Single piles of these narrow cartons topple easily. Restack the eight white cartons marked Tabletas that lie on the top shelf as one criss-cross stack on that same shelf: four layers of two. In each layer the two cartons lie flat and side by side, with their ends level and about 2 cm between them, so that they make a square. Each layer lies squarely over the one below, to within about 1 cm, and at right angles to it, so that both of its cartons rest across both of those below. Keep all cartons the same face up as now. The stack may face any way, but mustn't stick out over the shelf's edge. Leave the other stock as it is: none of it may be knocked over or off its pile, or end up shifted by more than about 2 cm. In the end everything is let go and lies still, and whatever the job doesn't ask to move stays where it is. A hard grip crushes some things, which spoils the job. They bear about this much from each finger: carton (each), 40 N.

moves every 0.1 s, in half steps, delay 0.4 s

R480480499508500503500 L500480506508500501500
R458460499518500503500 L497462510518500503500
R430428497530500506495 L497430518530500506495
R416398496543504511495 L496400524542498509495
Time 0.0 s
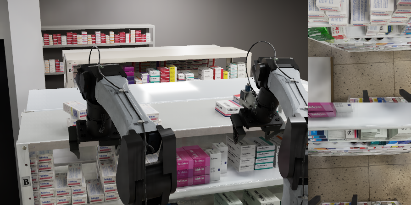C516 R572606512488588546597500524093 L470606484488588546597501523092

R412376496551508513493 L498380526551498509493
R416370492551512515495 L501376522553498510495
R418374495549514517493 L503374516554500508494
R422376499549516517495 L505370514554500508500
R426382503547516517494 L507374515552500507494
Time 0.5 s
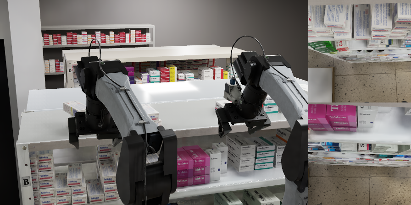C516 R558599512483582555595499531088 L468598487484582556597502524087

R427390507545518517500 L509378513550502507500
R447406509539518515500 L510398507542502505500
R463418508533518512500 L512412501534502504500
R490442505521516509500 L513436493524502502500
R504458504516512507500 L513450491518502501500
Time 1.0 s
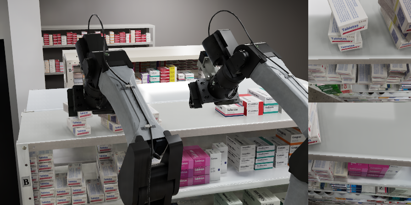C516 R536578510474559576594498533078 L465578493478559577597503526077

R510468503510510507500 L513462489514502501500
R508470501509506509500 L513462489514502501500
R504474498507504509500 L513464489514502501500
R504476496506504506500 L513464489512502501500
R504480496506502506500 L513470489510502501500
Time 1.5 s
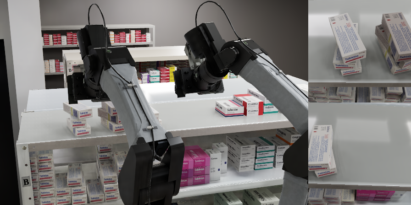C516 R528569511477547585596496528077 L465570495476549584596502526076

R504486498 L509480493508502501500
R502496498 L504492496
hold
L496504504
L496504504
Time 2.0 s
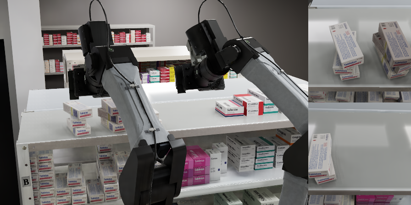C516 R529566511478544587597498526077 L466566494476544586597501526076

L496504504
L498504504
L498504504
R498506502 L498504504
R496506502 L498504504
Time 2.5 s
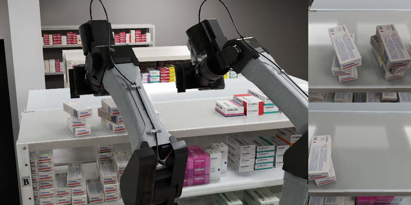C516 R529566511478543587597498526077 L467565494477543587597500525076

R498506502 L498504502
R498504502
R498504500
hold
hold
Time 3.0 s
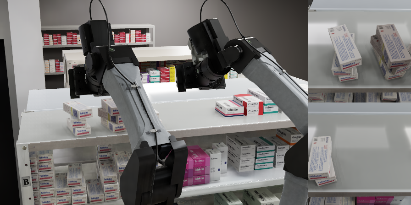C516 R529565511477543588597499526077 L467565494477543587597500525076

hold
R481516511498498498500
R463532520498496498500
R446546528496492498500
R436558532496490496500
R432560534494488496500
R432564534494488494500
R436560530494488494500
R442552524494488494500
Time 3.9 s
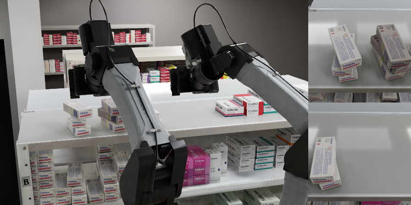C516 R524569514476542588596500527077 L467565494477543587597500525076

R451544519494488494500
R459534515496490496500
R465530512496490496500
R469528510496492496500
R471528510496492496500
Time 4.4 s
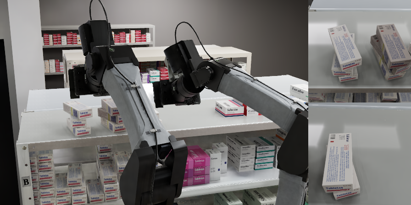C516 R514578520473543586595500530077 L467565494477543587597500525076

R471526510498494496500
R473526510498494496500
R473526510496494496500
R475526510496494494500
R477522509496494496500
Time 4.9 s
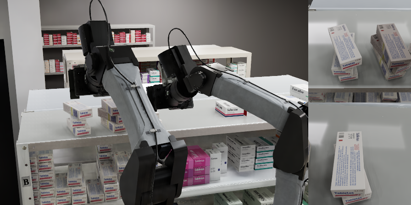C516 R509582522470544585594500533077 L467566494477543587597500526076

R482516505498494496500
R486514503498494498500
R488514503498494496500
R488512501498494496500
R490510501
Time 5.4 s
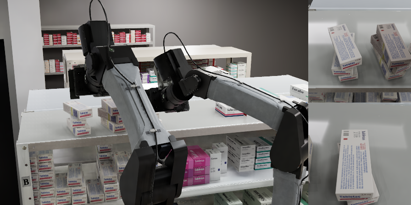C516 R507585524470544584594499534077 L467566494477543587597500526076

R490508503
R492508503
R496506504
hold
hold
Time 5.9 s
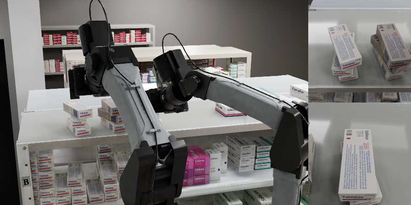C516 R506585524469544584593499536077 L467566494477543587597500526076

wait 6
R497504510
R495510522500502502500
R488524535
R485538549
R487540545
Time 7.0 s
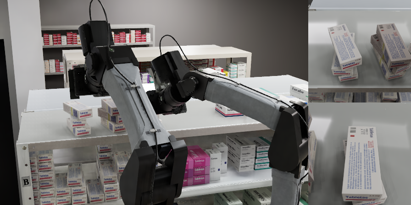C516 R505586524468545583593498537077 L467566494477543587597500526076

R489536537496500496500
R492526528
R494524526
R494522524498500498495
R494520524498500498495
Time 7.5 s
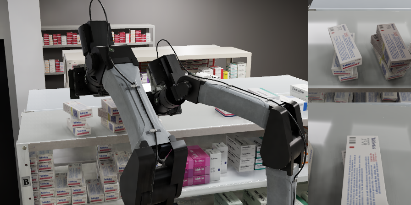C516 R502589531468544584593500536077 L467566494477543587597500526076

R497518516498500496493
R499514510498500496493
R502508506498500498493
R502504506498500500493
R502504506498500500493
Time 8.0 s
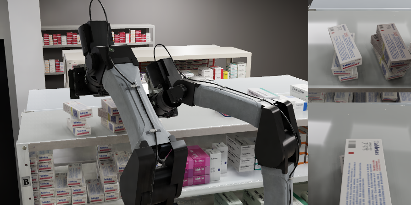C516 R500592535468544584593499536072 L467566494477543587597500526076

R502504506498502500493
R502500502500502500493
R502496500500500500493
R502494500500500500493
R502494500500500500493
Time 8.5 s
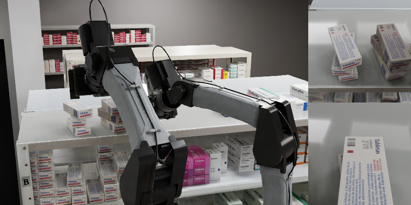C516 R500594536468545583593499537059 L467565494477543587597500526076

R502494500502500502493
R500492500502500502493
R500492500502500502493
R500492500502500502493
R500492500502500502493
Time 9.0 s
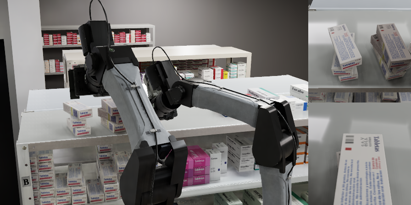C516 R500595536468546583593498536048 L467566494477543587597500526076

R500492500502500502495
R500494500502500502506
R500484500
R500476498504500502500
R502458500508500503500
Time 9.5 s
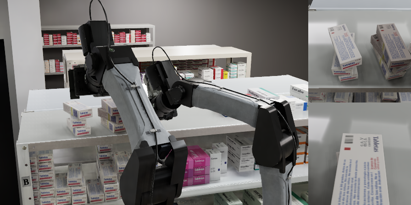C516 R500595536468546583593498536042 L467565494477543587597500526076

R504450500508498501500
R513450511508488501500
R521458521504478498500
R532482532498464496500
R530488530498452496500
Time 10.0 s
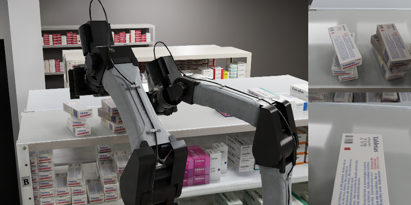C516 R500589536467542584593500537041 L467565494477543587597500526076

R526506528494442494500
R519514521494434494500
R513524521494430494500
R511540521494428494500
R503546514494434496500
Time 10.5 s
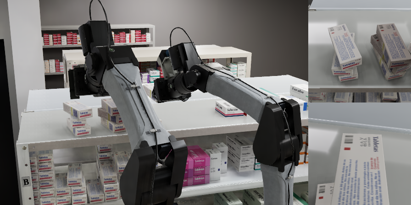C516 R508581544459539582589500545041 L467565494477543587597500526076

R500542506498440498500
R492530495500452500500
R491522491502462502500
R491522491500472502500
R494528496498478500500
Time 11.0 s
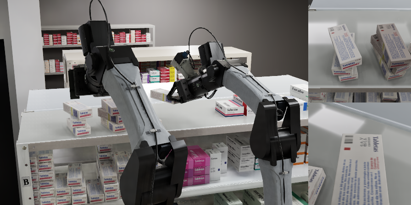C516 R519586554435546561568500573041 L467565494477543587597500526076

R494534498498484500500
R494538498496488500500
R494540496494490500500
R496548494492492499500
R496546494492494499500
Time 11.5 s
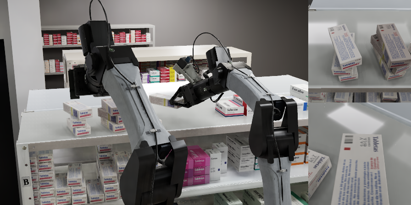C516 R520590554425544549554499584041 L467565494477543587597500526076

R497546492492496499500
R497534490494496500500
R499524486494496500500
R499512484
R499510484
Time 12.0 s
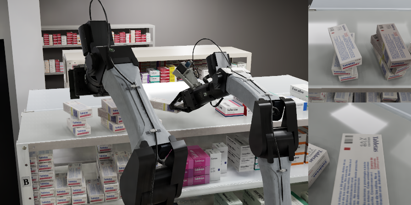C516 R520594555423544547552499586041 L467565494477543587597500526076

R499510484
R499510484
R499504488
R501496490
R501494492
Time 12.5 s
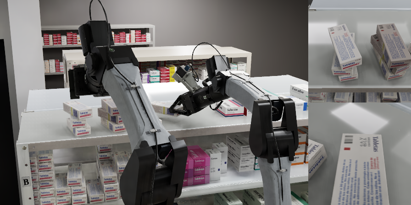C516 R520597556423545546551500586041 L467565494477543587597500526076

R500496494
hold
hold
R500504502
hold
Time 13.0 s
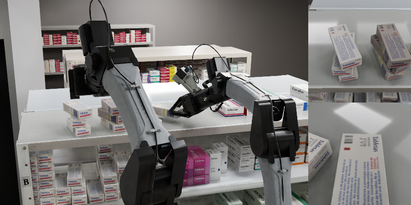C516 R519597554423545544550501587041 L467565494477543587597500526076

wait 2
R500510500
R500520500
R500526500
R502520500
R502504498
R502504498
R500504502500502500514
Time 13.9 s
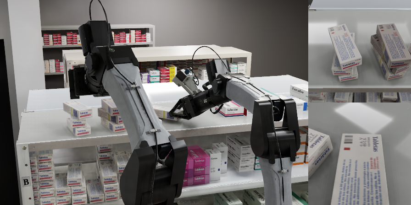C516 R519600554423546544550502587041 L467565494477543587597500526076

R500504502500502500512
R500500502500502500507
hold
hold
hold
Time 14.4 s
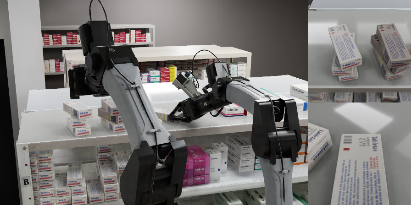C516 R519602553423546544550501587050 L467565494477543587597500526076

R502482500502500502500
R504466498504500504500
R508430497505502510500
R513394493509502515500
R503382482511506515500
R494396468509512513500
R479434449502522506507
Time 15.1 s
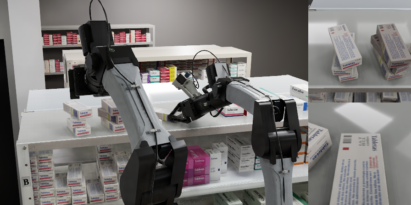C516 R520601553423545544550502587053 L467565494477543587597500526076

R468460438498534500507
R461496429494540496510
R468526440490548493507
R484536467488544493500
R491540481490544493506
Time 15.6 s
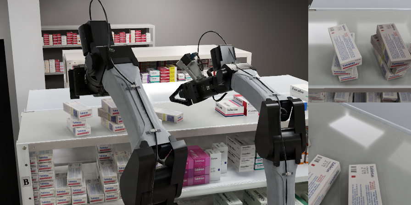C516 R520584548424538552556500583058 L467565494477543587597500526076

R495538486492540495506
R491536479494536496500
R495526484496532498500
R501516490496526498500
R503516492498522498500
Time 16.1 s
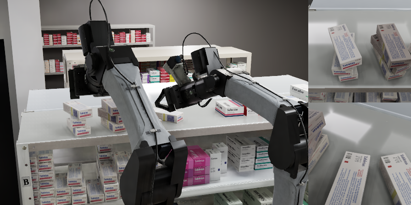C516 R511586534436542565571500571069 L467565494477543587597500526076

R499516492498518498500
R497516490498516498500
R495514492498514498500
R495512492498514498500
R495512490498512498500
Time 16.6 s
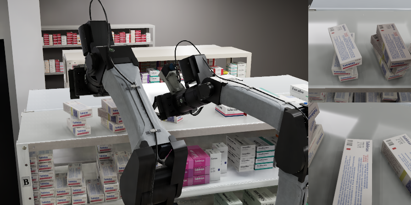C516 R509590530446544572580500560071 L467565494477543587597500526076

R496510494498510498500
R500508498500508498500
R500506500500506498500
R498506498
R496504498
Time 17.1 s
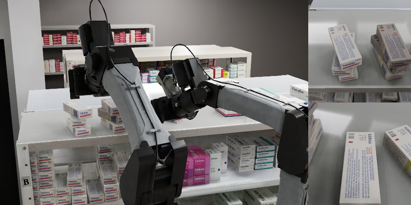C516 R508592527451545575583499555071 L467565494477543587597500526076

R496504498
R498504498
hold
hold
hold
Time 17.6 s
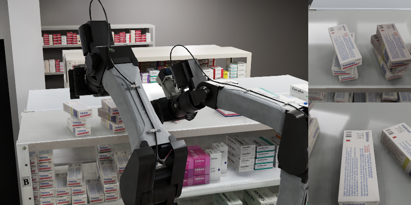C516 R508593527453545576585499553071 L467565494477543587597500526076

hold
R491512513498496500500
R482520525 L500500500
R474530536498494500500
R469546544496494498500
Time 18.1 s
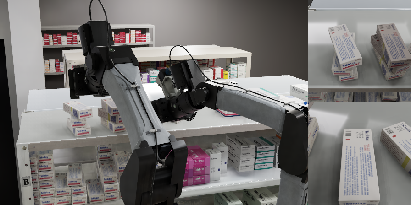C516 R508593527454546576585499552071 L467565494477543587597500526076

R471548542494494496500
R480544537494496496500
R484534533496496496495
R486528533496496496495
R490524527496496496493
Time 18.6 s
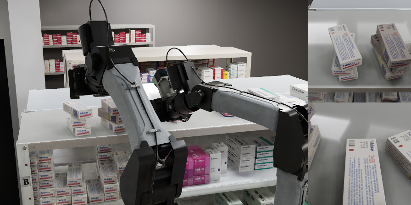C516 R505593530452543577585500553071 L467565494477543587597500526076

R493516522498496498493
R495504516500496498493
R497502516500498498493
R497504516500498498493
R497504514500498498493
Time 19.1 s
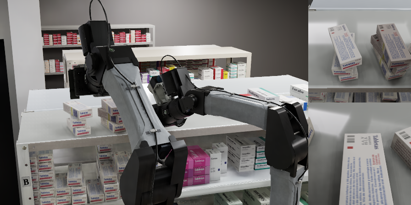C516 R502600535453546575585500553063 L467565494477543587597500526076

R497500512500496500493
R497492508502498500493
R498488504502498502493
R496490502502498502493
R498496500502500502493
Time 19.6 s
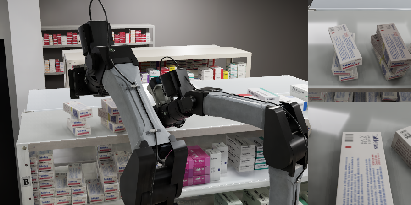C516 R502601536453546575585499553052 L467565494477543587597500526076

R500498500500500500493
R502500500500500500495
R502500500500500500495
R502492500500500500506 L502504506
R500484500502500500500 L505506510498498500500
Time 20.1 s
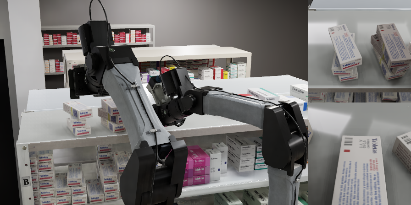C516 R501600537452546575584499555042 L467565494477543587597500526076

R502466500506500502500 L509512517
R502454500508500505500 L512516523498496498500
R508454503506490504500 L512522529498494496500
R516458505504482502500 L514526531498492496500
R524474506500468500500 L516526533498490496500
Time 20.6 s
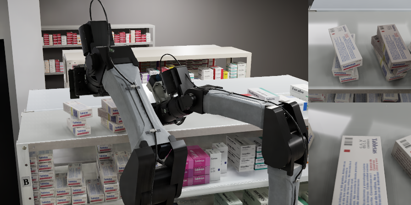C516 R501598537451545575584499555041 L467565495476543587597501526076

R522484501498456498500 L518528535496488496500
R516494497496448496500 L516528537496488496500
R509498493496444496500 L513532543496486498500
R499504488498450498500 L513540549496486496500
R495506486500456500500 L513544549494486496500
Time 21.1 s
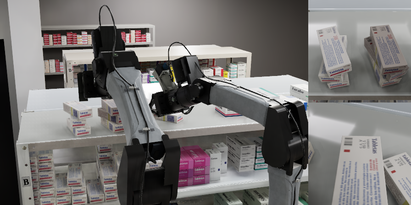C516 R506590540445542572580500561041 L471569501476543587596501526076

R493504484500466500500 L513542547494486496500
R495504486500472500500 L513538545494486498500
R493502487500482500500 L508530531496488498500
R497506490500484500500 L506528528496490498500
R499510492500486500500 L508526529496490498500
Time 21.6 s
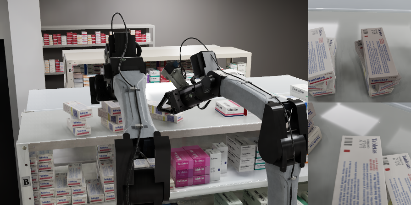C516 R511591542431545557564500577041 L475573508472543586595501530076

R500510494498488500500 L510526527496494498500
R498518494498490500500 L510528527496494498500
R498522494496492500500 L508524525496494498500
R498526494496494500500 L510522525496494498500
R498526496496494500500 L507522520496496498500
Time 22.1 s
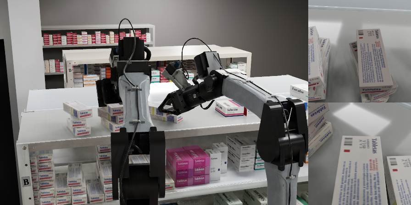C516 R511591541425545548554500584041 L478577515468543584594502535076

R498534494494496500500 L507518518
R500538494494496500500 L507516516
R501544492492498497500 L509520519
R501534490494498498500 L509522517494498498500
R501522490 L509522515494498498500
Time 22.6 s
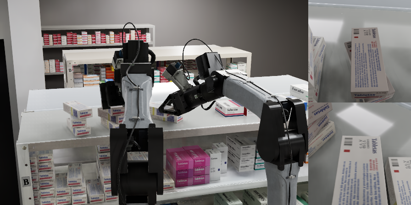C516 R511592541423544547551499586041 L479579518466544583593502537076

R501516490 L507518513
R501514488 L505514508
R501514488 L505514508
R501516490 L505514508
R501508490 L505512508
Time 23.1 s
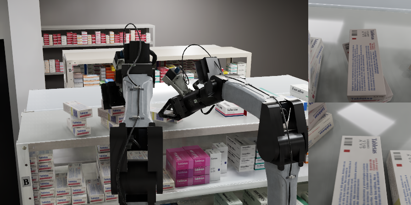C516 R511595541423545546551500586041 L480579519465544583593502538076

R501498490 L502506504
R501492490
R501492492
R500494496 L500496498
L500496498
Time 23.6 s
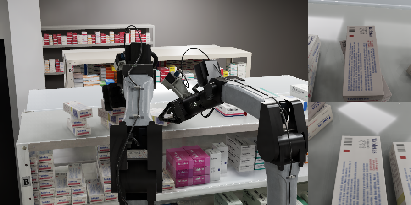C516 R511598541424547545551501586041 L480581520465546582592502538076

L500496498
L500496498
L500496498
hold
L500496500
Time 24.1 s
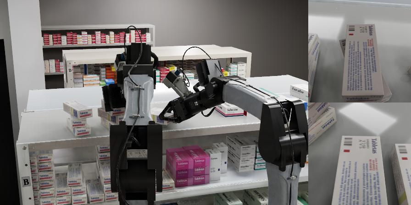C516 R512597540423546545550501586041 L480582520465546582592502538076

L500496500
L500496500
hold
L500496500
hold
hold
L500496500
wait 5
L497508514
R498500500 L492518528500498500500
L485528543
L481540551
R500506498 L481542545
R502512498 L482540535
R502516496 L486536529496500500495
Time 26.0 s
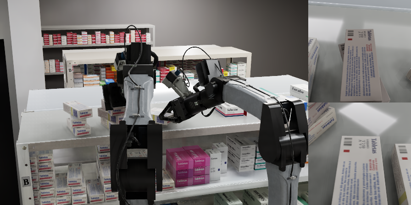C516 R512597540423546545550501586041 L480581522465544583592501539076

R502512494 L488536527496502500495
R502500494502500502514 L491536519494502500493
R502500494500500500512 L493538514492502499493
R502498494500500500507 L497536510492504499493
R502494494 L497534508492504499493
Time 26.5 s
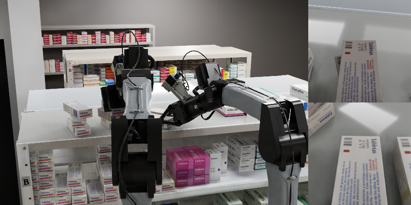C516 R511600540423546544550501586041 L477584530463542583591500541073

R502494494 L497536508490504499493
R502494494 L497534508492504499493
R500494494 L498530506492502499493
R500494496 L500518504496502500493
L500506502498500498493
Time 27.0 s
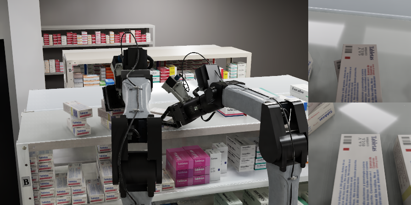C516 R511601540423546544550501586053 L477584531463542583591500541060

L500502500500500500493
L500498500500500500493
L500498500500500500493
L500498500500500500493
L500498500500500500493
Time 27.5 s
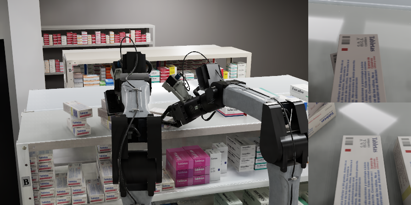C516 R512600540423545545550501586053 L477588532464545582592501539047

L498498500500500500493
L500498500500500500495
L500498500500500500506
R502484500502500502500 L500488500502500500500
R504468498504500506500 L500480500
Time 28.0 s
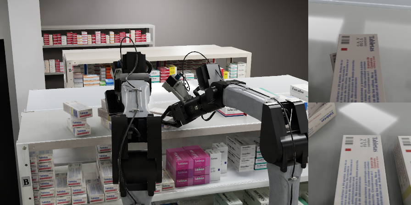C516 R512600540423546544550501586053 L477588532464545582592501539041

R506436496507500511500 L502460500508500503500
R508406495509500515500 L502442500512502505500
R519396481513504517500 L516436503514512503500
R526404466513506517500 L530440504512522503500
R534436444509512513508 L544462509508530503500
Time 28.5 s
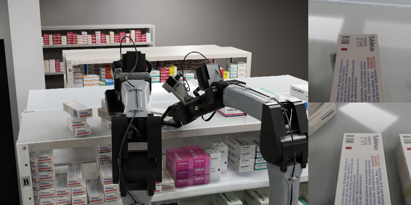C516 R512600539423546544550502586053 L477588532464546581592502539040

R539468432503516510508 L553476512504536500500
R536498440500518506500 L553482512502536500500
R536516446498520504506 L557484512504538500500
R536526446496522502506 L559486510504540500500
R532528444496522502500 L557488510504540500500
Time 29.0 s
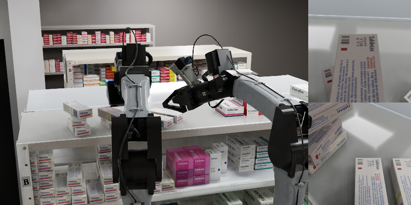C516 R515585533421537548552499586057 L479582533470542586595501532041

R534520444500522502506 L561490512502542500500
R536522442500524502506 L563492514502544500500
R531522454498522502500 L557490512502540500500
R526522464498522502500 L564488508504544500500
R526526472496520500500 L570484509504548500500
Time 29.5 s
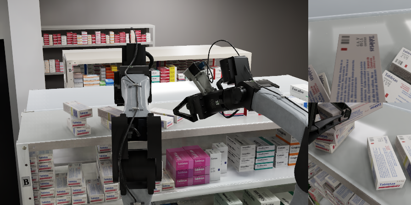C516 R524585516425533557560500580067 L489582535492544590600501508041

R517528487494516500500 L575486511504552500500
R510520503494512498500 L579490511504554500500
R503518512494508498500 L570492507504548500500
R499520514494506498500 L562490502506542500500
R497518512494506498500 L550484499506532498500
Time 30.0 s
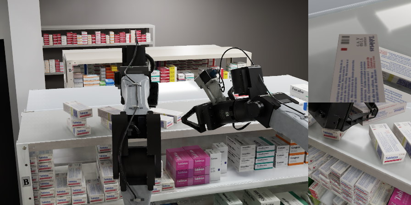C516 R530587503430530565567499574071 L499585538516546587598500483041

R497518512494506498500 L540484497506526498500
R497514512494504498500 L534488496506520498500
R497512508 L532492498506518500500
R498506504 L526500498506516500500
L524506500504512500500
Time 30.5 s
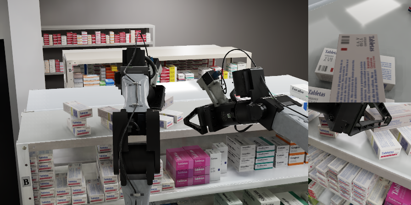C516 R531587503432530567570499572071 L507588541535548581592499461041

L522512499502510500500
L518518497500508498500
L518518495502508498500
L518518493502506498500
L517506489502506500500
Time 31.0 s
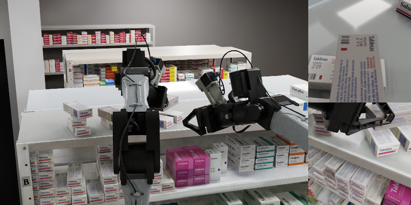C516 R530589504434533567571500570071 L510588541541546579589500454041

L515490485504506500500
L515482485506506498500
L517482485506506498500
L515482485504504498500
L515482485504504498500
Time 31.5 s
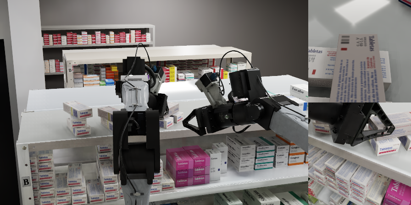C516 R530589504434533567571500570071 L510594543542547577588498453041

L515482485
L511482487
L507486492
L502494498
hold
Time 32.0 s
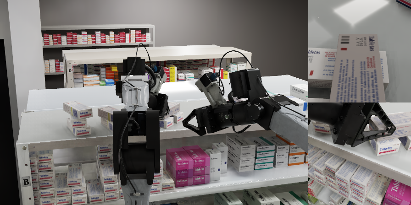C516 R530589504434533567571500570071 L511594542543547577587499452041

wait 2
L502504502
R502496500 L506508502
L506512500
R502496500 L502514500
R502494500 L496510500
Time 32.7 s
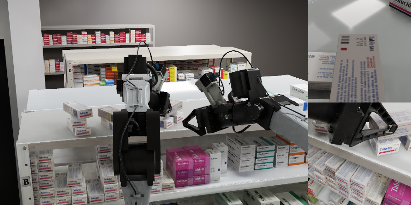C516 R530589504434533567571500570071 L512592541545545577587499450041

R502494500 L496504498
R502494500 L496498498502498500514
R502494500 L496500498500498500513
R502494500 L496500498500498500507
R502494500 L496500498
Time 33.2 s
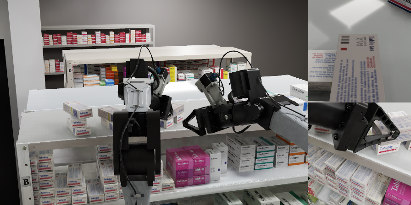C516 R530590504434534567571500570071 L514595541545546577586499449041

R500494500 L496498498
L496496500
L491484491502498500500
L485470483504498498500
L482452473508498495500
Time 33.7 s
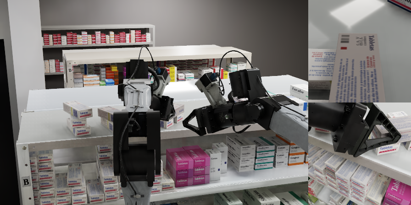C516 R530589504434533567571500570071 L514595541545545577586499449053

L478436464513498493500
L467446456510494495500
L461464451506488494500
L449492447500480496505
L442508444496474498505
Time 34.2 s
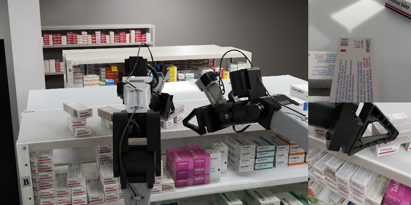C516 R530589504434533567571500570071 L513590538545543578587500450053

L437512450494470500500
L431514449494466502500
L425520447494464502500
L423524447492462501500
R488500505 L423524447492460499508
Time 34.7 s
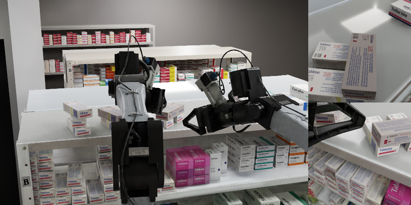C516 R530589504434533567571500570071 L506584527540538584590500457057

R475498510502502500500 L423524447490460499508
R467498516 L422526445490460499500
R456494523502506502500 L422524445492460501500
R448492529500508502500 L422526445492462501500
R442492532500510502500 L424526445490462499500
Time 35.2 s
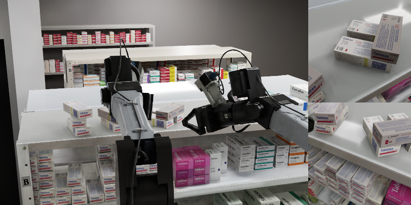C516 R530589504433533567571500571071 L495584514522538590597501476061

R439494538500512502500 L424526443490462499507
R437492540500514502500 L424526443490462499507
R439490538500514502500 L430524445490464499500
R437490538500514504500 L439522456492470499500
R435488540500514504500 L446522464492474497500
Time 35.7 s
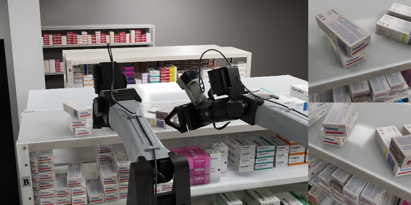C516 R517589508433533566570499572071 L480587499499541591600500501067

R437490536500512504500 L454524471492478497500
R442492534500512504500 L467522484492486497500
R450492529502510502500 L478518493492492497500
R456490525502510504500 L484516499492494497500
R464490522502508504500 L486516501494496498500
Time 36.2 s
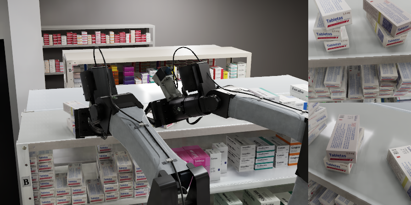C516 R503588515435534568572499569071 L470588489482542589598501520071

R473492518500508504500 L488514503494496500500
R477494514500506502500 L488514503494496500500
R479496511 L488512503494496500500
R481500509 L490512503
R483502509 L492508503
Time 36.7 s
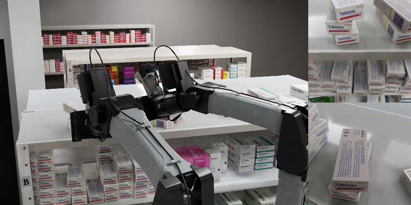C516 R491587520438534571575498566071 L468589486478543588597500524071

R483504509 L496502500
R481504509498504502500
R486506505
R490506503
R496504502
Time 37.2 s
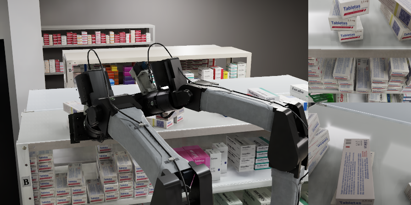C516 R488585522438532572576499565071 L466591487477545586597500526071

hold
R496502502
R496502502
R496502502
hold
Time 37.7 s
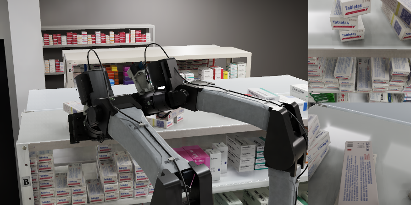C516 R486586523439533572576499565071 L466591487476545586596500526071

hold
hold
hold
R489510509
R481520519502496498500 L500498502
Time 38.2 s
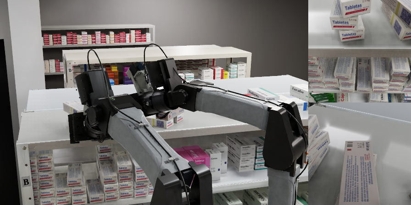C516 R485586523440533573577500564071 L466591487476545586596500526071

R472528528
R472532532
R476526530
R480516525
R486508523502496500495
R488506523502496500495
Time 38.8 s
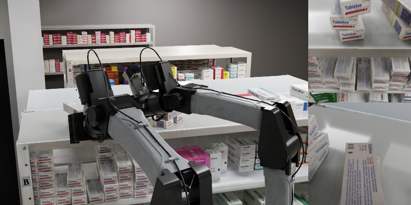C516 R482589526440533573577500564071 L466591487476546586596500526071

R495504520502498500493 L502496500
R501502514502498500493 L502496500
R505498510502498500493 L500496500
R505496508502498500493 L500496498
R505498508502498498493
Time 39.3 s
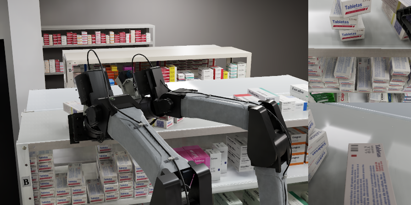C516 R477593530439533572577500564066 L466591487476546586596500526071

R507498509502498498493
R506498506502498500493
R502498504500498500493 L500496500
R500500500500498500493
R500500498500498498493 L500496500
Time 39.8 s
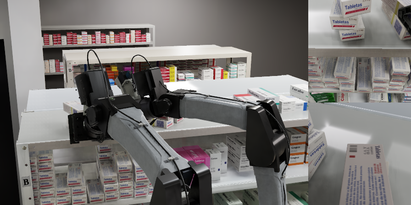C516 R477593531440533572577499564053 L466591487476546586596500526071

R500502500500500498493
R500502500500500500493
R502502500500500500493
R502502500498500500495
R502502500498500500506
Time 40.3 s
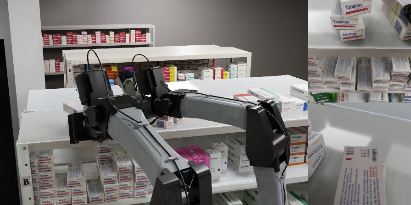C516 R477593531439532572576499565043 L466591487476546586596500527071

R502492500500500500500 L498496506502498500500
R500482500502500502500 L497494514502496500500
R502460500506500504500 L494490526500492498500
R506442502508500507500 L490490533500488498500
R528436506508500507500 L485490537500482498500
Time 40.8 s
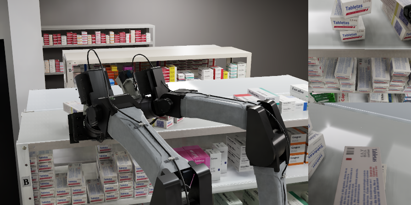C516 R477593531438532572576499565041 L466591487476545586596500527071

R547438511506498504500 L484490535500480498500
R557444510 L482488531502480498500
R568432503504496504500 L480488531502478498500
R576420495506494506500 L482488533502478496500
R585416494507492509500 L482486535502478496500
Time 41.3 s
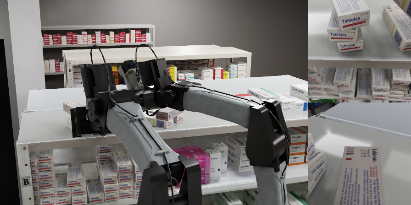C516 R478585532438529573576499565041 L466589492474546585596501529071

R561428488507492509500 L484492525502482498500
R557440488508490507500 L484492525502482498500
R561450488504490502500 L486488529502482498500
R578452495504492502500 L486486535502482498500
R559448490506492504500 L486494525500484498500
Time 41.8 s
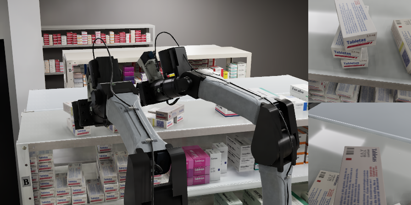C516 R492581538439533573577499564041 L464586499466546582593501538071

R557446484508490505500 L486496523500484498500
R563450484506488504500 L488494523500484498500
R579452491506490502500 L490494529500484498500
R555454486508490505500 L491502521500486498500
R549456481508488505500 L491502519500488498500
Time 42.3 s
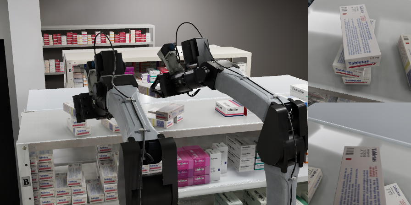C516 R507575541438533571576500565041 L462584505458545579589502546071

R549462479506488502500 L491500515500488498500
R555464486506490502500 L493498518500490498500
R545462483508490503500 L493502516498490498500
R529468480506490502500 L495504514498492498500
R523472482506492500500 L495504512500492498500
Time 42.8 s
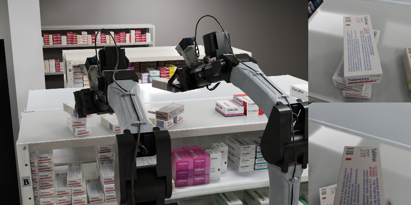C516 R521572544437534570574501567041 L461582510453545576585502552071

R519478483506492500500 L497506510500494498500
R517482487504494500500 L497506510500494496500
R515486489504494500500 L497504512500494498500
R513484489504494502500 L497506512
R513488493 L499506510
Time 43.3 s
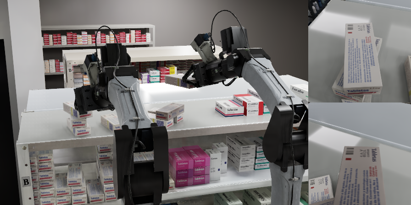C516 R530569544435534569573501568041 L460581512450544574583502555071

R513488493 L499506510
R509490491 L499506508
R503494492 L500508506
R499496492 L500508506
R499496492 L500508506
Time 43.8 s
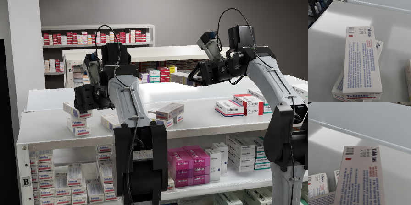C516 R535568544434533568572501569041 L460580513448544573582502557071

R498496494 L500510506
R498496494 L500508504
R498496494 L500506502
R498496494
R500496496
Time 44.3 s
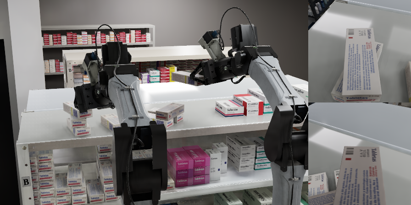C516 R535567544434532568572501570041 L459580514448544573582501557071

R500496496
R500496496
R500496496
R500496496
R500496496
R500496496
R500496496
R500496498
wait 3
L493512514498498500500
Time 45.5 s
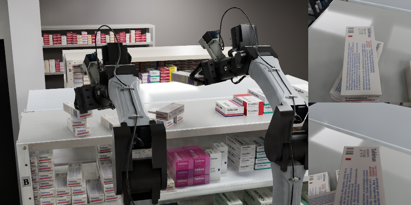C516 R535567544433532567571501570041 L459581514448545573581501558071

L484522529
L475528540
L469530542
L472526532
L474526524
L481524521498502498495
L483524521498502498495
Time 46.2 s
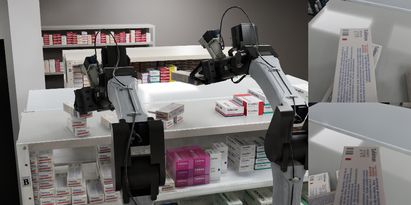C516 R535567543433532567571501570041 L458583519447545572581501558071

L487522515498504498493
L491516507498504500493
L496512502498504500493
L496512502498504500493
L496514502496504498493
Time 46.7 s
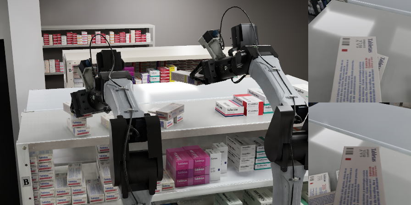C516 R535567543433532567571501570041 L454586524446545571580501560066

L496514500496504498493
L498512500498502500493
L500510500498502500493
L500504500500502500493
L500494500502500500493
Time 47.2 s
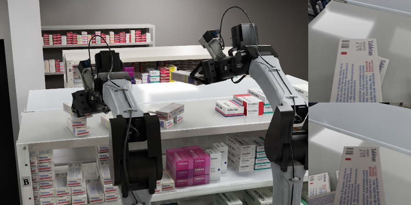C516 R535566543433532567571501570041 L453587525446544572580501560053

L500494498502500500493
L500494498502500500493
L500494498500500500495
L500496498500500500495
L500486498502500502506
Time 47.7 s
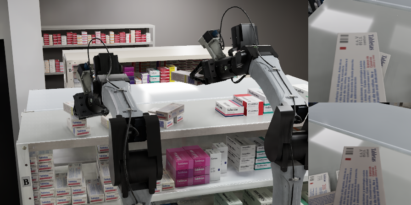C516 R535566543433532567571501570041 L453589525448546572581501559042

L500478498504500502500
L502458500506500504500
L502438500510502507500
L515434509512510507500
L529448518508520505500
L548472529504534502500
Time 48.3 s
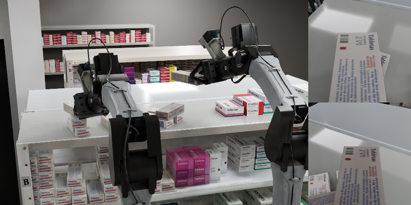C516 R535566543433532567571501570041 L453589525448546572581501558041

L564482538502544502500
L573494543500550500500
L579494547500554500500
L587494550500558500500
L589494548502558500500
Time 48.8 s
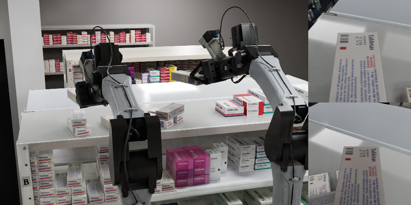C516 R535566543433532567571501570041 L455580526451541577585501553041

L591496546500560500500
L591494544500560500500
L591496542500560500500
L594496540502560500500
L594496538502560500500
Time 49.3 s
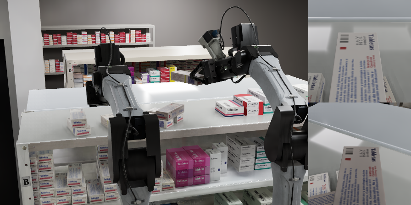C516 R535566543433532567571501570041 L468582534480543588598500522041

L594496538502560500500
L590498536502558500500
L586498534502556500500
L574498525502548500500
L563496520504538500500
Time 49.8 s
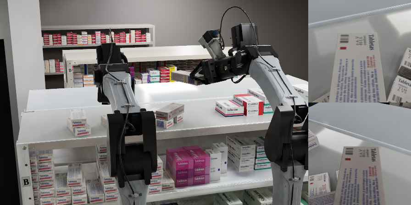C516 R535566543433532567571501570041 L482584541511545588599499488041

L549496511506530500500
L542496509506524500500
L536502508504520500500
L535508510502518500500
L531512510502516500500
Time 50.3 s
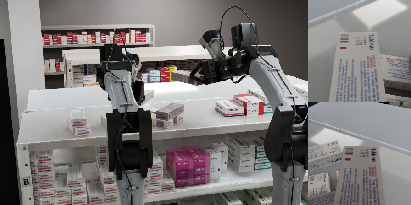C516 R535566543433532567571501570041 L493586547535547581592498461041

L526514508502514500500
L522516507502512500500
L520526505498508498500
L518528503496506498500
L518524499498506498500
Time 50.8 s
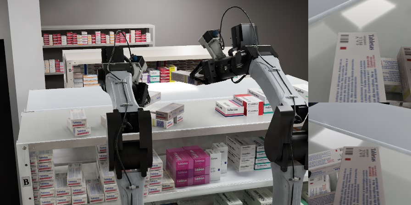C516 R535566543433532567571501570041 L496587548542545579588499453041

L518510495
L519500491
L519486489502506500500
L519480489504506500500
L519478489504506500500
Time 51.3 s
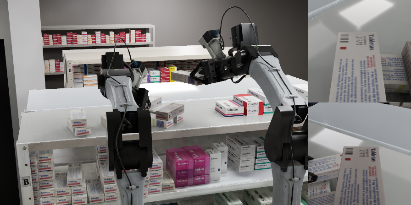C516 R535566543433532567571501570041 L497593550543546577588499452041

L519478489506506498500
L517478491506504498500
L511480491
L507486492
L502496496
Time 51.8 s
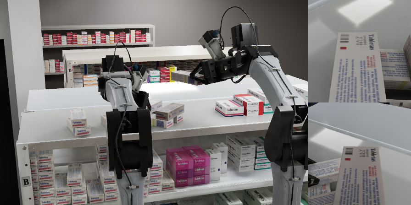C516 R535566543433532567571501570041 L497595550544547576587498451041

L500506502
L500510502
L500510502
L498506502
hold
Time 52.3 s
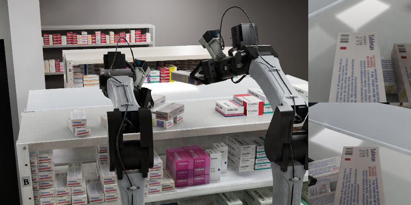C516 R535566543433532567571501570041 L499591549546544577586500449041

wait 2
L502506500
L504510498
L504516498
L502514496
L500510496
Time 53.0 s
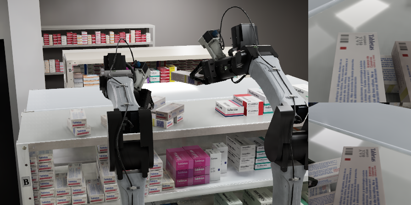C516 R535566543433532567571501570041 L499592549546545577586499449041

L500510496
L500504496
L500504496
L500504498498498502514
L500504498498498502512
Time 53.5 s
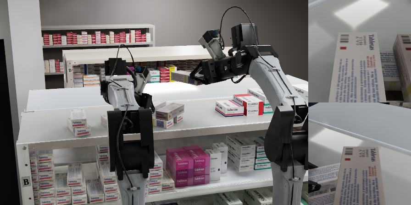C516 R535566543433532567571501570041 L500595549546545577586499449041

L498504498498498502507
L496504498
L496504498
L496502500
R489508507500494498500 L493488491502498500500
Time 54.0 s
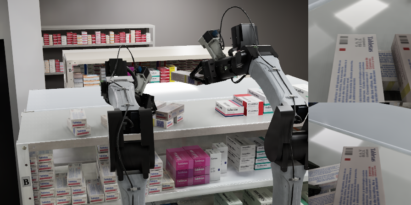C516 R535566543433532567571501570041 L500595549546544577586499449053

R477514514500490498500 L487472483504500498500
R460526527500482498500 L480450471510500495500
R444536534500474500500 L478432462515500493500
R436534530502470500500 L463430449513496493500
R437530520502470502500 L458440441511494493500
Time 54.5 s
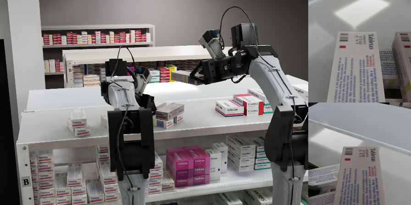C516 R535567544433532567571501571041 L500596548546545577586499449053

R453512507504476502500 L467466456504496494500
R464500498504480502500 L463480455500494494505
R470496496506482502500 L457490453498490494505
R470500496504484502500 L446488444498486496500
R472506498502484502500 L442484440500484496500
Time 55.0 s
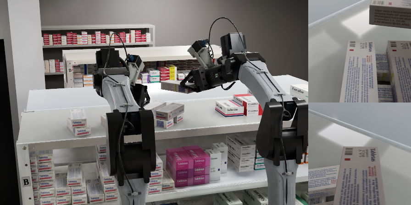C516 R528576552427535559563502577041 L494583539543539582588501453053

R472508500502486502500 L438486440502484498500
R474506498504486502500 L438494444500484498500
R474504498504488502500 L433506449498482498508
R476510496502488502500 L431514453500484498508
R476516498500488502500 L431518455500484498500
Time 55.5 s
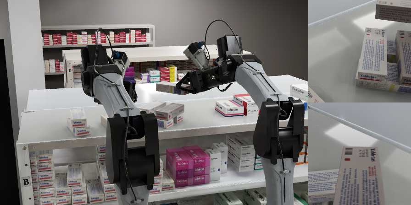C516 R525577553424534555559502581041 L484580528534538586593500463057

R476522500498488502500 L431520459500484498500
R476528500496488502500 L430522461502484500500
R476534500496488500500 L428522463502484500500
R478536499496488500500 L434526470502486500508
R480538497494490500500 L441524476502490502508
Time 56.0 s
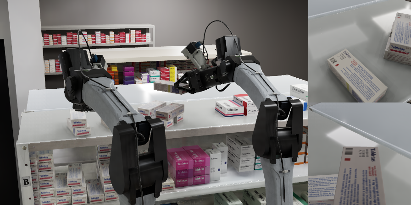C516 R523576554422532554557499582041 L471581517521539590597499478065

R482538497494490500500 L451524481502492500500
R482534495494492500500 L459518485502494502500
R482528493496492500500 L469514488
R485526491496492502500 L474510492502498502500
R485524491498492502500 L478508495
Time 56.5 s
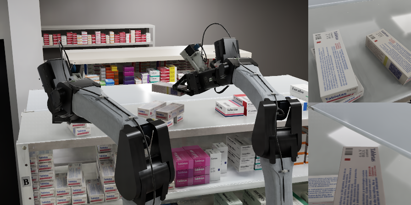C516 R522578555421532553555499583041 L455586508507539592600498494072

R487520489496492502500 L480508495502500500500
R487514485498492502500 L480508495502500500500
R487510483498492502500 L480510497502500500500
R489514483498492502500 L482510497502500500500
R489508481498492502500 L484508497
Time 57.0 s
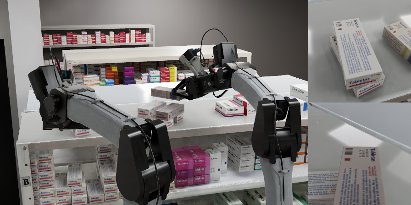C516 R522582556421532552555500584041 L450589506502540592600499499072

R489506481498492502500 L488504499
R489500481500492502500 L492500501
R489500481500492502500 L494500502
R489500481500492502500 L494500502
R489500481500492502500 L494500502
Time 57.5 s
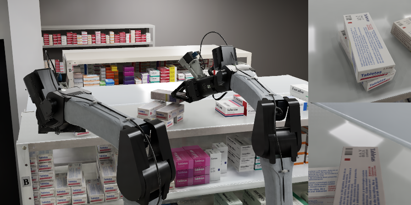C516 R521584557421533551555501584041 L447591505500540591600498501072

R491498481500494502500 L494500502
R493492485 L496502504
R497488490 L496504504
R498490494 L496506504
R500496498 L496506504
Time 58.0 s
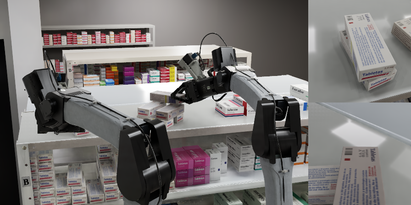C516 R521585556420533550553502585041 L446590504500540592600499501072

L496508504
L496506504
L498504502
hold
hold
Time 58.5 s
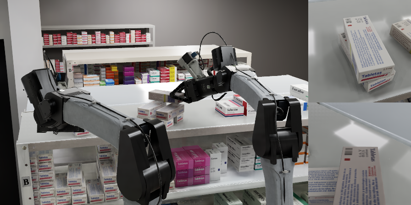C516 R520584554419532549552501586041 L447590504501539592600499499072

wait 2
R500508500
R500516500
R502514498500500498514
R502506498500500498512
R502498498502502500507
hold
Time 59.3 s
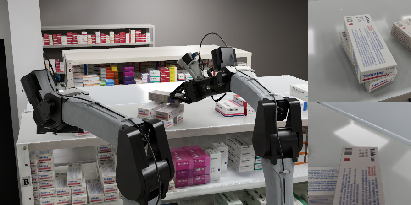C516 R520585554419532548552501586041 L446591505501539592600499499072

hold
hold
R508484499500502502500
R512466495502502504500
R521438489505502508500
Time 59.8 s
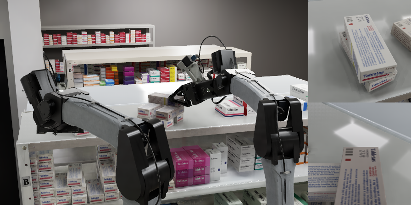C516 R520586554419532548551501586053 L446591505501539592600499499072

R527406484509502513500
R506402468509508511500
R489412457508516507500
R465442454502524502507
R445466454498530498507
R444488462492536493500
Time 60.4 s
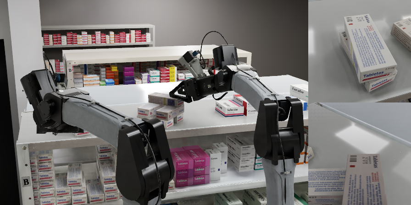C516 R520581552418530549551501586053 L446591505501539592600499499072

R475508490490534493500
R480526501490536493506
R472534494490538493506
R455538477489538491500
R473524490492534495500
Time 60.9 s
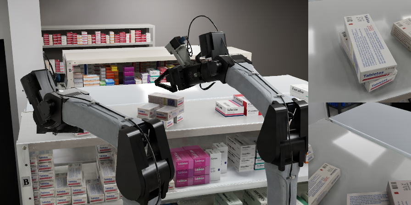C516 R509570538422529555557499582059 L446591505501539592600499499072

R482528495494536496500
R478542493492538493500
R463548480492538493500
R478534493494532498500
R482538501494534498508
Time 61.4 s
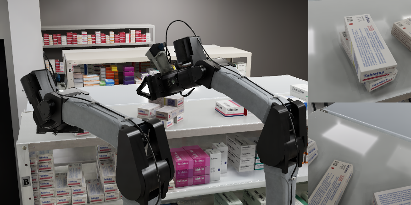C516 R498576532432536564568499573064 L446591505501539592600499500072

R482544503494532498508
R470552496492530495500
R472558502492528493500
R479554509492524493500
R483550511492522493500
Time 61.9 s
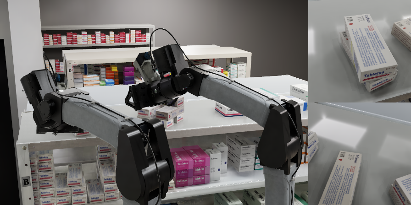C516 R491581525443540572578499563070 L446591505501539592600499500072

R487548511494520494500
R485546511494516494500
R485546511494514494500
R485546511494514494500
R485546509494514494500
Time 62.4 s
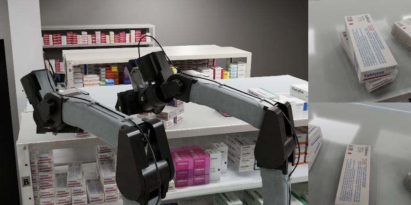C516 R486585521450541576583500555072 L446591505501539592600499500072

R483546509495512492500
R487544511495512492500
R491540513495510492500
R495530516496508494500
R495526514498508496500
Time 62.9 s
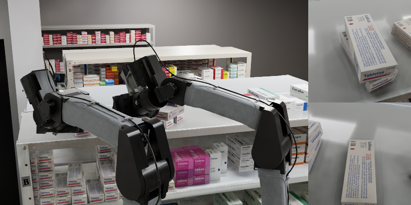C516 R483588520453542578586500551072 L446591505501539592600499500072

R495524514498508496500
R495526514498506496500
R493522512498506496500
R495516508
R498506506
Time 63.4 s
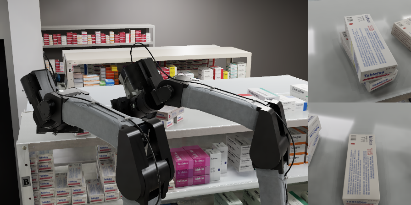C516 R483590519455544578587499550072 L446591505501539592600499500072

hold
R500496500
R500496500
R498496500
R498496498
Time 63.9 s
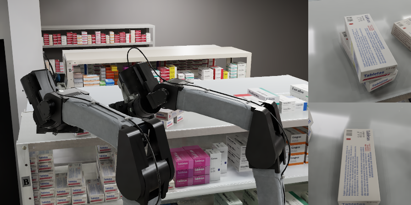C516 R482593521459546579588498547072 L446591505501539592600499500072

R498496500
R500496500
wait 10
R491506511 L500500500502498500500
R484516523500498500500
R480528535
R477536541 L500492496
R483528541 L502492498
R486520535 L502492498
R488512529500496500495 L502492498
R490510527500496500495 L502496498
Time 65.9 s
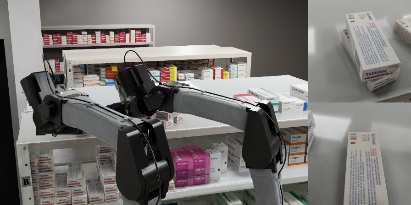C516 R479596524458545579588499547072 L446592505501539592600499500072

R495508520500496500493
R497506514500498498493
R499502508500498498493
R499502508498498498493
R501504508498498498493
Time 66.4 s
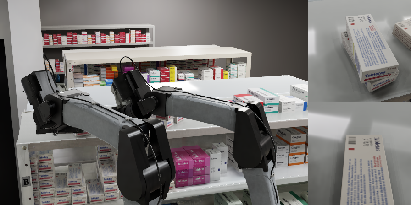C516 R476599529458545579588499547068 L446591505500538592600499500072

R502506506498498498493
R504508506498498498493
R502508504498498498493
R500506502498500498493
R500506500498500498493
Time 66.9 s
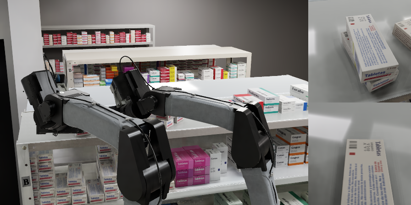C516 R476599530458544579588499548054 L446591505500538592600499501072

R500502500500500500493
R500496498502500502493
R500496498500500502493
R500498498500500500495
R500498498500500500506
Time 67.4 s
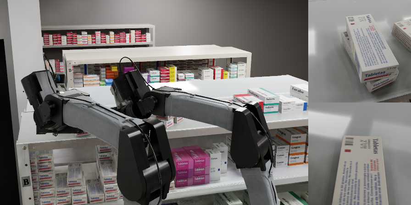C516 R476600531458546578588498548043 L446591505500538592600499501072

R500488500502500502500 L500500500
R500480500 L502498502500498502500
R502458500506500504500 L504498504500496502500
R502440500510500507500 L504496504498494500500
R510426503510496505500 L508494505498494500500
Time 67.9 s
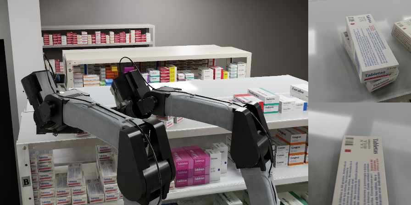C516 R476600531458546578587498548042 L446591505500538592600499501072

R520420505510492503500 L508494505500494500500
R522424507510490503500 L508492503500494500500
R535432510504482500500 L508492503500492500500
R547438509500474498500 L508494505500492498500
R555432510500470500500 L506496504500492498500
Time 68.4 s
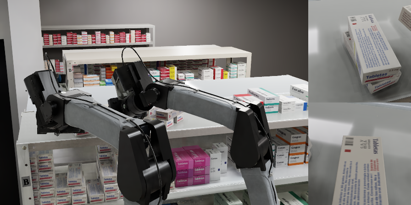C516 R477591531455542579587499549042 L446591506497539592600500503072

R562434506500462502500 L506496506500492498500
R564438500500456502500 L508496507500490498500
R557446494502456502500 L508496507500492498500
R557456488504452502500 L508496505500490498500
R559472486502448502500 L508494507500488500500
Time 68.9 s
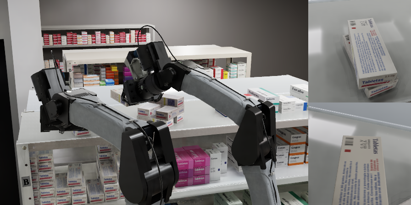C516 R487580536449543575582498557042 L447590506493539592600500507072

R547480481502456502500 L508496505498490500500
R536476476506460504500 L506494504498488500500
R528482472506462504500 L504494506500488500500
R522490471506468502500 L505492508500488500500
R524496476504474502500 L506492506500486498500
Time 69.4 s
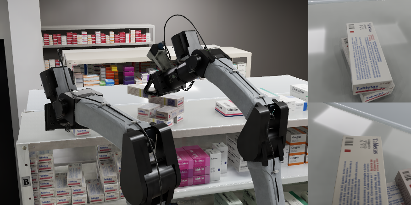C516 R503578542436548560569501572042 L449589508489539592599500512072

R514506473502478502500 L506492504500486498500
R512512475502482502500 L504492504500486500500
R510510477502488502500 L502490502502488500500
R507506478502490502500 L500492502500490500500
R505502478502492502500 L500494502500492500500
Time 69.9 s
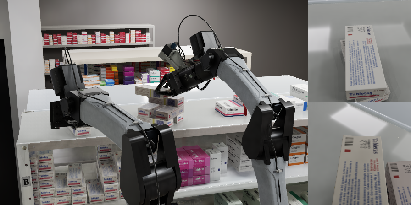C516 R509579543426547549556501583042 L451589510484539590598500517072

R505502480504494502500 L502494502500494500500
R505504480 L502494502
R507506480 L502494502
R507502480 L502492502
R507496480 L502492500
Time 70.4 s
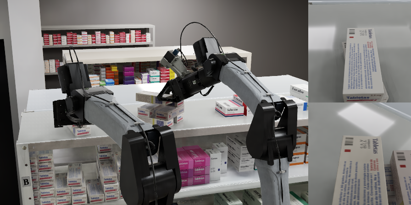C516 R510583542424547545551501586041 L452588511479539590597500523072

R505490482 L502492500
R505488482 L502492500
R505488482 L502492500
R505488482 L502492500
R505488484 L500492500
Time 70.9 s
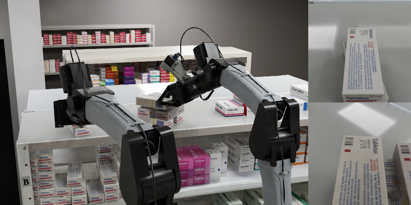C516 R510586542424547545551501586041 L452588511478540589597500524072

R503492490 L500492500
L500492500
R500506502 L500492500
R500506502 L500494500
R500504502
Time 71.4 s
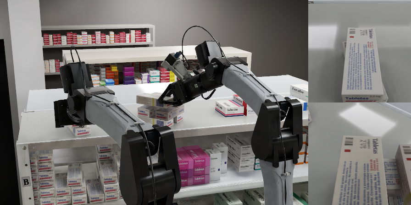C516 R511584540423545545550500587041 L452588511478540589597500524072

hold
hold
hold
hold
hold
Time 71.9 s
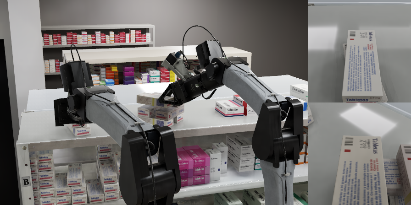C516 R511584539423545544550500587041 L452587511478539589597500524072

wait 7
R500502502 L499508516
R500504504 L498516534
R500504504 L493526550
R500504504 L484542557
R502510502 L483544549496496498500
R504514502 L483538539496496498500
R504518500 L486536531496496498495
R504512496 L486538529494496496495
R503500492502500502514 L488534523494498496493
R505498490500500500512 L491528515496498498493
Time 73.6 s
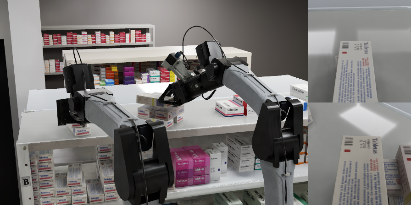C516 R511585540423545544550500587041 L452589519478537590597501523072

R505496492500500500507 L493518510498498498493
R503492492 L493516508498498498493
R503490492 L495518508496498498493
R505492492 L495518508496498498493
R503492492 L495516508498498498493
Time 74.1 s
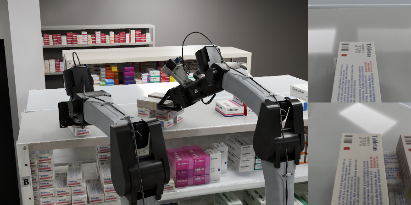C516 R511588541423546544550501587053 L451592523478538590597500523063

R503492492 L496514506498500500493
R502494494 L498510502498500500493
L500512500498500500493
L500510500498500500493
L500510500498500500493
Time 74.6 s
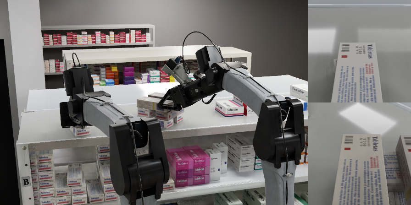C516 R512588540423545544550500587053 L450593524478538590597500524049

L500510500498500500495
L500510500498500500495
R504486498500500502500 L502500498498500500506
R510470495502500504500 L502492498500500500500
R519436491507500511500 L504468498504502500500
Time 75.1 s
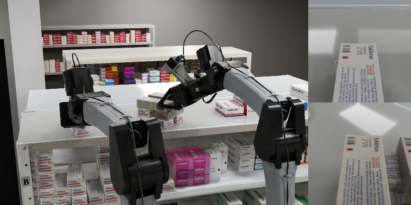C516 R512587540423545545550500587053 L450593524478538590597500524041

R523402488513500515500 L506446500508502501500
R531406482513502515500 L530428508510510503500
R536428478509506511500 L549414515512518503500
R533454480503508508500 L559412516512520503500
R539478481502512504500 L569420519512526503500
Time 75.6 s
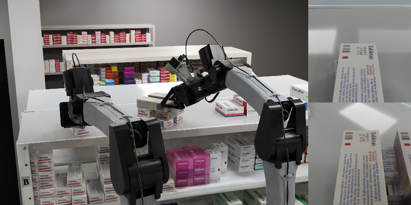C516 R514587539423547544551502586053 L450593524477538590597500524041

R549502479500516500500 L581430521510530503500
R557524482496522498500 L589436522506534502500
R540518495498518498500 L565444514508528503500
R540530501496518498500 L565444514510528503500
R544542501496520496500 L575446515508530503500
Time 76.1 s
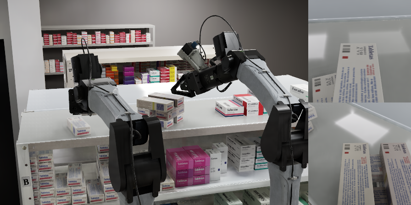C516 R522576535423540550555500584053 L459584527486537592599500515041

R554556498494524496500 L593444520506536502500
R540534501498518496500 L569448513508528503500
R532526502498516498500 L567450511510528503500
R528526504500514498500 L575452511508532503500
R530534504498514498500 L593452516508538503500
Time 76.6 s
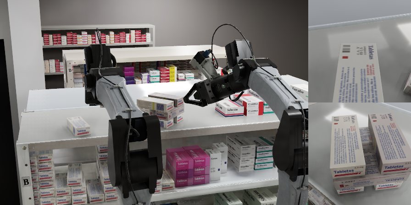C516 R532582531429543556563501578053 L473580532502539592600499499041

R522522505498512498500 L569456511508530501500
R514510507498510500500 L570460509508530501500
R507502511500508500500 L577462511508532501500
R505502510500506500500 L593462514508536501500
R505502510 L591468514508536501500
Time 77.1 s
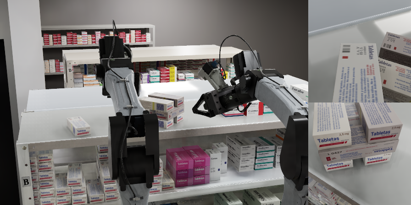C516 R538589529435545561568500573053 L488576536518540590598498481041

R505502510 L582470509508534501500
R503504508 L556470502508526501500
R504504506 L544472499508520501500
R502504504 L536472496510518501500
L536478496510518501500
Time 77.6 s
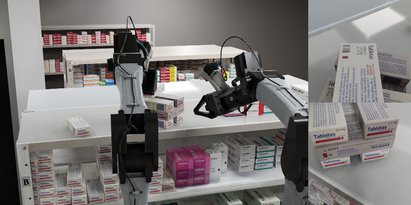C516 R538589529436545562569500572053 L501575540532541585594498465041

L536484496508516499500
L526482498508514499500
L520494497506512498500
L516502497504510498500
L516508495502510500500
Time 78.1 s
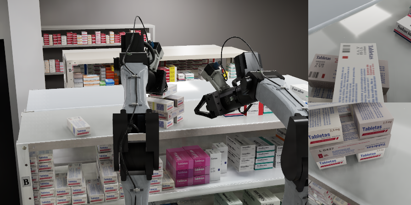C516 R539589529437545563571500571053 L510576542541542581589498455041

L515500489504508500500
L513490487508508499500
L509494483506508498500
L509492479504506498500
L509490481502506498500
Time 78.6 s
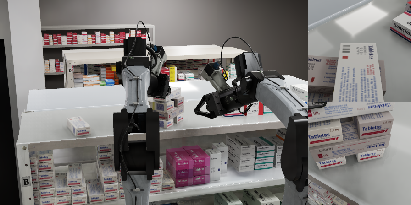C516 R539589529437545563571500571053 L512579544544542580588498453041

L509490481500506498500
L509490483500506498500
L509490483500506498500
L509490483500506498500
L509490483500506498500
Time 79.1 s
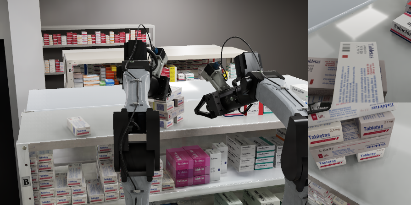C516 R539589529437545563571500571053 L512580544544540581588500452041

L507490486
L505490492
L502490496
L500490496
L498492498
L498492498
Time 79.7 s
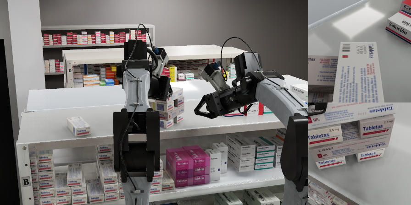C516 R539590530437545563571500571053 L513580542546540579587499450041

L498492498
L498492498
L498494500
L498496500
hold
hold
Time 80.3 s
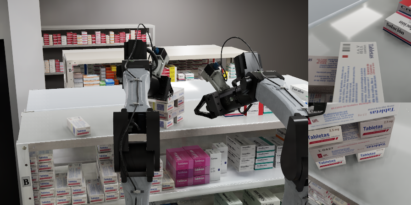C516 R539590530437545563571500571053 L514580542547540579586499449041

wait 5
L498502504
L498506504
L500506504500500500514
L500506502500500500513
L500504502500498500507
L498506502
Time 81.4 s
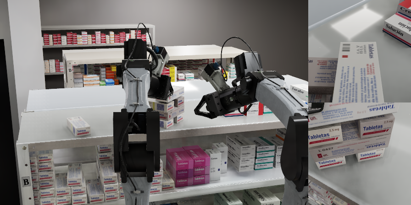C516 R539590530437545563571500571053 L514579542547539579586499449041

L498504502
L498504502
L494488494502500498500
L489474485504500496500
L484454471508500495500
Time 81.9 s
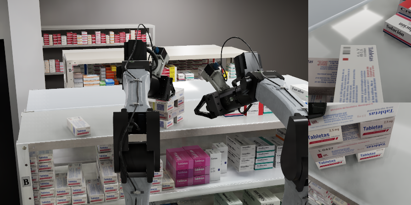C516 R539590530437545563571500571053 L514579542547539579586500449053

L479436460513500493500
L463442455511492493500
L455458455509484493500
L439486458503474492500
L424510467498464494500
L435520484496468496500
L431526487494464496508
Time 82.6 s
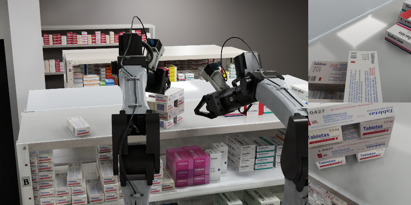C516 R539590530437545563571500571053 L509571536545533583588502452053

L423532485496458496508
L429528485496462498500
L425528481496460498500
L419530479498458498500
L427532483496462498500
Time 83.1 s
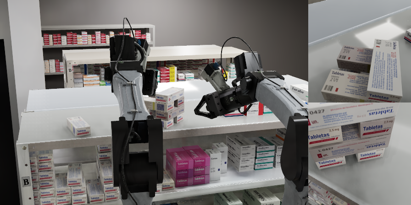C516 R539590530437545563571500571053 L498571529529530591595501469059

L423534481496460498506
L419538479496458498506
L425538481496460496500
L423538479498460496500
L419542477498458496500
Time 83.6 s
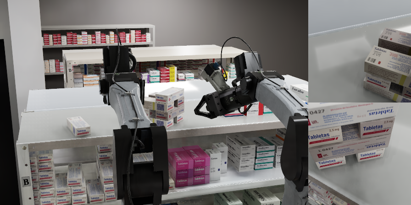C516 R539590530437545563571500571053 L486576524508531595600501492062

L425542477496460498500
L431540479496462498506
L437536482498466498506
L439536482498468498500
L447530484498472496500
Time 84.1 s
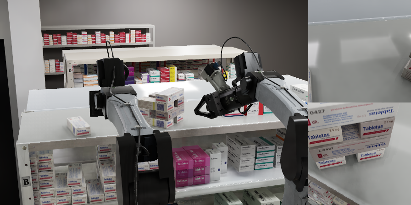C516 R539590530437545563571500571053 L475583520488531594599501512066

L457524487498478496500
L465520490498482498500
L468516492498484498500
L470516492500484498500
L470516492500486498500
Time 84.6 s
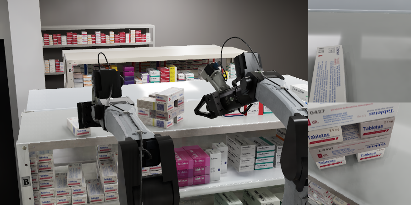C516 R539590530437545563571500571053 L464589516469532590595501532071

L472518492498486498500
L472516492498486498500
L476514494500488498500
L480512497500490498500
L484508497498492498500
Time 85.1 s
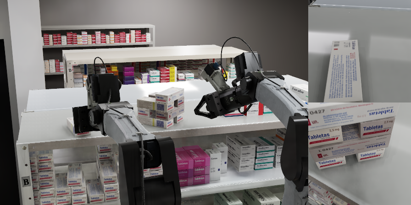C516 R539590530437545563571500571053 L460592514463532587592501538071

L486506499498494498500
L488506499
L488506499
L490506501
L494504502
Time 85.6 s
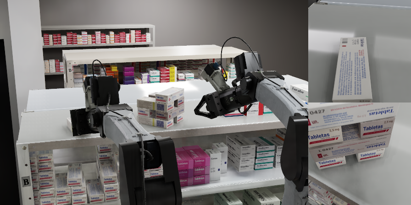C516 R539590530437545563571500571053 L459593513460532586591502542071

L496504502
L498504504
L498504504
L500504504
hold
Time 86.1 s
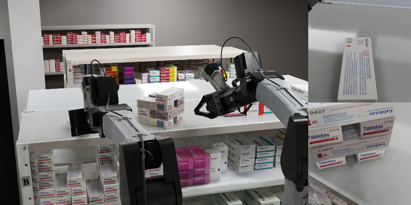C516 R539590530437545563571500571053 L457593513458532585590501544072

hold
hold
hold
L493506514
L486514527
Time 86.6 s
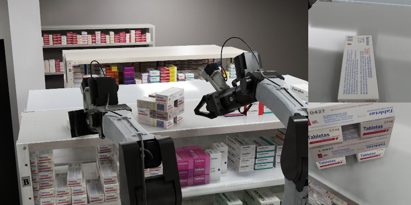C516 R539590530437545563571500571053 L457594513458533585590501544072

L479522541
L477524545
L481520537
L486512529
L490504525504500500495
L490502523504502500495
L495498518504502500493
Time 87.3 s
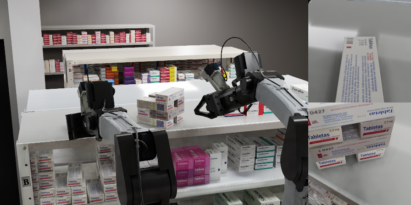C516 R539590530437545563571500571053 L454598519458533584589501545072

L497490510504502502493
L502484506506502502493
L502482504506502502493
L502484504504502502493
L502484504504502502493
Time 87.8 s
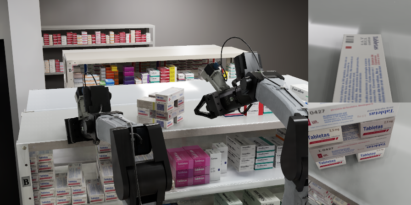C516 R539590530437545563571500571053 L451603523457535583589501545064

L502484504504502502493
L502488502504502500493
L502494502502502500493
L502498500500502500493
L502498500500502500493
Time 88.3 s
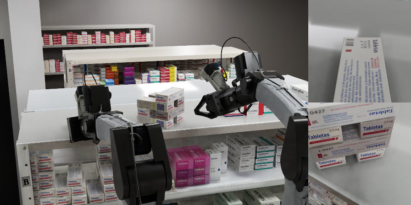C516 R539590530437545563571500571053 L451602524457534584589501545050

L502498500500502500493
L502498500500502500493
L500500500500500500495
L500500500500500500506
L500492500
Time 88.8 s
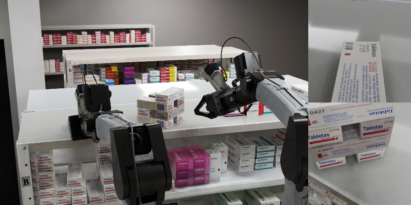C516 R539590530437545563571500571053 L451601524457533584589501545042

L500482500504500502500
L502462502506502504500
L504448502508502505500
L529428514508516505500
L552426528506530502500
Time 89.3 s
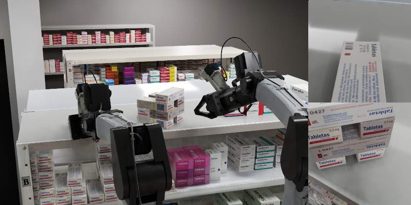C516 R539590530437545563571500571053 L451600524457532585589501545041

L572438539502542502500
L581454544498546500500
L576476539496542500500
L578478539496542500500
L582478540496546500500
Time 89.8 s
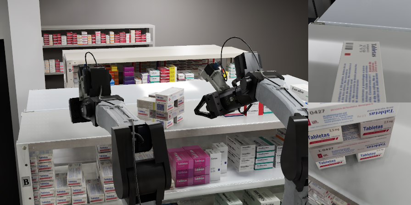C516 R539590530437545563571500571053 L454586526463526589592500539041

L572480533498540500500
L578482533498542500500
L584482536496546500500
L572486533496540502500
L578490533496542502500
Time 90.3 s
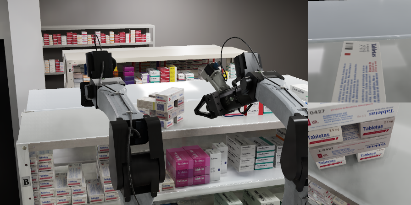C516 R539590530437545563571500571053 L465579533484528595599500517041

L584488536496546502500
L572490529498538502500
L576494531500542502500
L580496531498544500500
L570500527498538500500
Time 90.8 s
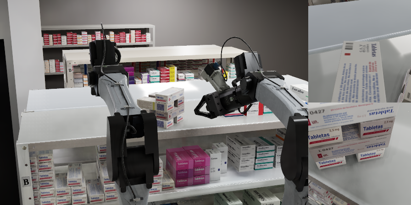C516 R539590530437545563571500571053 L478573540510530595599499490041

L565506522498534500500
L559508518496532502500
L553506516498528502500
L547512515500524502500
L539518513498520500500
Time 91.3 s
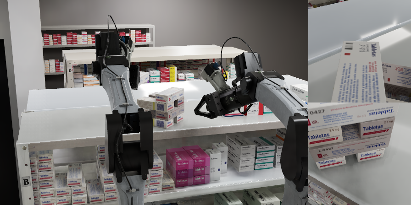C516 R539590530437545563571500571053 L488570546530530590595500469041

L537522511496518500500
L531528510496516500500
L528532508496512500500
L524534506496510500500
L520542503494508500500
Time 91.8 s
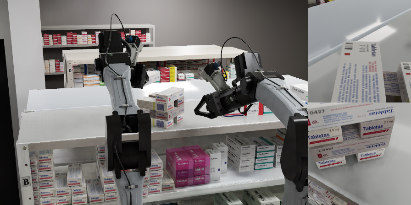C516 R539590530437545563571500571053 L495571549543531585589500455041

L518536497494506500500
L519526491496506500500
L519510485
L521498481
L521490479504504500500
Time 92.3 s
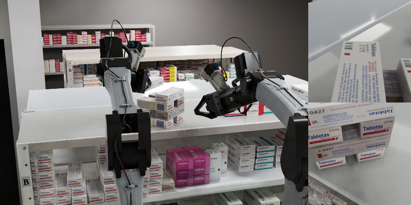C516 R539590530437545563571500571053 L497576552546532583587500451041

L521488479504504500500
L521490479
L519492481
L515494487
L509498493
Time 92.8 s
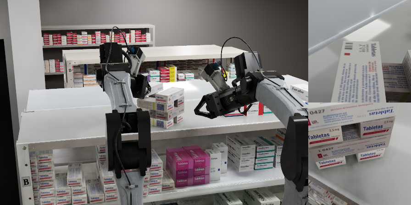C516 R539590530437545563571500571053 L497580553547533582587499451041

L504502496
L502504500
hold
hold
hold
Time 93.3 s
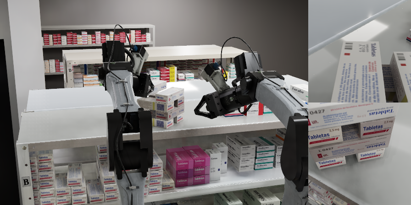C516 R539590530437545563571500571053 L499578550548532582586500450041

L500504496
L499508492
L499512492
L498512496
L498512498
L498514500
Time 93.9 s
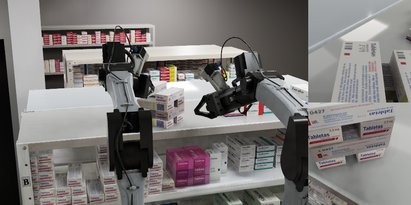C516 R539590530437545563571500571053 L500579550548532582586499449041

L498508498498500500514
L498504498498500500512
L498500498500500500507
hold
hold
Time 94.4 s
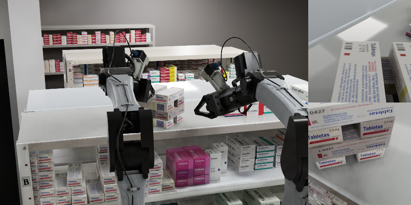C516 R539590530437545563571500571053 L500581549548532581586499449041

hold
L493488491502500498500
L487474485504500496500
L482454471508500495500
L474438462513500493500
L469442456506498494500
L471456456
L474466464498500498500
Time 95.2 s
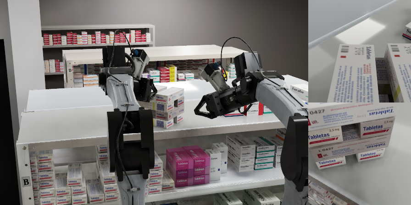C516 R539590530437545563571500571053 L500580548550531581585500448053

L478466470
L485468483
L487476487504500504500
L487482485
L483480485502500506500
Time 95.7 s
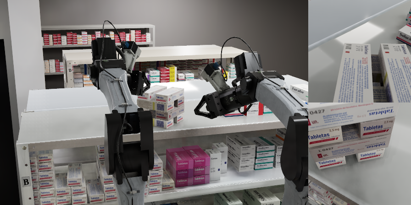C516 R539590530437545563571500571053 L495573539550529582586497449053

L481484487
L481480489504500506500
L480492495
L482496499
L486498505
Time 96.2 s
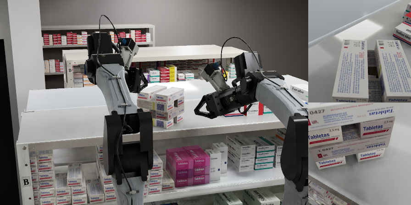C516 R539590530437545563571500571053 L494570535550531581586497448053

L489498507
L489498507
L489500509
L489502509
L491504509
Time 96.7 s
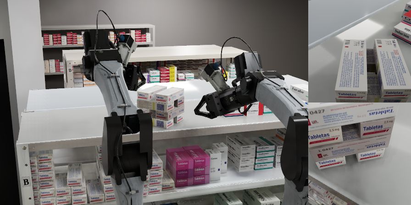C516 R539590530437545563571500571053 L492568533550532581585499448053

L491510511
L493512510
L496508506
hold
hold
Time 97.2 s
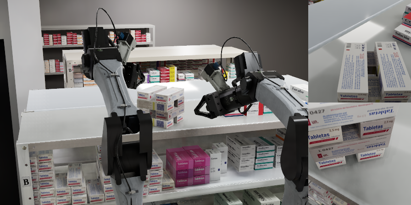C516 R539590530437545563571500571053 L492567533549530581585500448053

hold
hold
hold
hold
hold
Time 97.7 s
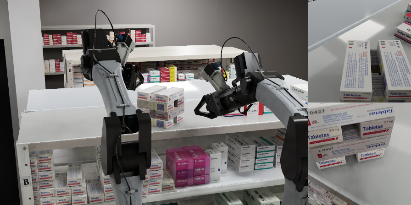C516 R539590530437545563571500571053 L491568534549531581586499448053

hold
hold
hold
hold
hold
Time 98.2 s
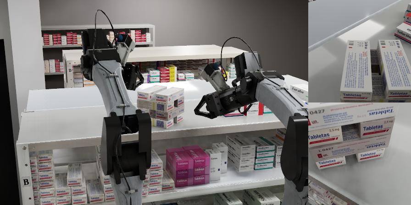C516 R539590530437545563571500571053 L491568534549531581586499448053

hold
hold
hold
hold
hold
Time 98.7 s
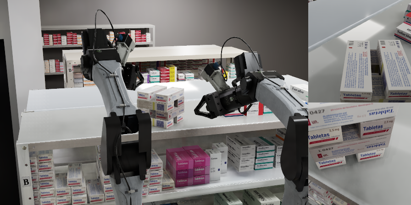C516 R539590530437545563571500571053 L491568534549531581586499448053

done
